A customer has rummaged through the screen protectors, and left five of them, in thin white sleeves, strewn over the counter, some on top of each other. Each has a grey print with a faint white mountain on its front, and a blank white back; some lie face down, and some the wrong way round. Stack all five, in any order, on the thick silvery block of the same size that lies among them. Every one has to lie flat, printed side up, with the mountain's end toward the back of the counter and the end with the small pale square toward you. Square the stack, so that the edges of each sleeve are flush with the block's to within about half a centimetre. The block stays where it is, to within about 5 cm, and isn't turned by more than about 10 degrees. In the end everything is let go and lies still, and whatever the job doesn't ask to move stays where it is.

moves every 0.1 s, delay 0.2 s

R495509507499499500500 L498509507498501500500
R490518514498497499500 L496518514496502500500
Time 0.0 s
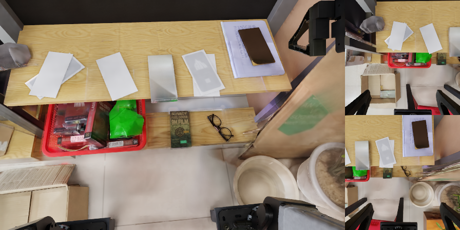C566 R561561312494588547600502509093 L424561301495588547600502508093

R479538528496495499500 L491539530493504501500
R472552540494494498500 L487554542490506501500
R469560549494493498500 L485563550489507502500
R469560554496494497500 L483563554490507503500
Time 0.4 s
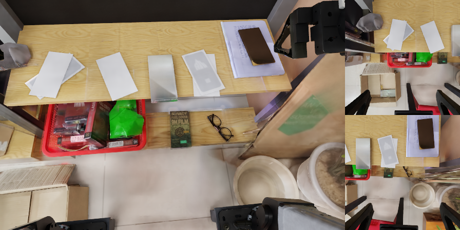C566 R554571318491590542599503516093 L422570307497592540600501505093

R470558555498494497500 L483561554491508503500
R468557554498494497500 L483560554491508503500
R468557554498494498500 L483559554491508503500
R467559553497493498500 L483555556492508504500
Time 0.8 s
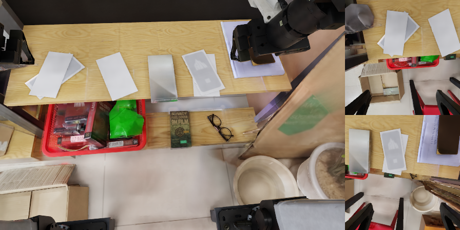C566 R544592333490594532597502525093 L418594323500597525600500498093

R467556553498493498500 L484553554492508504500
R466551555499493498500 L484554551491508504500
R471545547501494499500 L487551539493507503500
R476542538501495499500 L491548527493505502500
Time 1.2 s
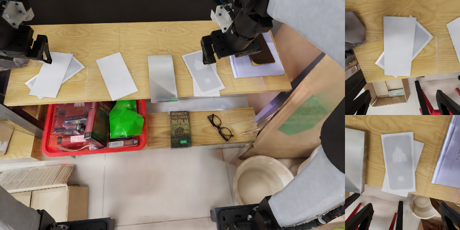C566 R533615348490597523595502533093 L412614342499599515599502490093

R486531523501497499500 L495535513495503501500
R491521516 L497522510498502501500
R494509510 L499511505
R496502507 L500504503
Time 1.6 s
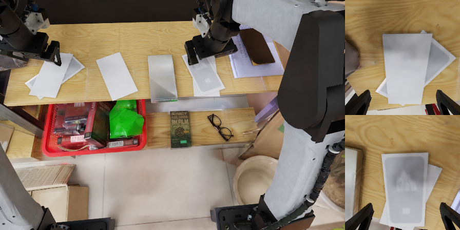C566 R528628356490597522594502535093 L410627349499600509599502487093

R496501504 L500503501
R497502502 L501503500
R497502501 L501503499
R497502501 L501503499
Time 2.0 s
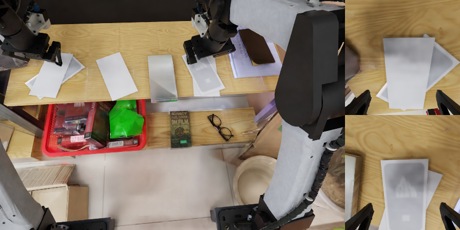C566 R528628357489596524593501535093 L409628350499599511599503486093

R498502500 L501503499
L501503499
L501502498
L500501498
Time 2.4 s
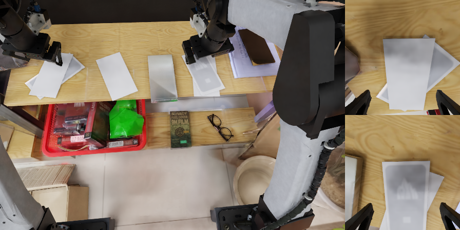C566 R527628358490596524593501536093 L409628350498599511599503486093

hold
hold
hold
hold
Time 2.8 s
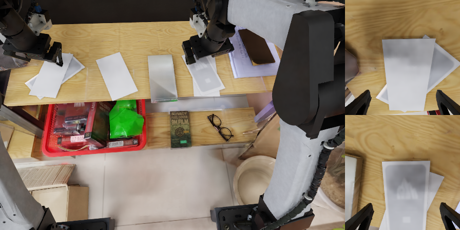C566 R527628358490597524593501537093 L409628350498599510599503486093

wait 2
R501501501
R502502501500500499500
R504506501499500498500
R505509501
R505514499497500498500
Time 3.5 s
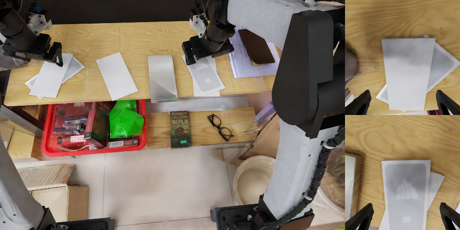C566 R527629358491597523593500537093 L410628350498599510599503486093

R505518497496500498500
R505521496495500498500
R505522496495501498500
R504518496496501499500
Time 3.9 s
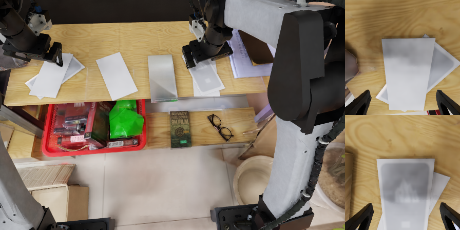C566 R528634357492598519593500537093 L410628350498599510599503486093

R504515497497501499500
R503510498
R503509499
R503509498
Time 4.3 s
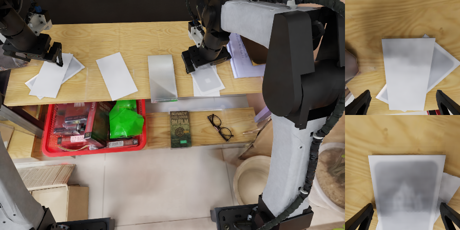C566 R528638356493598516593500538093 L410628350498599510599503486093

R503509499
R503510498
R503509498
R503509499498501500495
R502510498498501500495
R501509498498500500490
R501509497498500500490
R500509496498500500490
R500509495498500500490
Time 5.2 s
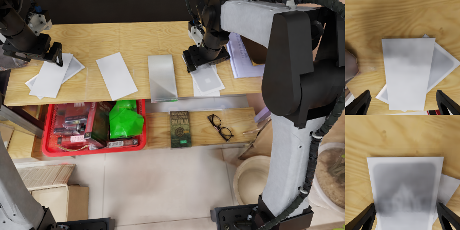C566 R528638357494598517593499537082 L410628350498599510599503486093

R500509495498500500495
R501509495498500500495
R501509495497500500495
R501509495497500500505
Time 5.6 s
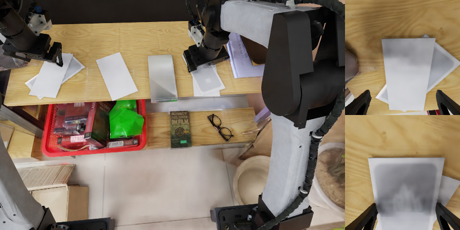C566 R528638357494598517593499537082 L410628350498599510599503486093

R500509495
R500509495
R500509495
R501509495
R501509495
R501505496498500500500
R500502496
R500488497499500501500
R500474497
R500452498
R499432499
R489430492502503501500
R480436480501506501500
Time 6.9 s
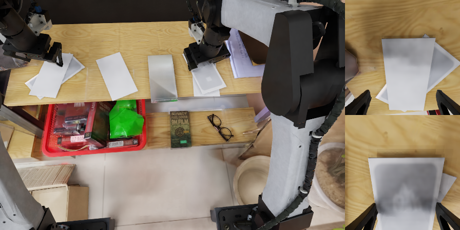C566 R528631358494599516593499537082 L410628350498599510599503486093

R461455461499512502500
R440467452501516503500
R432478449502519504500
R434486450503521504500
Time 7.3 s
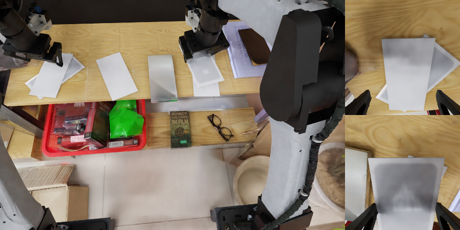C566 R518623352495599515595500531082 L410628350498599510599503486093

R454496467504520503500
R471502482506518503500
R486501498506513503500
R495500511506510503500
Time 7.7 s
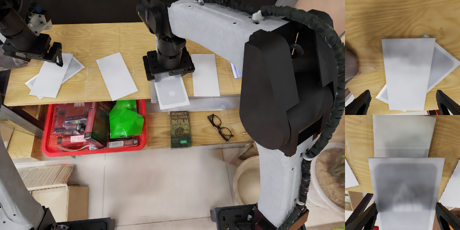C566 R498627336497599512598500520082 L410628350498599510599503486093

R498495515506506503500
R499496514504504502500
R500492511504503501500
R500487509504503501500
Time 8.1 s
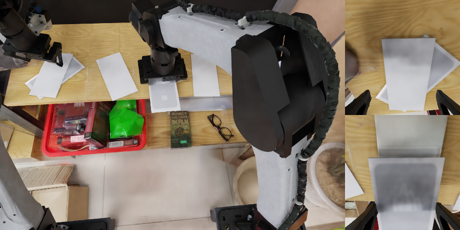C566 R497631337497599514599501514082 L410628350498599510599503486093

R500484507504502501500
R500483507504502502500
R500484506504502501500
R500484505503502501500
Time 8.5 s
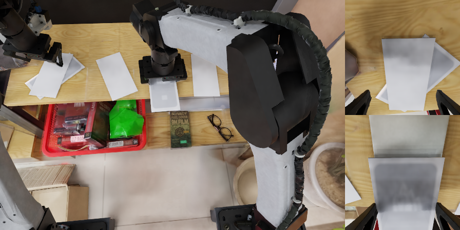C566 R497632338497599515599501513082 L410628350498599510599503486093

R500485505503501501500
R500487503
R502491500
R502492499
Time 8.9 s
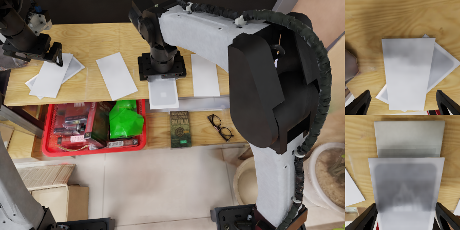C566 R496630340497598517599501512082 L410628350498599510599503486093

R501492499
R500493499
R500496499
hold
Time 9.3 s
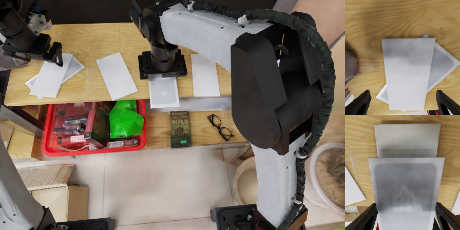C566 R496628340496598518599501512082 L410628350498599510599503486093

R500502499
R500502499
R500502499
R500502499
R500502499
R500502499
R500502499
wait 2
R500504503
R500506507
R500510515
R499514522
R499518525498500500500
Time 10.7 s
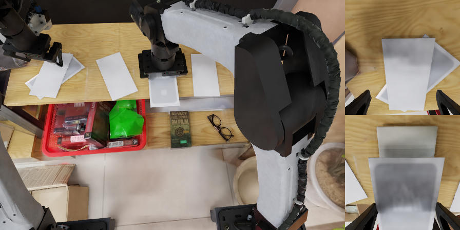C566 R497627341496598518599502512082 L410628350498599510599503486093

R499521523497499499500
R499518515497498499500
R498515508497498500500
R498512502497498500500
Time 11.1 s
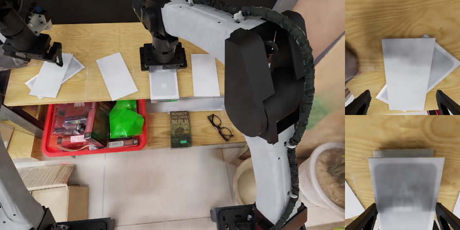C566 R497631349496598519599502510082 L410628350498599510599503486093

R497510502498498500500
R497510502
R497511502
R497510502
R497510502
R498509501
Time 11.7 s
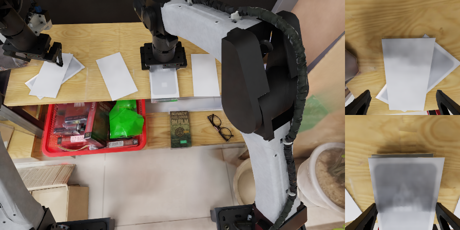C566 R497631349497598519599501511082 L410628350498599510599503486093

R498506500
R499501501
R499499501
hold
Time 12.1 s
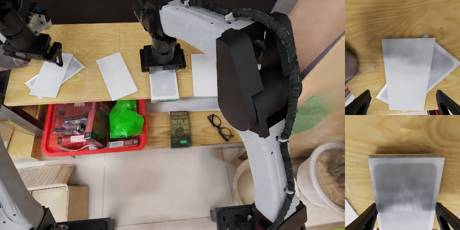C566 R496634349497598517599501512082 L410628350498599510599503486093

hold
hold
R500501500500500500514 L501501499
R500500500500500500512 L502502497499500499500
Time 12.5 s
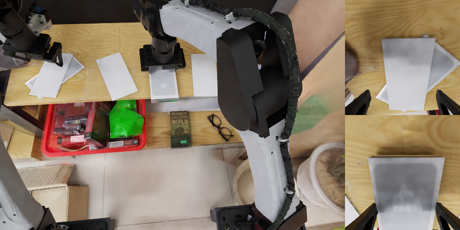C566 R496633349496598517599502512082 L410628350498599510599503486093

R500494500500500500509 L503506495498500498500
R500489500 L504509493497500497500
R500472501500502506500 L504516492496500497500
R501458500500503512500 L505522491495500497500
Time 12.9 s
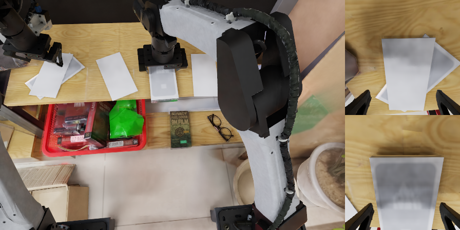C566 R496632349496598517599502512093 L410629350498600510599503486093

R501446501500506527500 L505527491493500497500
R500433503501509541500 L505532491492500496500
R498430505502509552500 L504530493493500497500
R493435508502508557500 L504525495495500497500
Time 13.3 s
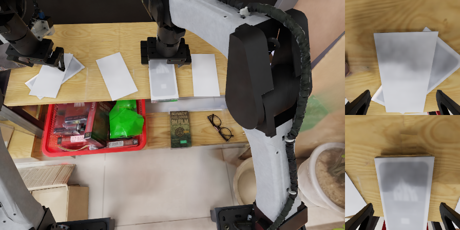C566 R499624350480597515598519506093 L410634347500600504599501485093

R486447509500503560500 L503514498
R482453509500499562500 L502511499
R483455509501494563500 L503511499
R485452508503491563500 L503511499
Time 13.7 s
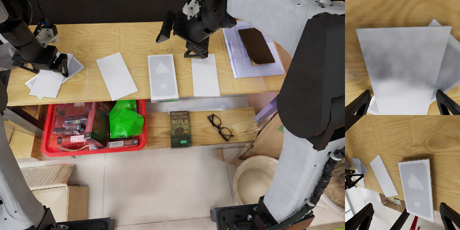C566 R503612354436574519574566492093 L411638346501600501599499485093

R486452509505488557500 L503511499
R490461507505485551500 L502511499
R492472503504485540500 L503511499499500498495
R494478499504485532500 L503511498498500498495
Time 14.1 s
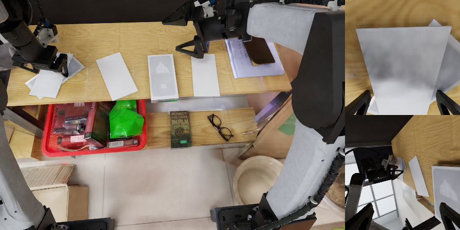C566 R501604360406529518528596492093 L411638346501600501599499485093

R491477495505488522500 L501511497498500499490
R488476494507490515500 L500510497498499500490
R488480491506493509500 L501510496498499500490
R489484491505495505500 L502511495497500500490
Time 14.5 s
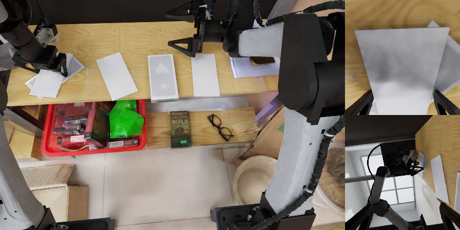C566 R500603362401504510503600493093 L410638347502600502599498486081

R489489490504496503500 L502510495497500500490
R491494491503497502500 L502510495497500500495
R493498492502497501500 L502510495497500499495
R495501493 L502510495497500499495
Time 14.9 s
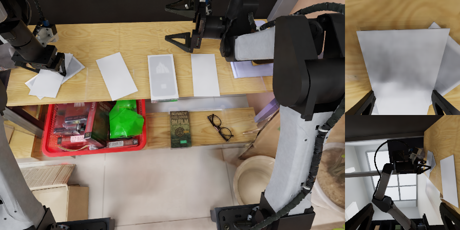C566 R498598362400500508499600496093 L410638347502600502599498486080

R495502493 L502510495497500500505
R495502493 L502510495497500500500
R496502494 L502510495497500500500
R497502495 L502510495497500500500
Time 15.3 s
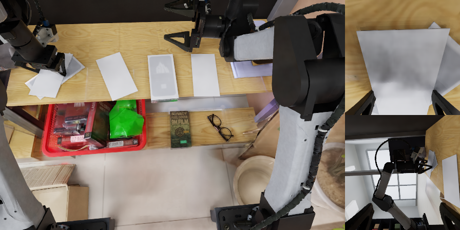C566 R498598361400499507499600497093 L410638347502600502599498486080

R499501498 L502510495497500499500
L502510495497500500500
L502510495497500500500
L502510495497500499500
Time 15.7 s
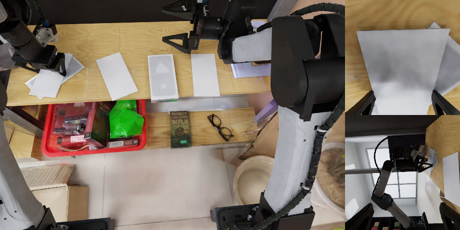C566 R497598360400499506499600498093 L410638347502600502599498486080

L502510495497500500500
L502507495
L502503496498500500500
L502490496
L502476497499500500500
L508456499502497495500
L514435500506494490500
L534421502513487476500
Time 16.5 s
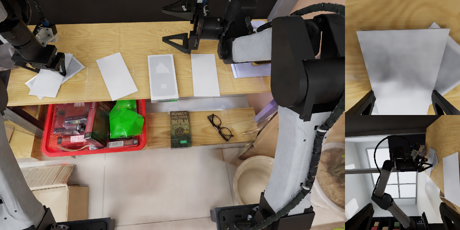C566 R497598360400499506499600498093 L411637347503600501599497486080

L551413503518482464500
L570411502520480453500
L579413504521480447500
L587423508519484443500
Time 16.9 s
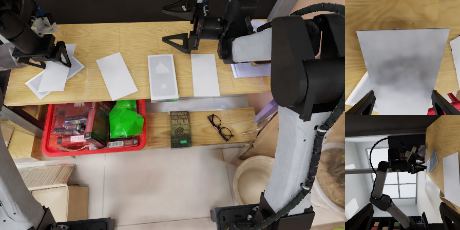C566 R497598360400499506499600498093 L423624346531595510595470497080

L592430513517488442500
L593435515515493444500
L595435516515497446500
L585434515515500453500
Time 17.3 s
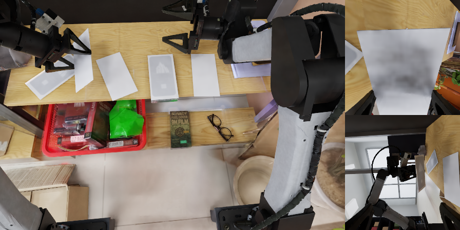C566 R497598360400499506499600498093 L448617345572566524565425511080

L572433516515501459500
L557433517515503466500
L548435516516504471500
L543436514516505475500
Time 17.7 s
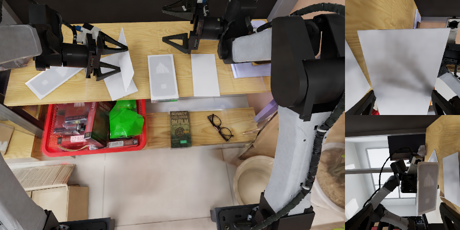C566 R497599360400499506499600497093 L474615345591532526529405514080

L541442511515505478500
L536451508513505481500
L530459504510505484500
L518461501510503489500
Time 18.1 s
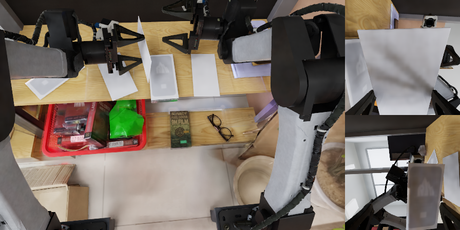C566 R497599360400499506499600497093 L486609349596511525509401509080

L507459501511502493500
L501459501512501496500
L499465501511500498500
L499470501510500499500
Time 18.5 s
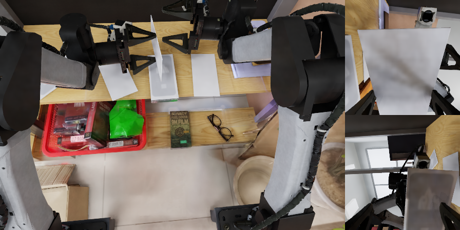C566 R497599360400499506499600497093 L492607349598503522501400509080

L499471501510500499500
L499473501509500499500
L499475501508499500500
L499479501507499500500
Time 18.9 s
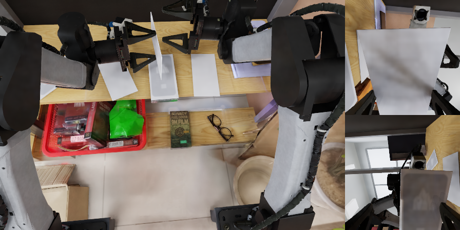C566 R497599360400499506499600497093 L492605349598501522500400506080

L499485502505499500500
L499496502
L499503502
L499504502
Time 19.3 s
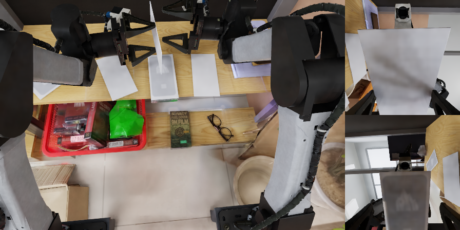C566 R497599360400499506499600497093 L492598348598500522500400500080

L499503502
L499503502
L500503502
L500503501
L500503501
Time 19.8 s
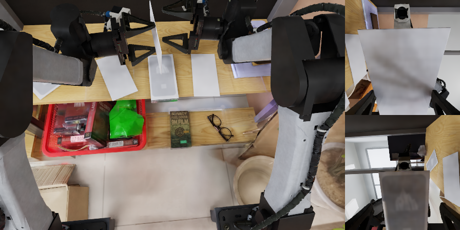C566 R497599360400499506499600497093 L492598348598500522500400499080

L500504501
L500504501
R497500498501499500500 L500504501
R494501495502498500500 L500504501
R492502493503497500500 L500504500
R489502491504496500500 L500503500
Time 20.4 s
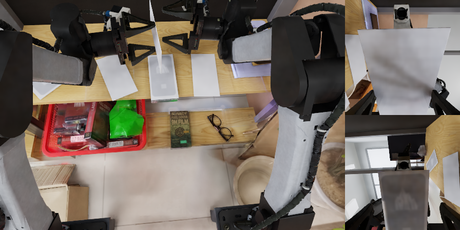C566 R497599360400499506499600498093 L492598349598500522500400499080

R490501492503496500500 L500503500
R493500494503497500500 L500503500
R496499496502497500500 L500503500
R497499497 L500502500
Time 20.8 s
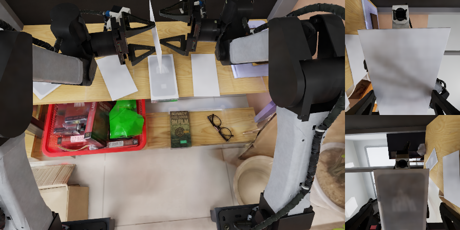C566 R495600358400499504499600499093 L492598349598500522500400499080

R497499497
R497498497
R498498498
R498498499
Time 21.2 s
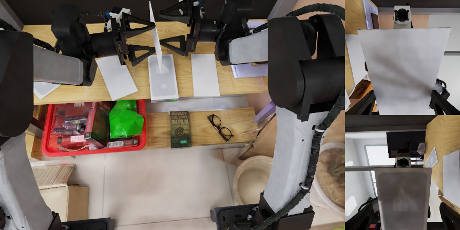C566 R495600358400499503499600500093 L492599349598500522500400500080

R498498499
R499498500
R499498501
R500498501
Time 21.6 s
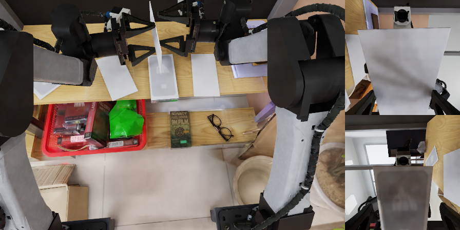C566 R494600357400499501499600500093 L492599349598500522500400500080

R500498501
R500498501
R500498501
R500498501
R500498501
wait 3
R498499500
R497498500
R492498500499501500500
R489498499
R488498499
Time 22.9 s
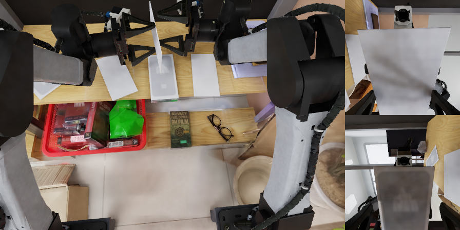C566 R493599357400499501499600500093 L492599349598500522500400500080

R489498500
R494498502
R498498503
R500498504
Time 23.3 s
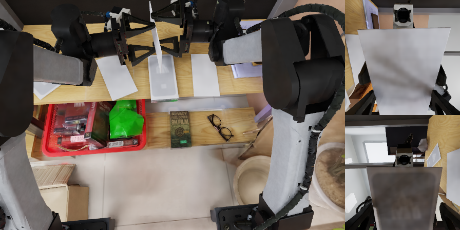C566 R489599355400499499499600500093 L492599349598500522500400500080

R501498503
R501498503499502500495
R500498503499502500495
R500498503499502500490
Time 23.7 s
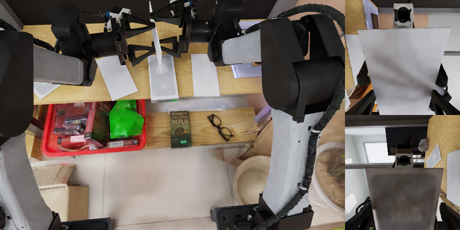C566 R489599356400499500499600500091 L492599349598500522500400500080

R500498502500502500490
R500498501500501500490
R500499500500501500490
R500499500500501500495
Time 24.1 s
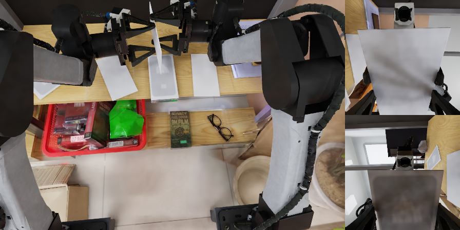C566 R489600356400499501499600499081 L492599349598500522500400501080

R500498500500500500495
R500499500500500500495 L500499500500501500514
R500499500500500500505 L500500500500501500513
L493500498500500500509
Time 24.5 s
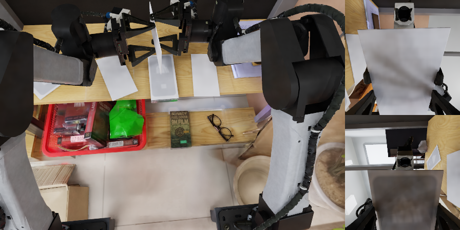C566 R489600356400499501499600499080 L492599349598500522500400501084

R500498499 L486500497
R503498498 L477501496499499502500
R505498498 L472500494499498505500
R507500496501501496500 L476500494497496510500
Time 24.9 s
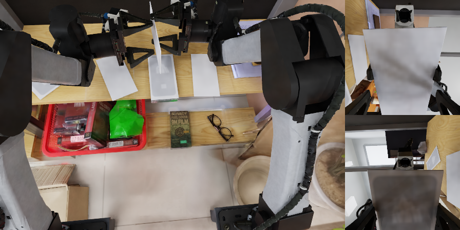C566 R489600357400500502500600499080 L488600349597501524500400502092

R509502495501502493500 L482497493496495514500
R508505490502505485500 L483503494492493522500
R508508488503508478500 L480512496489490529500
R509518485503509469500 L471524496483486541500
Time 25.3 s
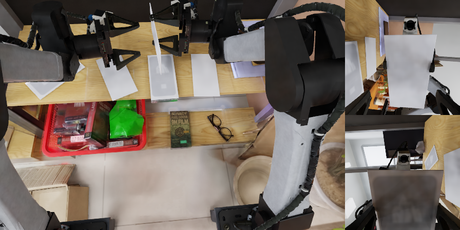C566 R490599356400505504505600499080 L481601349595512530511401506092

R510525483503510463500 L464533492478485551500
R509531481502508458500 L461538487475487559500
R508533479502506455500 L460540483473491563500
R510532481503504453500 L462542478471496565500
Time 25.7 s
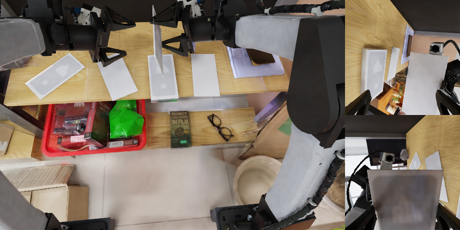C566 R492603353408535516536593499080 L471606353575553540547415524092

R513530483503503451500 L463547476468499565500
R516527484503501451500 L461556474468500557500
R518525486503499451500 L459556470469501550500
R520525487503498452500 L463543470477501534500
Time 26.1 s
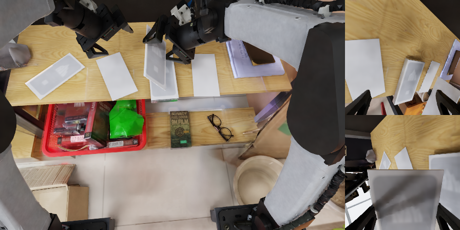C566 R491611348433572520573568501080 L466615355530591528584461538092

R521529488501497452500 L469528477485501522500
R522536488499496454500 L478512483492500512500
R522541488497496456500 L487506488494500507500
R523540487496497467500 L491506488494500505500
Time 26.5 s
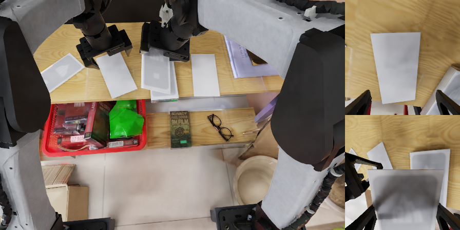C566 R492613345468591524595531508080 L459625350505599513591490541092

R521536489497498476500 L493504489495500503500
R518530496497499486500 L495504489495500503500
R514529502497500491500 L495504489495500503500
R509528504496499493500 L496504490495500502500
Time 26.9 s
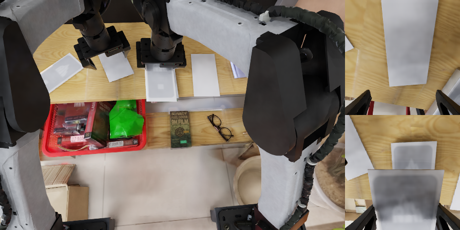C566 R495621343491597524599507510080 L458626350503599513591492541092

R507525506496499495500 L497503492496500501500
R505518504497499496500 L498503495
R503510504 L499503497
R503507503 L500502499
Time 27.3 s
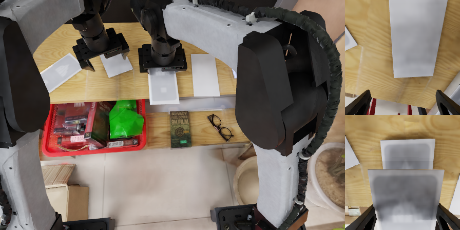C566 R496626343495598521599503511080 L457626348502600510591494542092

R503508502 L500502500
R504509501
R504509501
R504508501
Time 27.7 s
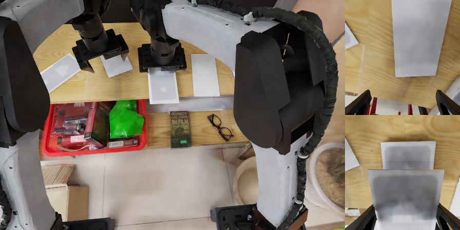C566 R496626344495597522599503511080 L457627348501600509591495542092

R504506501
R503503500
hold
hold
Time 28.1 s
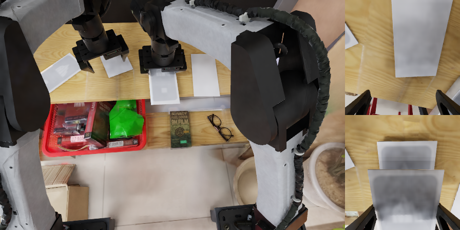C566 R497628344496598521599502512080 L457627348501600508591495542092

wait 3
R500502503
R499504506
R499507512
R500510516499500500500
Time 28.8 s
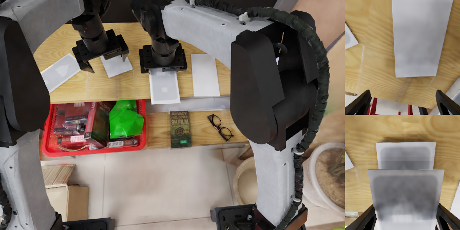C566 R496628345496598521599501512080 L456627348501600508591495542092

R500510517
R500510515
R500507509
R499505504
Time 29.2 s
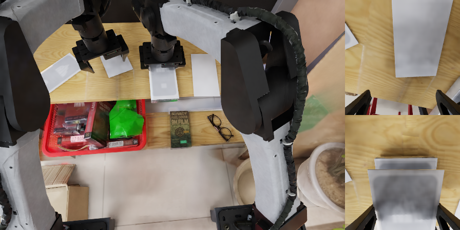C566 R496631351497598521599501511080 L456627348501600508591495542092

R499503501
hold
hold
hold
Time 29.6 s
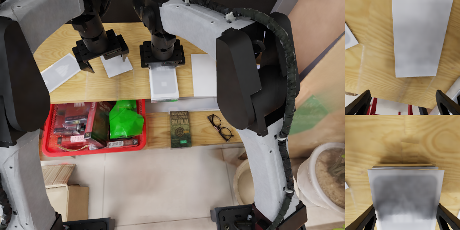C566 R496632352497598521599501511080 L456627348501600508591495542092

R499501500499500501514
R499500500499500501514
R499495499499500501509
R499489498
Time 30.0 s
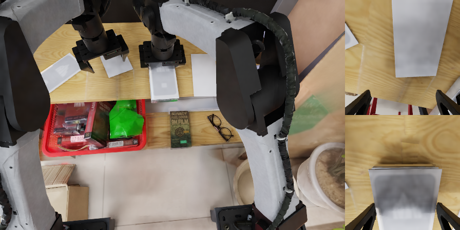C566 R496632353497598521599501511093 L456627348501600508591495542092

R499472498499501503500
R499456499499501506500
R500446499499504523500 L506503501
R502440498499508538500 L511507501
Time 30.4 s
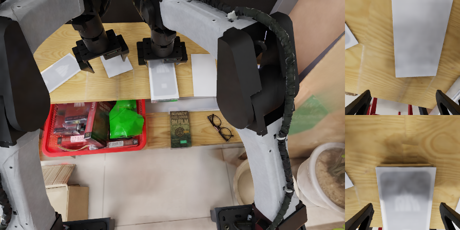C566 R496627353495598520599503511093 L457627348501600508591495542092

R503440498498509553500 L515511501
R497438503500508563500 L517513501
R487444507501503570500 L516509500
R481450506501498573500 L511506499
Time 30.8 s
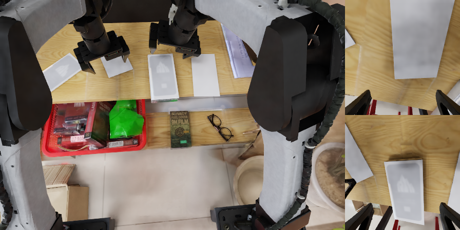C566 R503615353461590518592540498093 L458629348502600508591495542092

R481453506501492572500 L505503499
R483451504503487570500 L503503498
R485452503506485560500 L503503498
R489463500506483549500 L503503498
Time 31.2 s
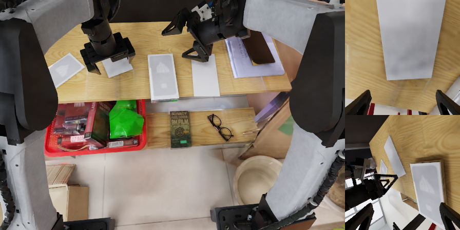C566 R504608357415549520547587489093 L460630348502600509591495541092

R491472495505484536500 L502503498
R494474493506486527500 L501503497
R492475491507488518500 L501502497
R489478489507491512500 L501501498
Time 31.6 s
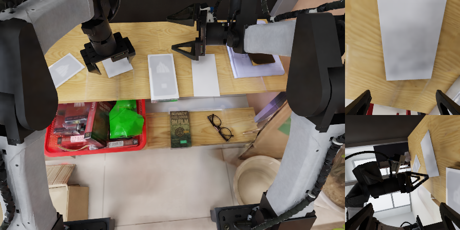C566 R501605360401511513510599491093 L461630348502600509590495542092

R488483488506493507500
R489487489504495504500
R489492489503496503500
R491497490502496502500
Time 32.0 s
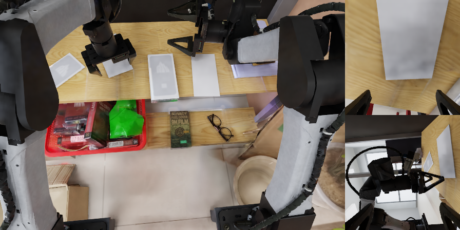C566 R500600360400501510500600496093 L461631348502600508591495542092

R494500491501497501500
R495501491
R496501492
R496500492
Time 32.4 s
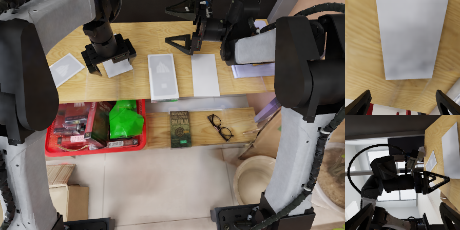C566 R499599359400500508499600496093 L461631348502600508591495542092

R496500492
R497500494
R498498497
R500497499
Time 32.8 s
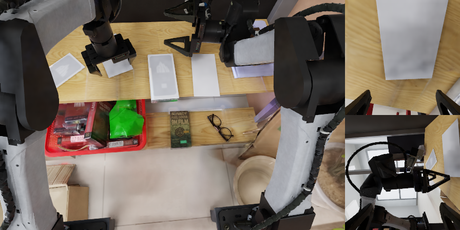C566 R498600358400499507499600496093 L461631348502600508591495542092

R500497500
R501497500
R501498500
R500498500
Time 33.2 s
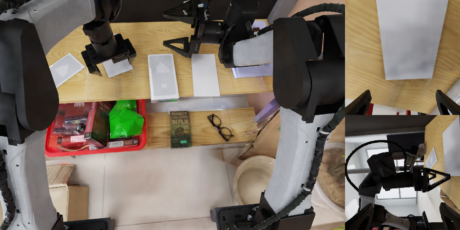C566 R497600357400499506499600496093 L461631348501600508591495542092

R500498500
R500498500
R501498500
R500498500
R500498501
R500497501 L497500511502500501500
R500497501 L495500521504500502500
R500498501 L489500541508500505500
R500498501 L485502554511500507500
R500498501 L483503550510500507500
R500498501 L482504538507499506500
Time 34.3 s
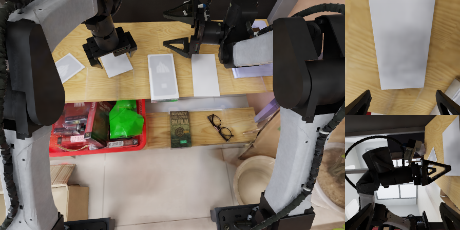C566 R497600357400499506499600496093 L461630359499599517591494541092

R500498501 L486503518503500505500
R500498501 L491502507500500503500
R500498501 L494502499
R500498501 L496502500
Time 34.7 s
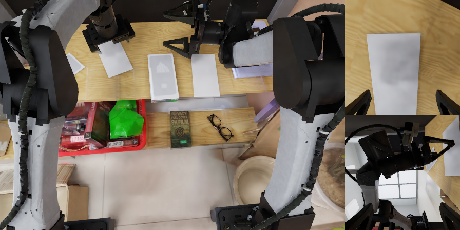C566 R497600357400499506499600496093 L457631369494597524591495542092

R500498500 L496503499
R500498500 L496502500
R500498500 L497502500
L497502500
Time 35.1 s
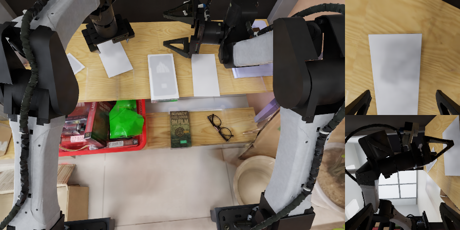C566 R497600357400499506499600496093 L457631369494597523591496541092

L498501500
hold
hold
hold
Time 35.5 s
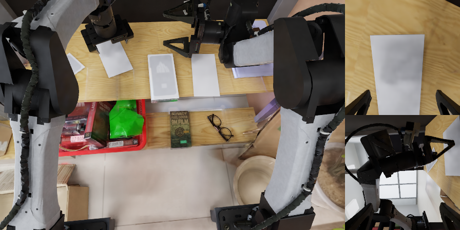C566 R497599357400499506499600496093 L456631369493597523591497542092

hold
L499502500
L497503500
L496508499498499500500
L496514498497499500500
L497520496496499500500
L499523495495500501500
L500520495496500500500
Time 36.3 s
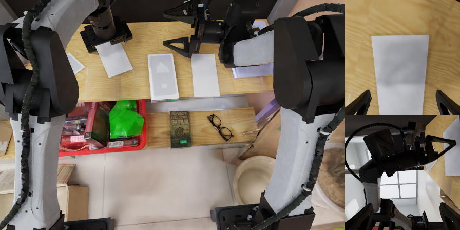C566 R497599357400499506499600496093 L455634368493598520591498542092

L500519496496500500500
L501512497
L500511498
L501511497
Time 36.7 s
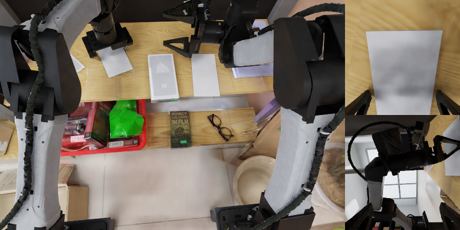C566 R497599357400499506499600496093 L455638368492598518591500542092

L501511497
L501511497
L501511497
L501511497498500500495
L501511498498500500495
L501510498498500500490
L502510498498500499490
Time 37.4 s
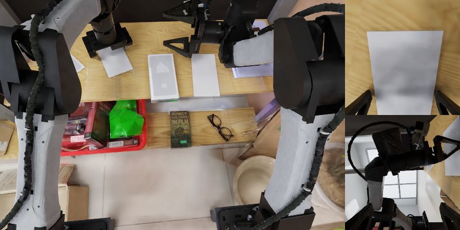C566 R497599357400499506499600496093 L454638368492598517591500542088

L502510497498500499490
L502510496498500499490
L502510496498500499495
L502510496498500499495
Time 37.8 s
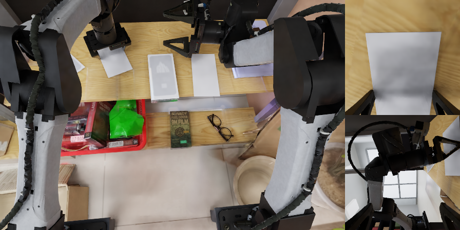C566 R497599357400499506499600496093 L454638368491598518591500542082

L502510496498500499495
L502510496498500499505
L502510496
L502510496
L502510496
L502510496
L502510496
L502506497
L502502497
L502487498499500498500
L503471498
L505459497502500494500
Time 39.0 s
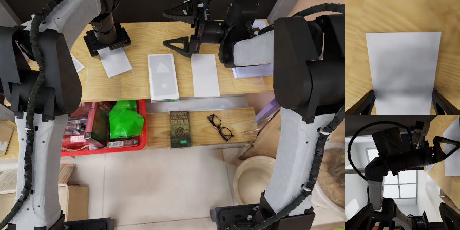C566 R497599357400499506499600496093 L454638368492598518591500542082

L507448496506500489500
L509443495509499484500
L511433497513498480500
L515429502517498477500
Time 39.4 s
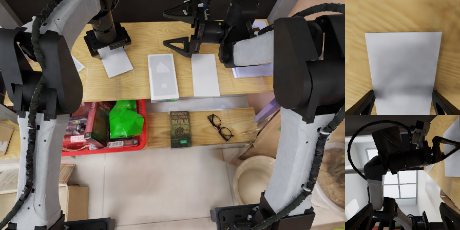C566 R497599357400499506499600496093 L455637365498599514590496542082

L519428507521498475500
L523430508522499473500
L525432508522499472500
L527433508522500471500
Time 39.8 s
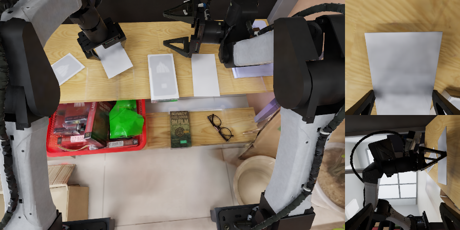C566 R497599357400499506499600496093 L457628361517596520586475544082

L528433507522500470500
L529432506522501469500
L530431505523502469500
L531431504523504468500
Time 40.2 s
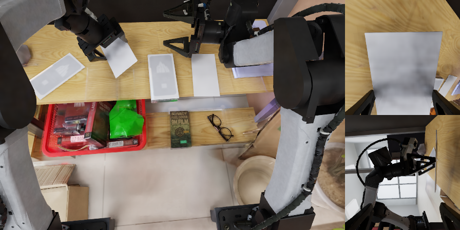C566 R497599357400499506499600496093 L463622359540587530576450543082

L532432502523505468500
L533432501523506468500
L533433500523507468500
L533433499523508468500
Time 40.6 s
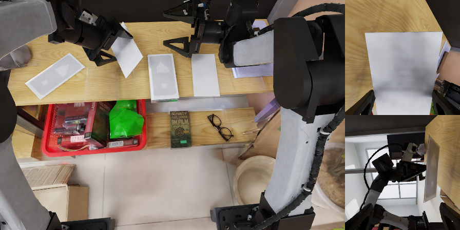C566 R497599357400499506499600496093 L470618356562569537559428537082

L533433498524509468500
L532434496524510469500
L532433495524511471500
L530433496524511475500
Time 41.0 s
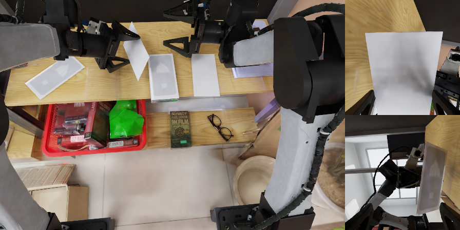C566 R497599357400499506499600496093 L477616353579546539537412530082

L527436496523510478500
L526443494521510481500
L524451492518510483500
L522459492516510485500
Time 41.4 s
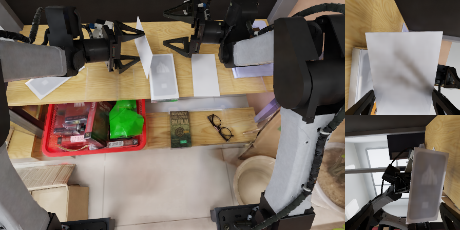C566 R497599357400499506499600496093 L483609352589524540518403517082

L520464490515510486500
L518465490514509488500
L515464490513508490500
L511464492513506493500
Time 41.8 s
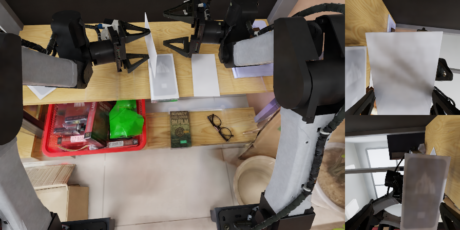C566 R497599357400499506499600496093 L488608351593510536506401512082

L508465494512505495500
L506469495510504497500
L506473495509504498500
L506476495508504499500
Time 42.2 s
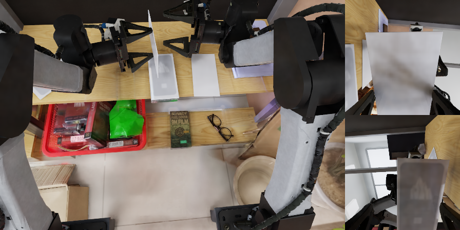C566 R497599357400499506499600496093 L490605350594503534501400507082

L506477495508503499500
L505478496507503499500
L503480498506502499500
L501482499505501500500
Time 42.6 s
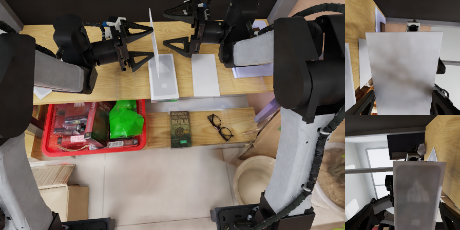C566 R497599357400499506499600496093 L491604349595502532500400505082

L500484500504500500500
L500487501504500500500
L499494502
L500501502
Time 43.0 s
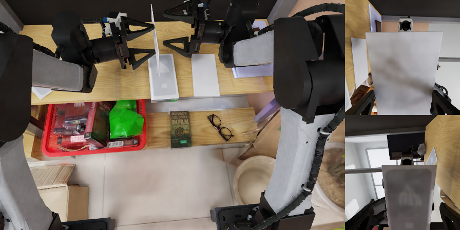C566 R497599357400499506499600496093 L491599349595500531500400501082

L500502502
L499503501
L499503501
L499503501
L499503501
L500503501
L500503501
L500504501
L499503501
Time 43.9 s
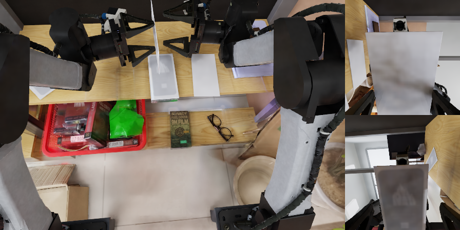C566 R497599357400499506499600496093 L491598349595500530500400499082

R498500500501500500500 L500504500
R495499501503501500500 L500504500
R492499501503501500500 L500503500
R490499500504501500500 L500503500
R492499501503501500500 L500503500
R495499501503501500500 L500503500
R498499502 L500503500
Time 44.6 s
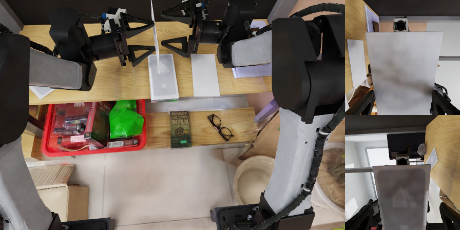C566 R495599357400499506499600498093 L491598349595500530500400499082

R498499502 L500503500
R498499502 L500503500
R498499502
hold
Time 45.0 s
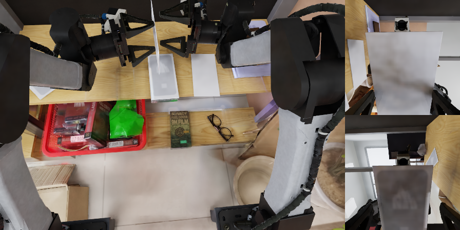C566 R495599357400499506499600500093 L491599349595500530500400500082

hold
hold
hold
hold
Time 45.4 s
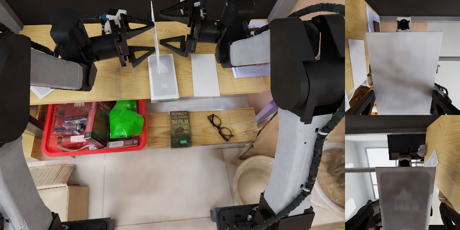C566 R495599357400499507499600500093 L491599349595500530500400500082

hold
R496500500
R491500499499501500500
R487500499
R486501498
R492501499
R497501501
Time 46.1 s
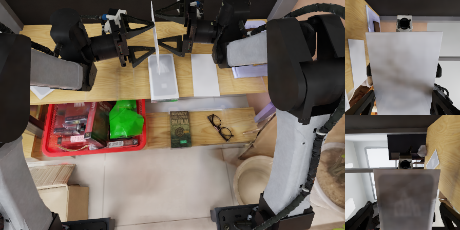C566 R491599357400499507499600501093 L491599349595500530500400500082

R501501502
R502501501
R502501501498501500495
R501501501498501500495
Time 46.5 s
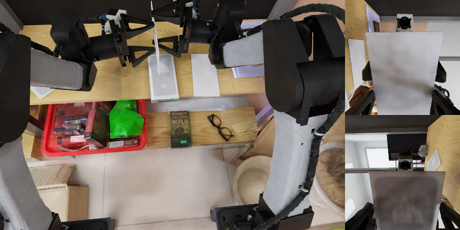C566 R490599357400499507499600501093 L491599349595500530500400500082

R501501500498501500490
R501501500498500500490
R501501500499500500490
R501501499499500500490
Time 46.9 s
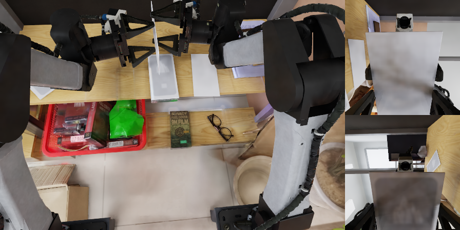C566 R490599357400499508499600500082 L491599349595500530500400499082

R501501499499500500495
R501501499499500500495 L500500500499500500514
R501501499499500500495 L499500500499500500512
R501501499499500500505 L492500497499500500508
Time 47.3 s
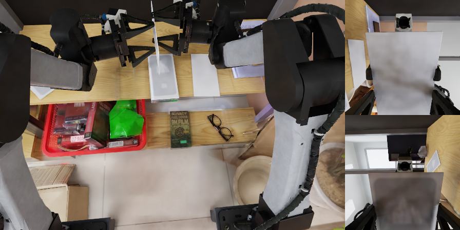C566 R490599357400499508499600500082 L491599349595500530500400499085

L485500495
R503501499 L474502493501500504500
R504501498 L462501492504499507500
R506503496501501495500 L458499494508499513500
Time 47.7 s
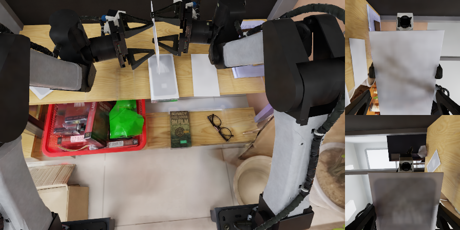C566 R490599357400499508499600499082 L489601348595501531501400501092

R507504493501503490500 L460495494512500517500
R508507490501506481500 L463496494514502522500
R507513488501508473500 L463499495514504525500
R507528483499510459500 L454509491513505532500
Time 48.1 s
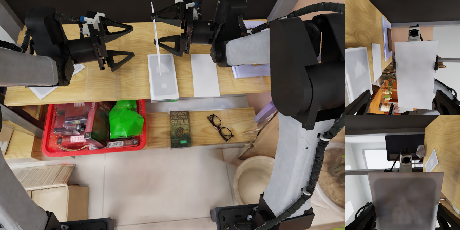C566 R491597356401505510505600501082 L474602350593513535516401494092

R509539480498510448500 L444518489513505540500
R508546475498507438500 L429527487514509552500
R511549470498504430500 L419538485512513562500
R517550469498500427500 L417550480507520568500
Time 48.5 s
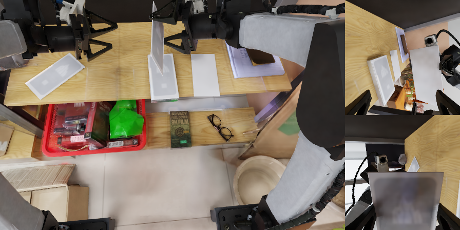C566 R492599353413542524544590502082 L459602353585535540546414477092

R525550470498497424500 L420555476502526571500
R530550474497495429500 L427553476498532568500
R532555477495494433500 L429549479495535566500
R534564478492496448500 L438545483494533554500
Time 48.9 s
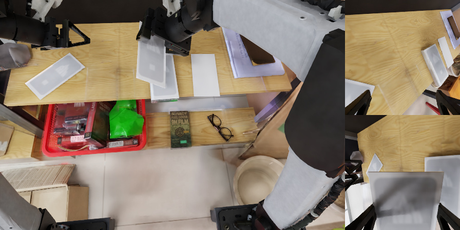C566 R489604347454584528589545508082 L435614353551578535584464459092

R533564480492498463500 L446543486493529545500
R527551490494499477500 L463534489494520529500
R519542498495499486500 L475526493496513517500
R511533505496499491500 L487515496498507509500
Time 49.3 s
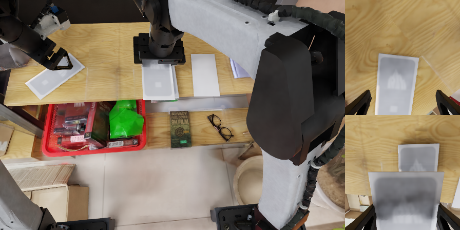C566 R494618342489597524599509510082 L419628350517596521577500436092

R508528506496499493500 L493509496498503504500
R507522503495499494500 L498506495498502502500
R506517502496499495500 L499504495
R505513501497499496500 L501505494
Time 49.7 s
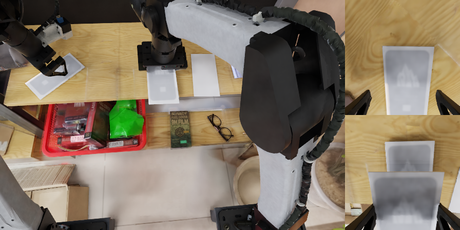C566 R496624343493597523599505510082 L416631350511597521573506432092

R505513499496499496500 L501504494
R505513499496499496500 L501504494
R505513498496499496500 L501502496
R506512497496499496500 L501502496
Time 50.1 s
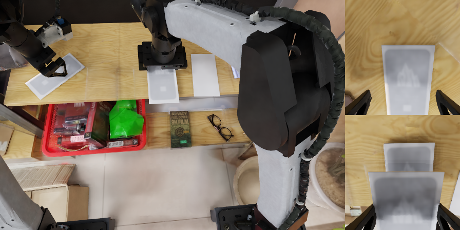C566 R495624344493597523599505511082 L416631350511597520572506431092

R505509496497499496500 L501501497
R503504497498500498500 L501501498
hold
hold
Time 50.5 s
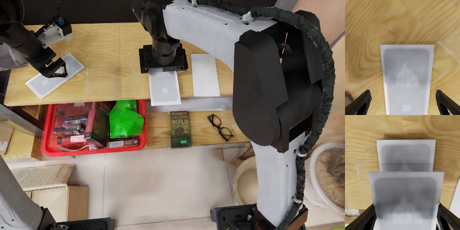C566 R497627344496598520599502511082 L416632349511597520572506431092

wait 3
R499502504
R499504508
R498508515
R499512519
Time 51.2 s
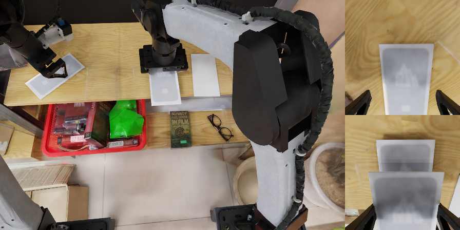C566 R497627344496598520599502511082 L416632349511598519572505431092

R499513519
R499513516
R499510510
R499507506
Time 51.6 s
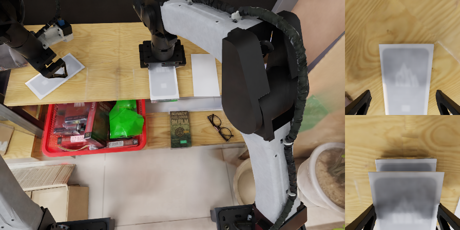C566 R496631351496598521599502510082 L416632349511598519572505431092

R500504501
R500502500
hold
hold
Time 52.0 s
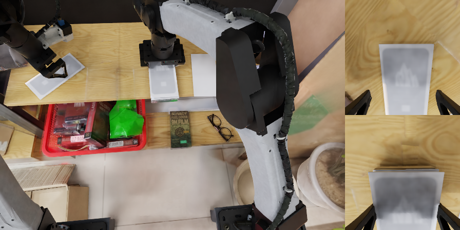C566 R496632353496598521599502511082 L416632349511598519572505431092

hold
hold
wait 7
R499500500500500500514 L500503500499499500500
R500500500500500500512 L499506499
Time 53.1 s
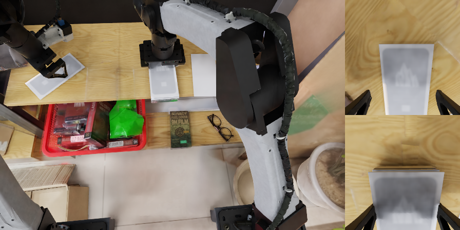C566 R496633353496598520599502511082 L416632349511598519572505431092

R500494500500500500508 L499511497497499499500
R500489500 L500514496497499499500
R500472500 L501516495496499499500
R501458500 L501516495496499499500
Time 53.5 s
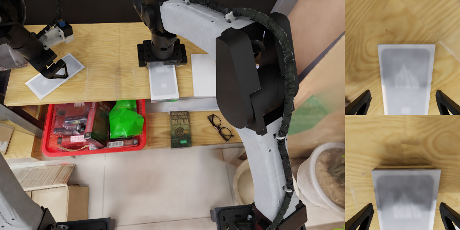C566 R496632353496598520599502511093 L416634349511598517572504431092

R517457498498501500500 L501515495496499499500
R533463495495502499500 L501515495496499499500
R560482491491504498500 L501512496497499499500
R575486491491505499500 L501511496
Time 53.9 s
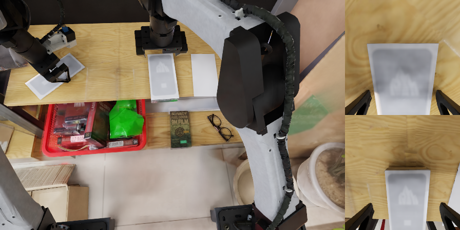C566 R498622355495598520599503510093 L416638348512598514572501431092

R580488492493504500500 L501512495
R578491491494503501500 L501512495
R557501492496500501500 L501511495
R540510492497498501500 L501511495
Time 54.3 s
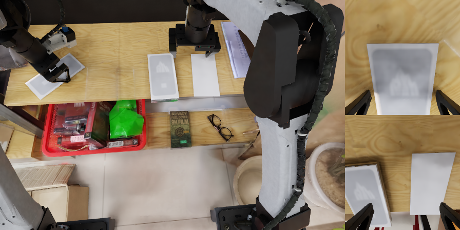C566 R525622355499600510600501500093 L416638348512598514572501431092

R519511494500496501500 L501511495498499499495
R505509497502496502500 L501511495498499499495
R499500500504497502500 L501511496498499500490
R498494502504498502500 L500511496498499500490
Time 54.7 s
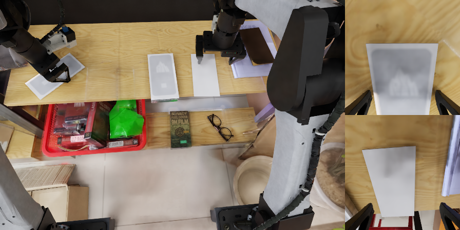C566 R537629353499600504600501500093 L416638348513598514573500431088

R497491501504498501500 L500511496498500500490
R498490500503499501500 L500511495498500500490
R498490499503499501500 L500511495498500500495
R499490498 L500511495498500500495
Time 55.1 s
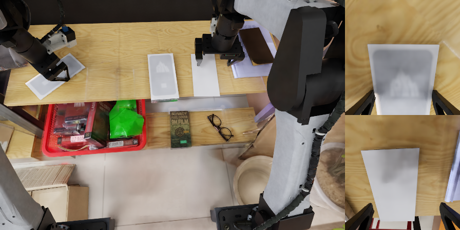C566 R536630354498600505600502502093 L416638348513598514573500431081

R499490498 L500511495498500500495
R499491499 L500511495498500500505
R499494500 L500511495
L500511495
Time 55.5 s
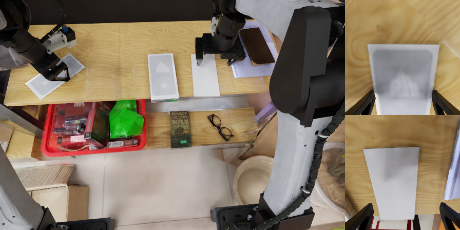C566 R536627353497600507600503502093 L416638348513598514573500431081

R500503499 L500511495
R500503499 L500511495
R500502500 L500511495
R500502500 L500511495
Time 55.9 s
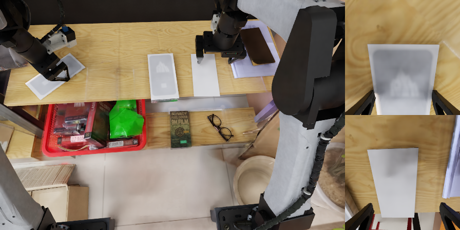C566 R536627353497600508600503502093 L416638348513598514573500431081

L500511495
L500511495
R500502499 L500511495
L500511495
L500511495
L500507496
L500503496
L499487497499500501500
L499471498
L503452498500499501500
L507433499502497501500
L530437495503490501500
L552444491503484501500
L576454488504478501500
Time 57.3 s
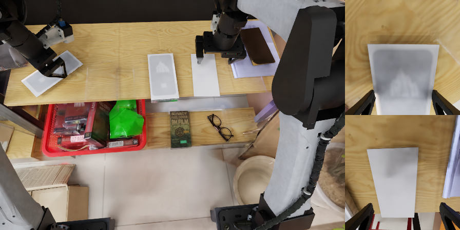C566 R536627353497600508600503502093 L417631348513599511576498434081

L587463489505473501500
L585471491506469501500
L580473494508465501500
L576473497510463501500
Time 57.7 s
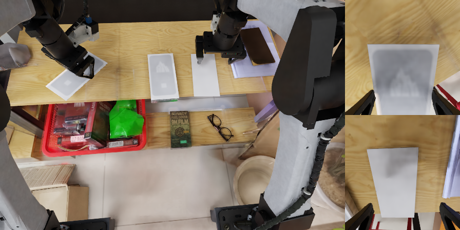C566 R536627353497600508600503502093 L446627341509599507585496448081

L576472497510462500500
L578471497510462500500
L578471497510462499500
L571476500510464499500
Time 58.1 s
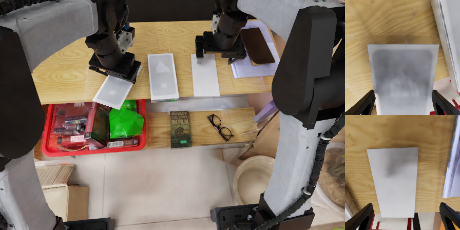C566 R536627353497600508600503502093 L474628336504599510596499474081

L563485500508467499500
L537496504504475500500
L516499511504482500500
L498494517504488501500
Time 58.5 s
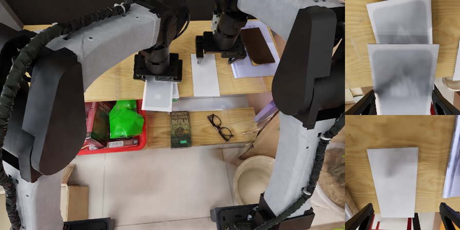C566 R536627353497600508600503502093 L499627334502599516600499498081

L493487519505492501500
L495481516506495500500
L496480511505497500500
L496480507505498500500
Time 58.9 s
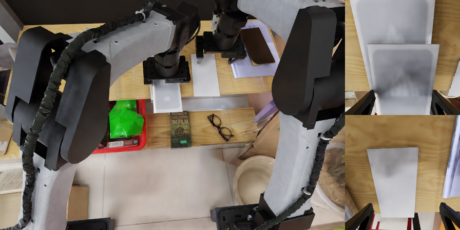C566 R536627353497600508600503502093 L500631337499599515600499507081

L497480507505499500500
L497481507505499500500
L497481507505499500500
L497481507505499500500
L498482506504499499500
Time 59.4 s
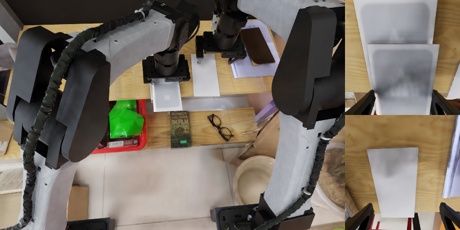C566 R536627353497600508600503502093 L499631337499599516600500508081

L499483505504499499500
L500485503503500499500
L501488502
L502494501
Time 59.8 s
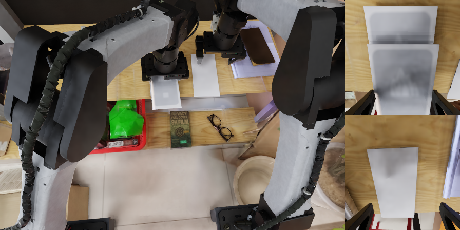C566 R536627353497600508600503502093 L498628338498598518600500509081

hold
L500503499
L500503499
L500503499
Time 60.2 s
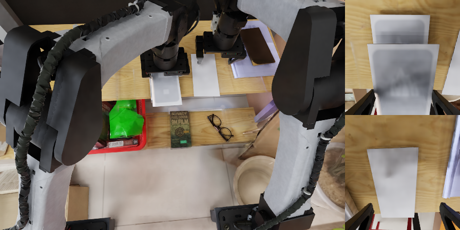C566 R536627353497600508600503502093 L498626339499598519600500509081

L500503499
L500503499
L500503499
L500503499
L500503499
L500503499
L500504503
L499506507
L497509515
L495513522
L494520522
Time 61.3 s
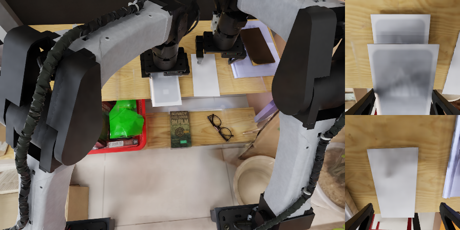C566 R536627353497600508600503502093 L499625340499598521600499509081

L493524518497500502500
L495521510496501502500
L498517506497501501500
L499513502
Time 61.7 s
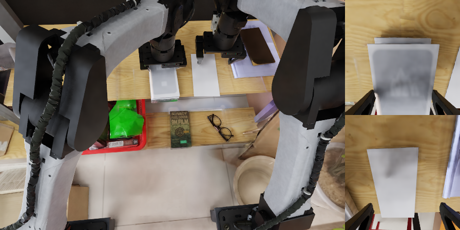C566 R536627353497600508600503502093 L497628347499598521599499510081

L499511501
L499511501
L499511501
L499511501
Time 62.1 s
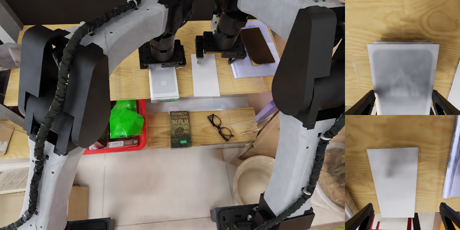C566 R536627353497600508600503502093 L497628348499598521600499509081

L500511501
L500511500
L500508499
L500503498
hold
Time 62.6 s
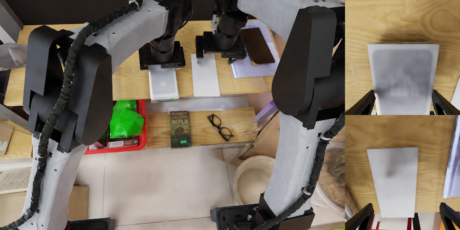C566 R536627353497600508600503502093 L496631348498598519600500509081

hold
hold
L500499500500500500514
L500498500500500500512
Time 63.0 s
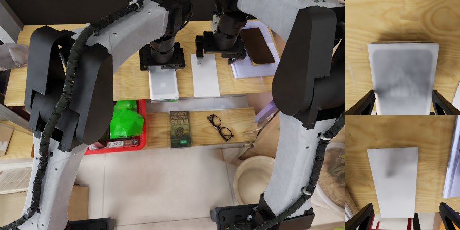C566 R536627353497600508600503502093 L496631348498598519600500509081

L500492500500500500508
L500486500
L500466501501500499500
L500451501501500498500
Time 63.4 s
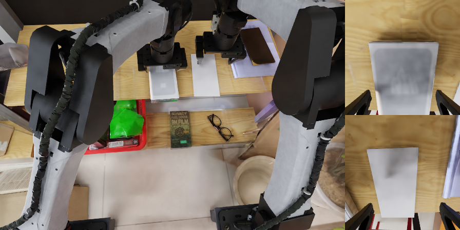C566 R536627353497600508600503502093 L496630348498598519600500509092

R495504500 L498445501502497485500
R490508500 L495446499503494473500
R486511499 L490454497504493459500
R482512499 L492452505508492448500
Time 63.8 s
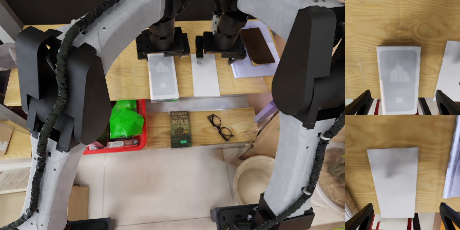C566 R536628353497600508600503502093 L496618349508598519599490511092

R485507499 L499452514513494440500
R491503501 L506452520516497435500
R496500501 L508455520517503434500
R498499501 L507454519518508434500
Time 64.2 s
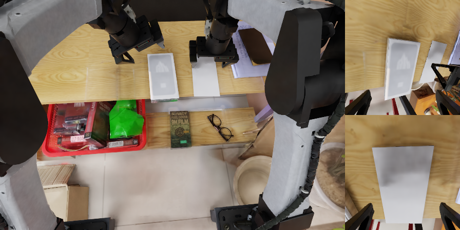C566 R532631352497600507600503503093 L485611348549583526580445524092

R498499500 L504452518519512438500
R498499500 L501452515520515442500
R498499500 L501462510518516453500
R498499500 L500473503515517462500
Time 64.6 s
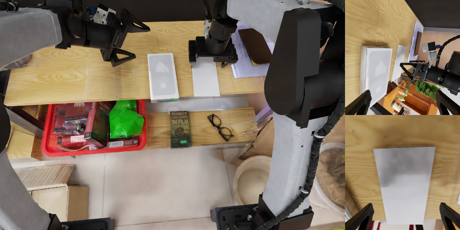C566 R532631353497600507600503502093 L481605355586538534534407516092

R498499500 L505475498513515473500
L509474496512513481500
L512477494511510488500
L513482492508507493500
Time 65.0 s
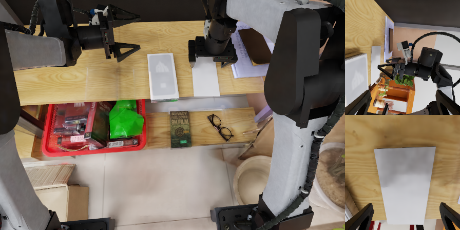C566 R531631353497600508600503502093 L481603358596507528505400508092

L511486492506505497500
L508491493505504499500
L507496493503503499500
L506497494503503499500
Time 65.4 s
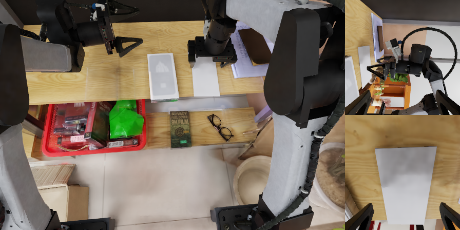C566 R531631353497600508600503502093 L482599358597501525500400503092

L506498494503503500500
L506499494502503500500
L505501495
L504501496
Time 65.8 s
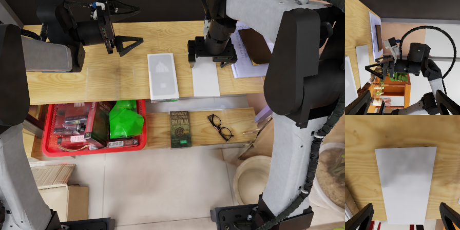C566 R531631353497600508600503502093 L483598357597500524500400502092

L501500498
hold
hold
hold
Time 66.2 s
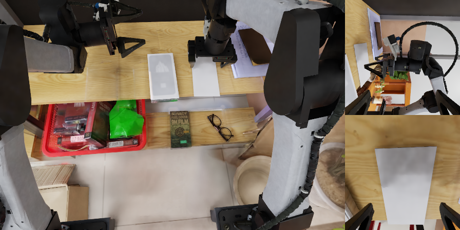C566 R531631353497600508600503502093 L484598356597500522500400501092

R499503499
R499507497499500500500
R499513495497500499500
R500518494496500499500
R500522494495500499500
R501527493494500499500
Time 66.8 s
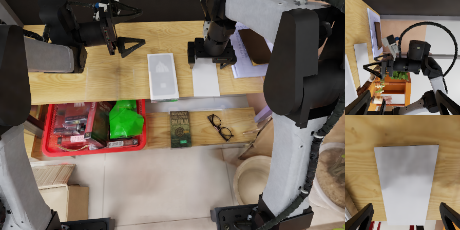C566 R531632352497600507600503502093 L484598356597500522500400501092

R502525493494500499500
R502522494495500499500
R501514496497500499500
R501511497
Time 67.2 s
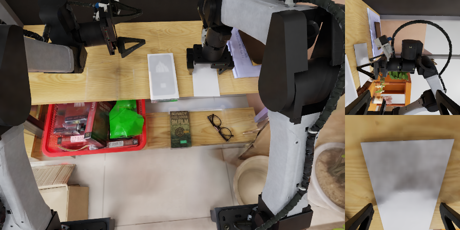C566 R531638350498600502600502502093 L484598356597500522500400501092

R501511496
R501511497
R501512496
R501511496
R501511496497500499495
R502511496497500499495
R502511496497500499490
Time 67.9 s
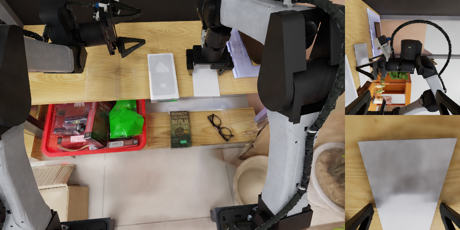C566 R531638350499600502600501503091 L484598356597500522500400501092

R501511496497500500490
R501511496497500500490
R501510496497500500490
R501510496497500500495
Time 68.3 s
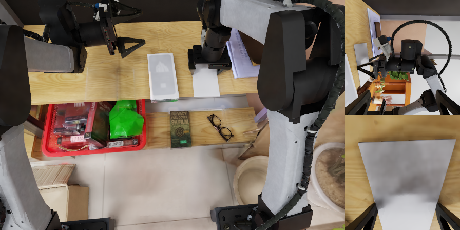C566 R531638351499600503600501503081 L484598356597500522500400501092

R502510496497500499495
R502510496497500499495
R502510496497500499505
R502510496
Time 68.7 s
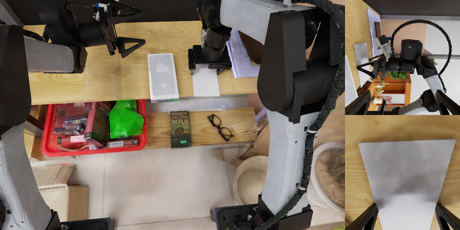C566 R531638351499600503600501503081 L484598356597500522500400501092

R501510496
R501510496
R501510496
R501510496
R501506496
R501503497498500500500
R501489498
R501475498499500500500
R499455498500501504500
R496435500502503509500
R485423502507507526500
R476414502512511541500
R466415501513513554500
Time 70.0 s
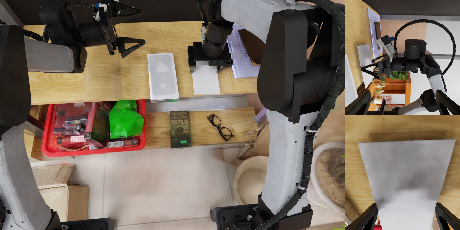C566 R529631350492600500600508501081 L484598356597500522500400501092

R457422503513512563500
R443434506511507568500
R435440507510502571500
R433442509511497567500
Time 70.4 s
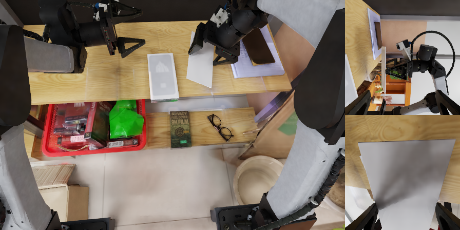C566 R522615348445583511581556486081 L484598356597500522500400501092

R438438510513494562500
R447436512515492552500
R454439510516490544500
R463446509515489536500
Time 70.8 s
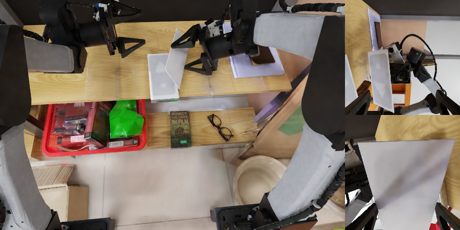C566 R504613348410540515537591482081 L484598356597500522500400501092

R470457506513489530500
R478463503511491523500
R483464500512492518500
R490464499512494513500
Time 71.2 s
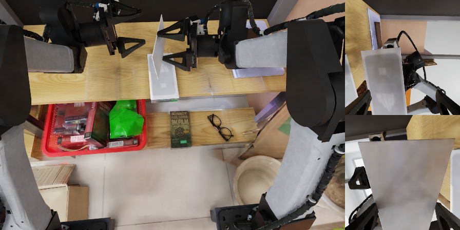C566 R494608351401511511510599486081 L484598356597500522500400501092

R496466499512496508500
R499471499511497505500
R500477499509498503500
R500480500508499502500
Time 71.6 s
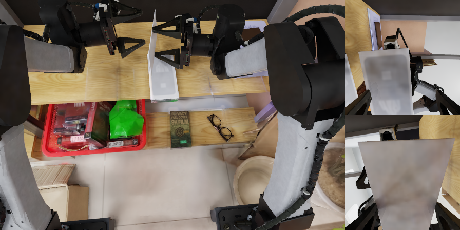C566 R491604350400502507501600490081 L484598356597500522500400501092

R500482500508499502500
R500484501507499502500
R500486501506499501500
R500488501504500501500
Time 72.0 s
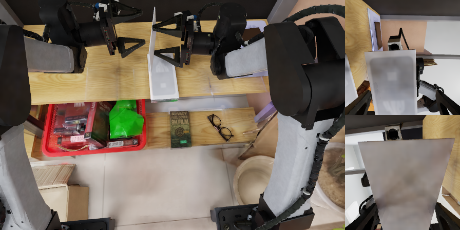C566 R491602350400500506500600493081 L484598356597500522500400501092

R500490502503500500500
R501491502503501500500
R501491502
R501494501
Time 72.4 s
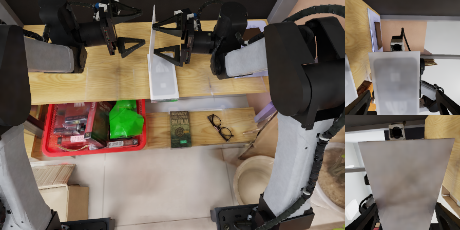C566 R491601350400500506499600495081 L484598356597500522500400501092

R501497502
R500501502
R500502501
R501502501
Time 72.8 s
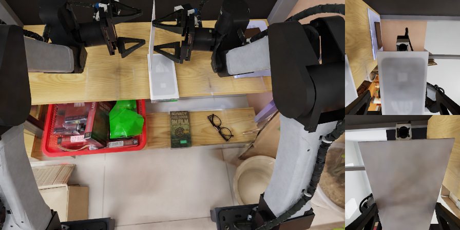C566 R491599350400499506499600498081 L484598356597500522500400501092

hold
hold
hold
R500501500510500500500
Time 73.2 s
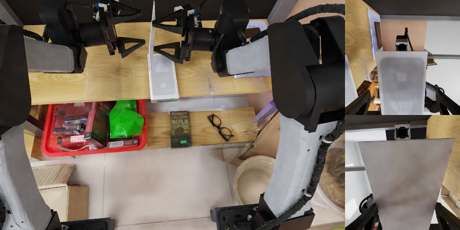C566 R491599350400500506499600497081 L484598356597500522500400501092

R500501500520500499500
R500501500541500498500
R500501500558500497500
R500501500570500497500
R500501500577500496500
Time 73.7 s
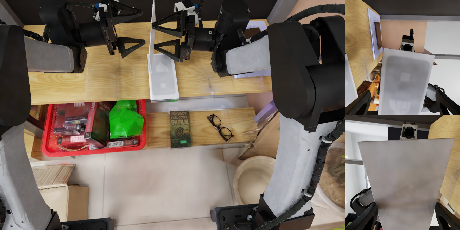C566 R491599350400499505501596526081 L484598356597500522500400501092

R500501500581500496500
R500501500583500496500
R500501500583500496500
R500501500583500496500
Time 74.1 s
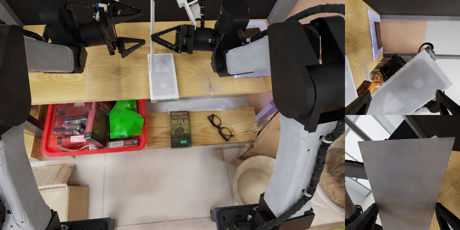C566 R491599350400499504503553585081 L484598356597500522500400501092

R500501500583500496500
R500501500583500496500
R500502500583500496500
R500502500583500496500
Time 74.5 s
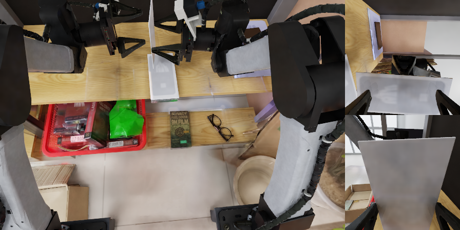C566 R491598350400500503503475597081 L484598356597500522500400501092

R500502500582500496500
R500503500581500496500
R500503500568500496500
R500503500555500497500
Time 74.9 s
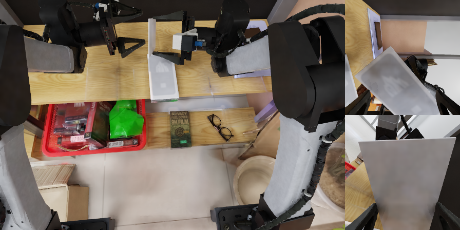C566 R491598349400501503500413549081 L484598356597500522500400501092

R500503500535500498500
R500504500519500499500
R500504500508500499500
R501504500
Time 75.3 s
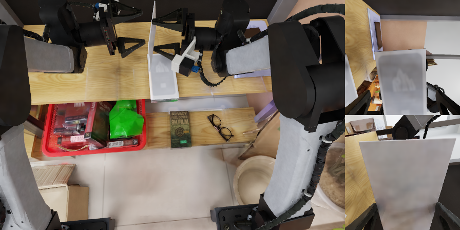C566 R491598349400502503498400505081 L484598356597500522500400501092

R500504500
R500504500
R500504500
R500503500
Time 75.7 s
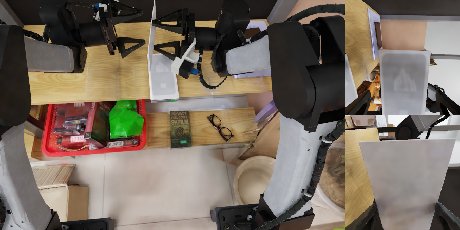C566 R491598349400502503498400500081 L484598356597500522500400501092

R500503500
R500502500
hold
hold
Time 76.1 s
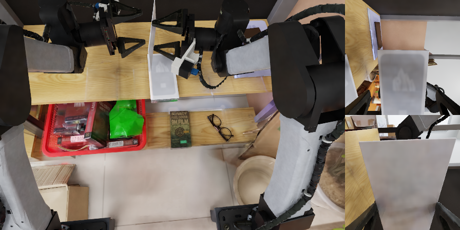C566 R491599349400502503498400501081 L484598356597500522500400501092

L504501500
L509501500
L515501500
L521501500
L520501500
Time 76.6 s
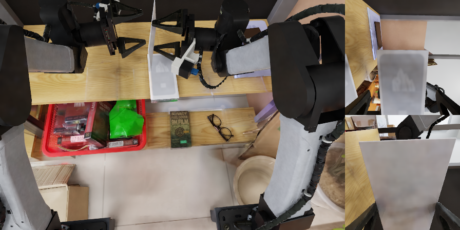C566 R491599349400502503498400502081 L485598356598500522500400501092

L515501501
L507501503
L502501503
L500501503
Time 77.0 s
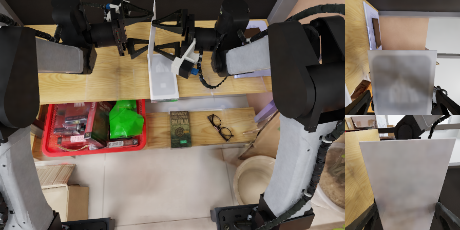C566 R491599349400502503498400503081 L491598355598500520500400501092

L500501502
L501501502500498500495
L501501502500498500495
L501501501500499500490
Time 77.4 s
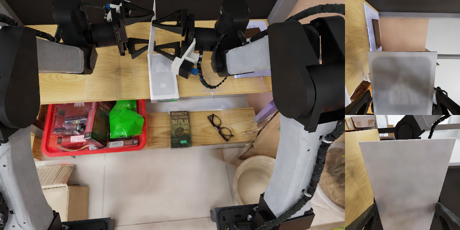C566 R491599349400502503498400503081 L491599356598500521500400501090

L501501500500500500490
L502501499500500500490
L502501499500500500490
L502501499500500500495
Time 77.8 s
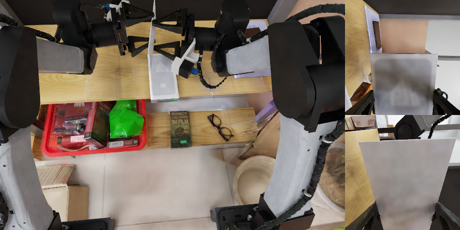C566 R491599349400502503498400502081 L491599356597500523500400501081

L501501499500500500495
L501501499500500500495
L501501499500501500505
R501501500500500500514
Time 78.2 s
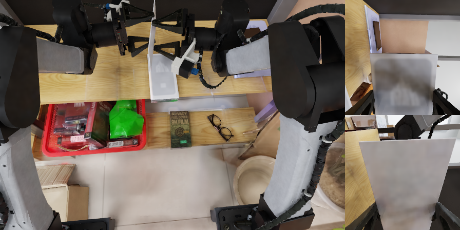C566 R491599349400502503498400502081 L491599356597500523500400501081

R501501500500500500513
R508501500500500500509
R514501499
R525502498490505500500 L495501500
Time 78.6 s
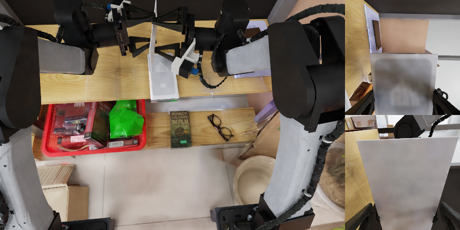C566 R491599349400502503498400502093 L492599356598500522500400501081

R534504497481509500500 L493501500
R536504495464517500500 L494502497499497506500
R533499497453524500500 L495504494499496511500
R531498499445529500500 L498505490497493519500
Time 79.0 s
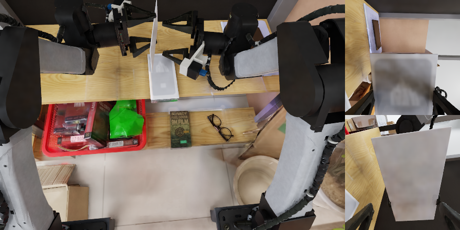C566 R500602349401504511498402520093 L492600356598501522501400501081

R531504501440533499500 L501502488498490525500
R532513502437536499500 L502507485497490532500
R535521500434538499500 L504515483495490536500
R538525498434542498500 L503522483493491539500
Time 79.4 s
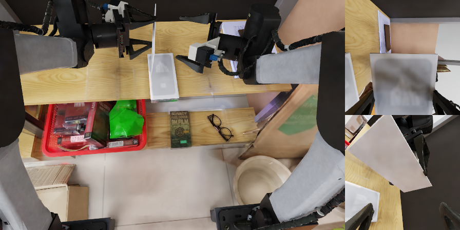C566 R509599349408517534510424565093 L492599354593520531520402502081

R539527495434544497500 L500522484493492540500
R540524495437547495500 L496518485494493541500
R542519495440548494500 L493513486495494541500
R544518492443551491500 L491510486496495541500
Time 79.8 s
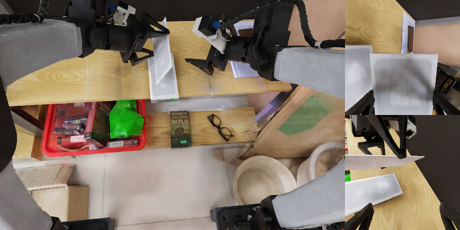C566 R519604350426547549540473587093 L496607349577554534554416510081

R545519488444553489500 L490509486497496541500
R544521484448553485500 L488509486497497541500
R542527481450552482500 L487511486496498541500
R542532477455549480500 L485515488495499540500
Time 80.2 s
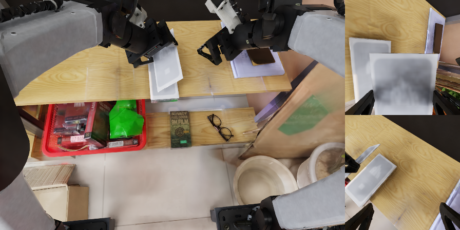C566 R531603353457577547578506562093 L499609346551579534581443511081

R543531476459545479500 L483522487493499540500
R537526477471533483500 L481526485491500539500
R530520480481522488500 L480524485492500537500
R519513482489512492500 L482523486494500529500
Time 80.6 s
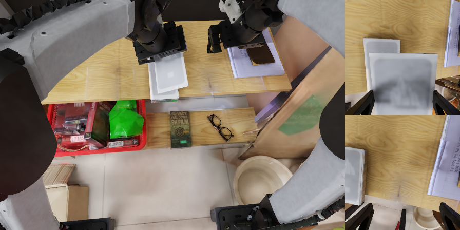C566 R541611351488596525598507519093 L501612344522592533596473509081

R512507490494506495500 L482523486495499521500
R507506495496503497500 L484524488496498514500
R504505497497501498500 L487526490496498510500
R503505498 L489527497497498507500
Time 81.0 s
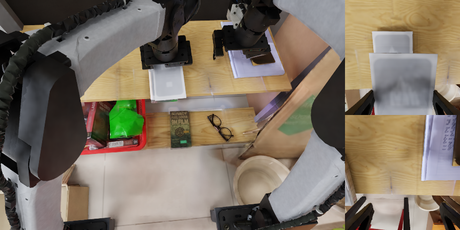C566 R545613347495598518599503510093 L500617341504595530599493507081

R503504499 L491524504497498505500
R503503500 L492518507498498504500
R502501500 L492513508498498504500
L494505506499498503500
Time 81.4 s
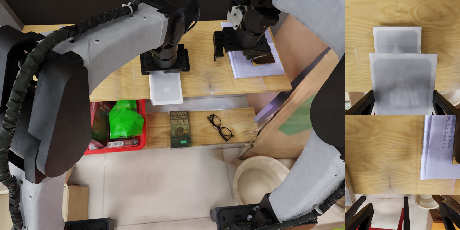C566 R545614347496599516600502510093 L499624341501596528600497508081

L493500506500498503500
L492499503500498503500
L492500502499498503500
L492500502499498503500
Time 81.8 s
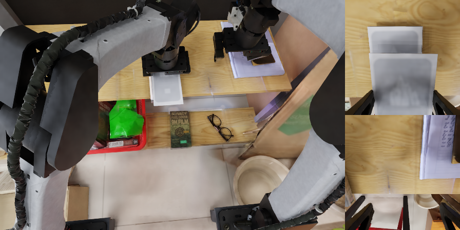C566 R546614347497599516600502509093 L499626342501596528600497508081

L492500502499498503500
L492501501499498503500
L493503499498499503500
L495503497
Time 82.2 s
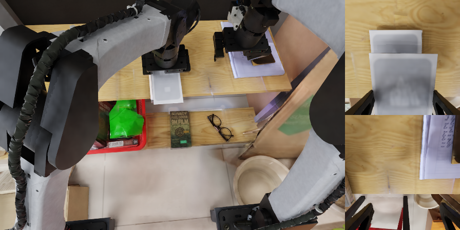C566 R546614347497599516600502509093 L499625343500596529600498508081

L498502498
hold
hold
hold
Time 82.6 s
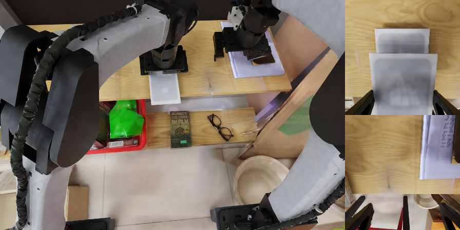C566 R546614347497599516600502509093 L497626342497596527600500509081

hold
L500502504
L499504507
L498507513
L497510517
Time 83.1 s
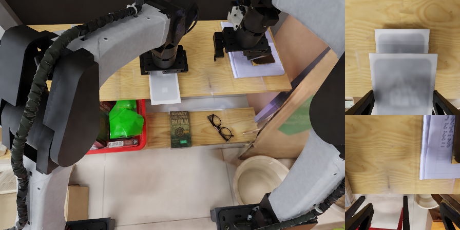C566 R546614347497599516600502509093 L497626343497596527600500509081

L497511518
L497511516
L498508509
L500505505
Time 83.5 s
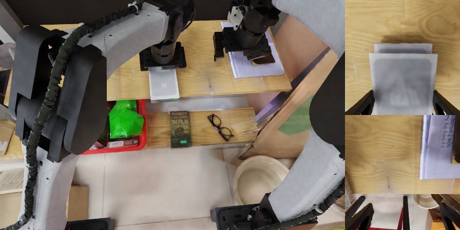C566 R546614347497599516600502509093 L496630349497596528600501510081

L501502501
L502501501
L502501500
L502501500
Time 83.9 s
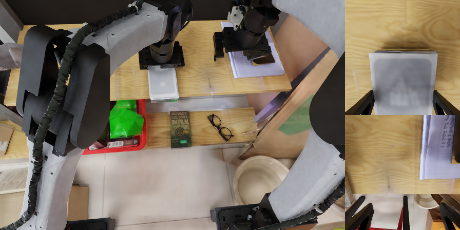C566 R546614347497599516600502509093 L496631350496596527600501509081

L502501500
L502501500
L502501500
L502500500
L502500501
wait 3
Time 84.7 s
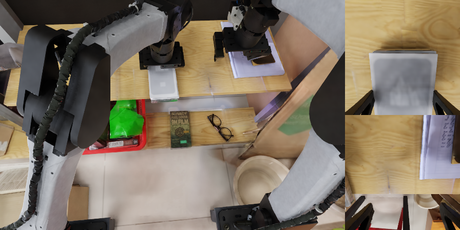C566 R546614347497599516600502509093 L496631351497596527600500509081

hold
L500499500500500500514
L500499500500500500512
L500494500500500500508
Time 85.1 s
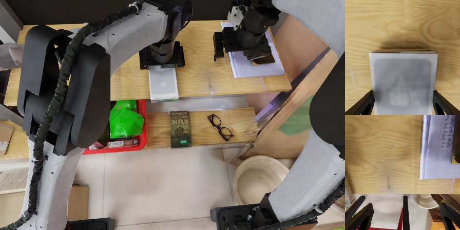C566 R546614347497599516600502509093 L496631351498596527600500509084

L500489499
L500472499
L499458498
L490451494
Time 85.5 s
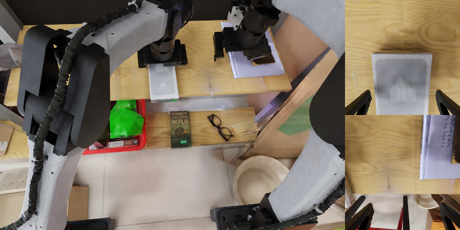C566 R546614347497599516600502509093 L497628351498596528600500509092

L480453488497500502500
L454472476493500503500
L436476472494501501500
L423480470495501500500
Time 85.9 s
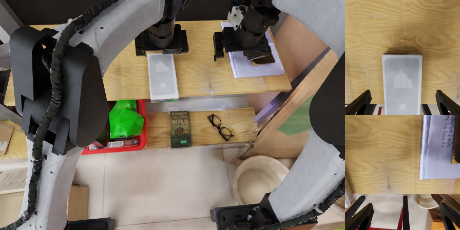C566 R546614347497599516600502509093 L493618352497596526600500509092

L421482474498502498500
L426488479500504498500
L431493478499506498500
L447493482500507498500
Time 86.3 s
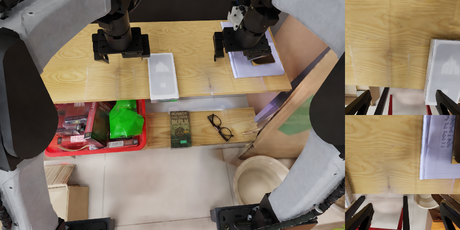C566 R546614347497599516600502509093 L464616342496598517599502513092

L462492486501507498500
L484490492502507498500
L498490494503506499500
L505489496503505499500
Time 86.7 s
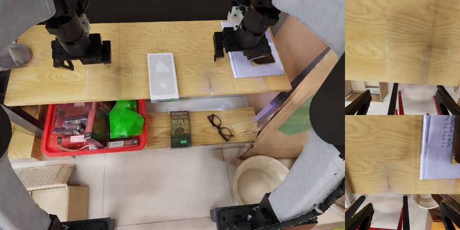C566 R546614347497599516600502509093 L446617338497599514599502511092

L505489495503503499500
L505489496503502499500
L505489496503502499500
L504490497
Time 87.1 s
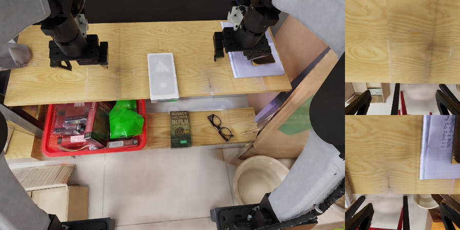C566 R546614347497599516600502509093 L447617338498599515600501508092

L503494498
L502499498
L500502499
L500502499
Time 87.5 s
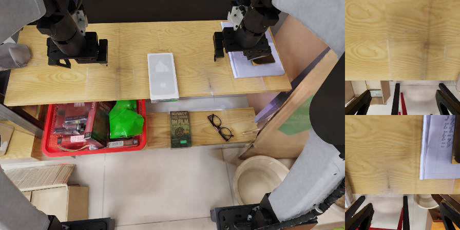C566 R546614347497599516600502509093 L448614337499598518600500507092

hold
hold
hold
hold
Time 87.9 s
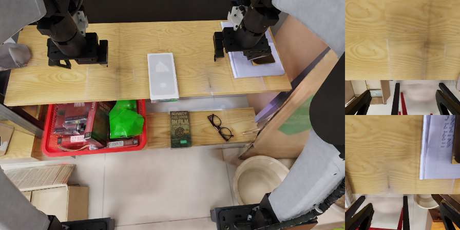C566 R546614347497599516600502509093 L448614337499598518600500507092

hold
hold
hold
hold
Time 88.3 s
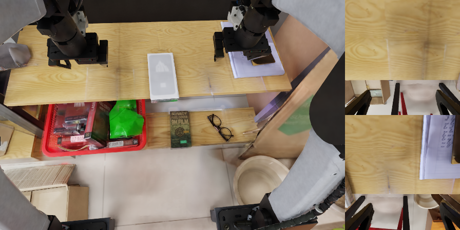C566 R546614347497599516600502509093 L448614337499598518600500507092

hold
hold
hold
hold
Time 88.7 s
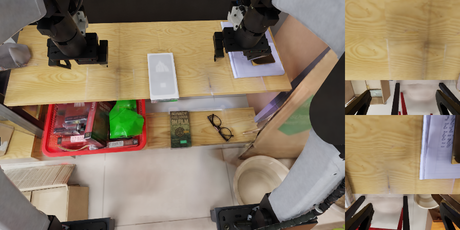C566 R546614347497599516600502509093 L448614337499598518600500507092

done
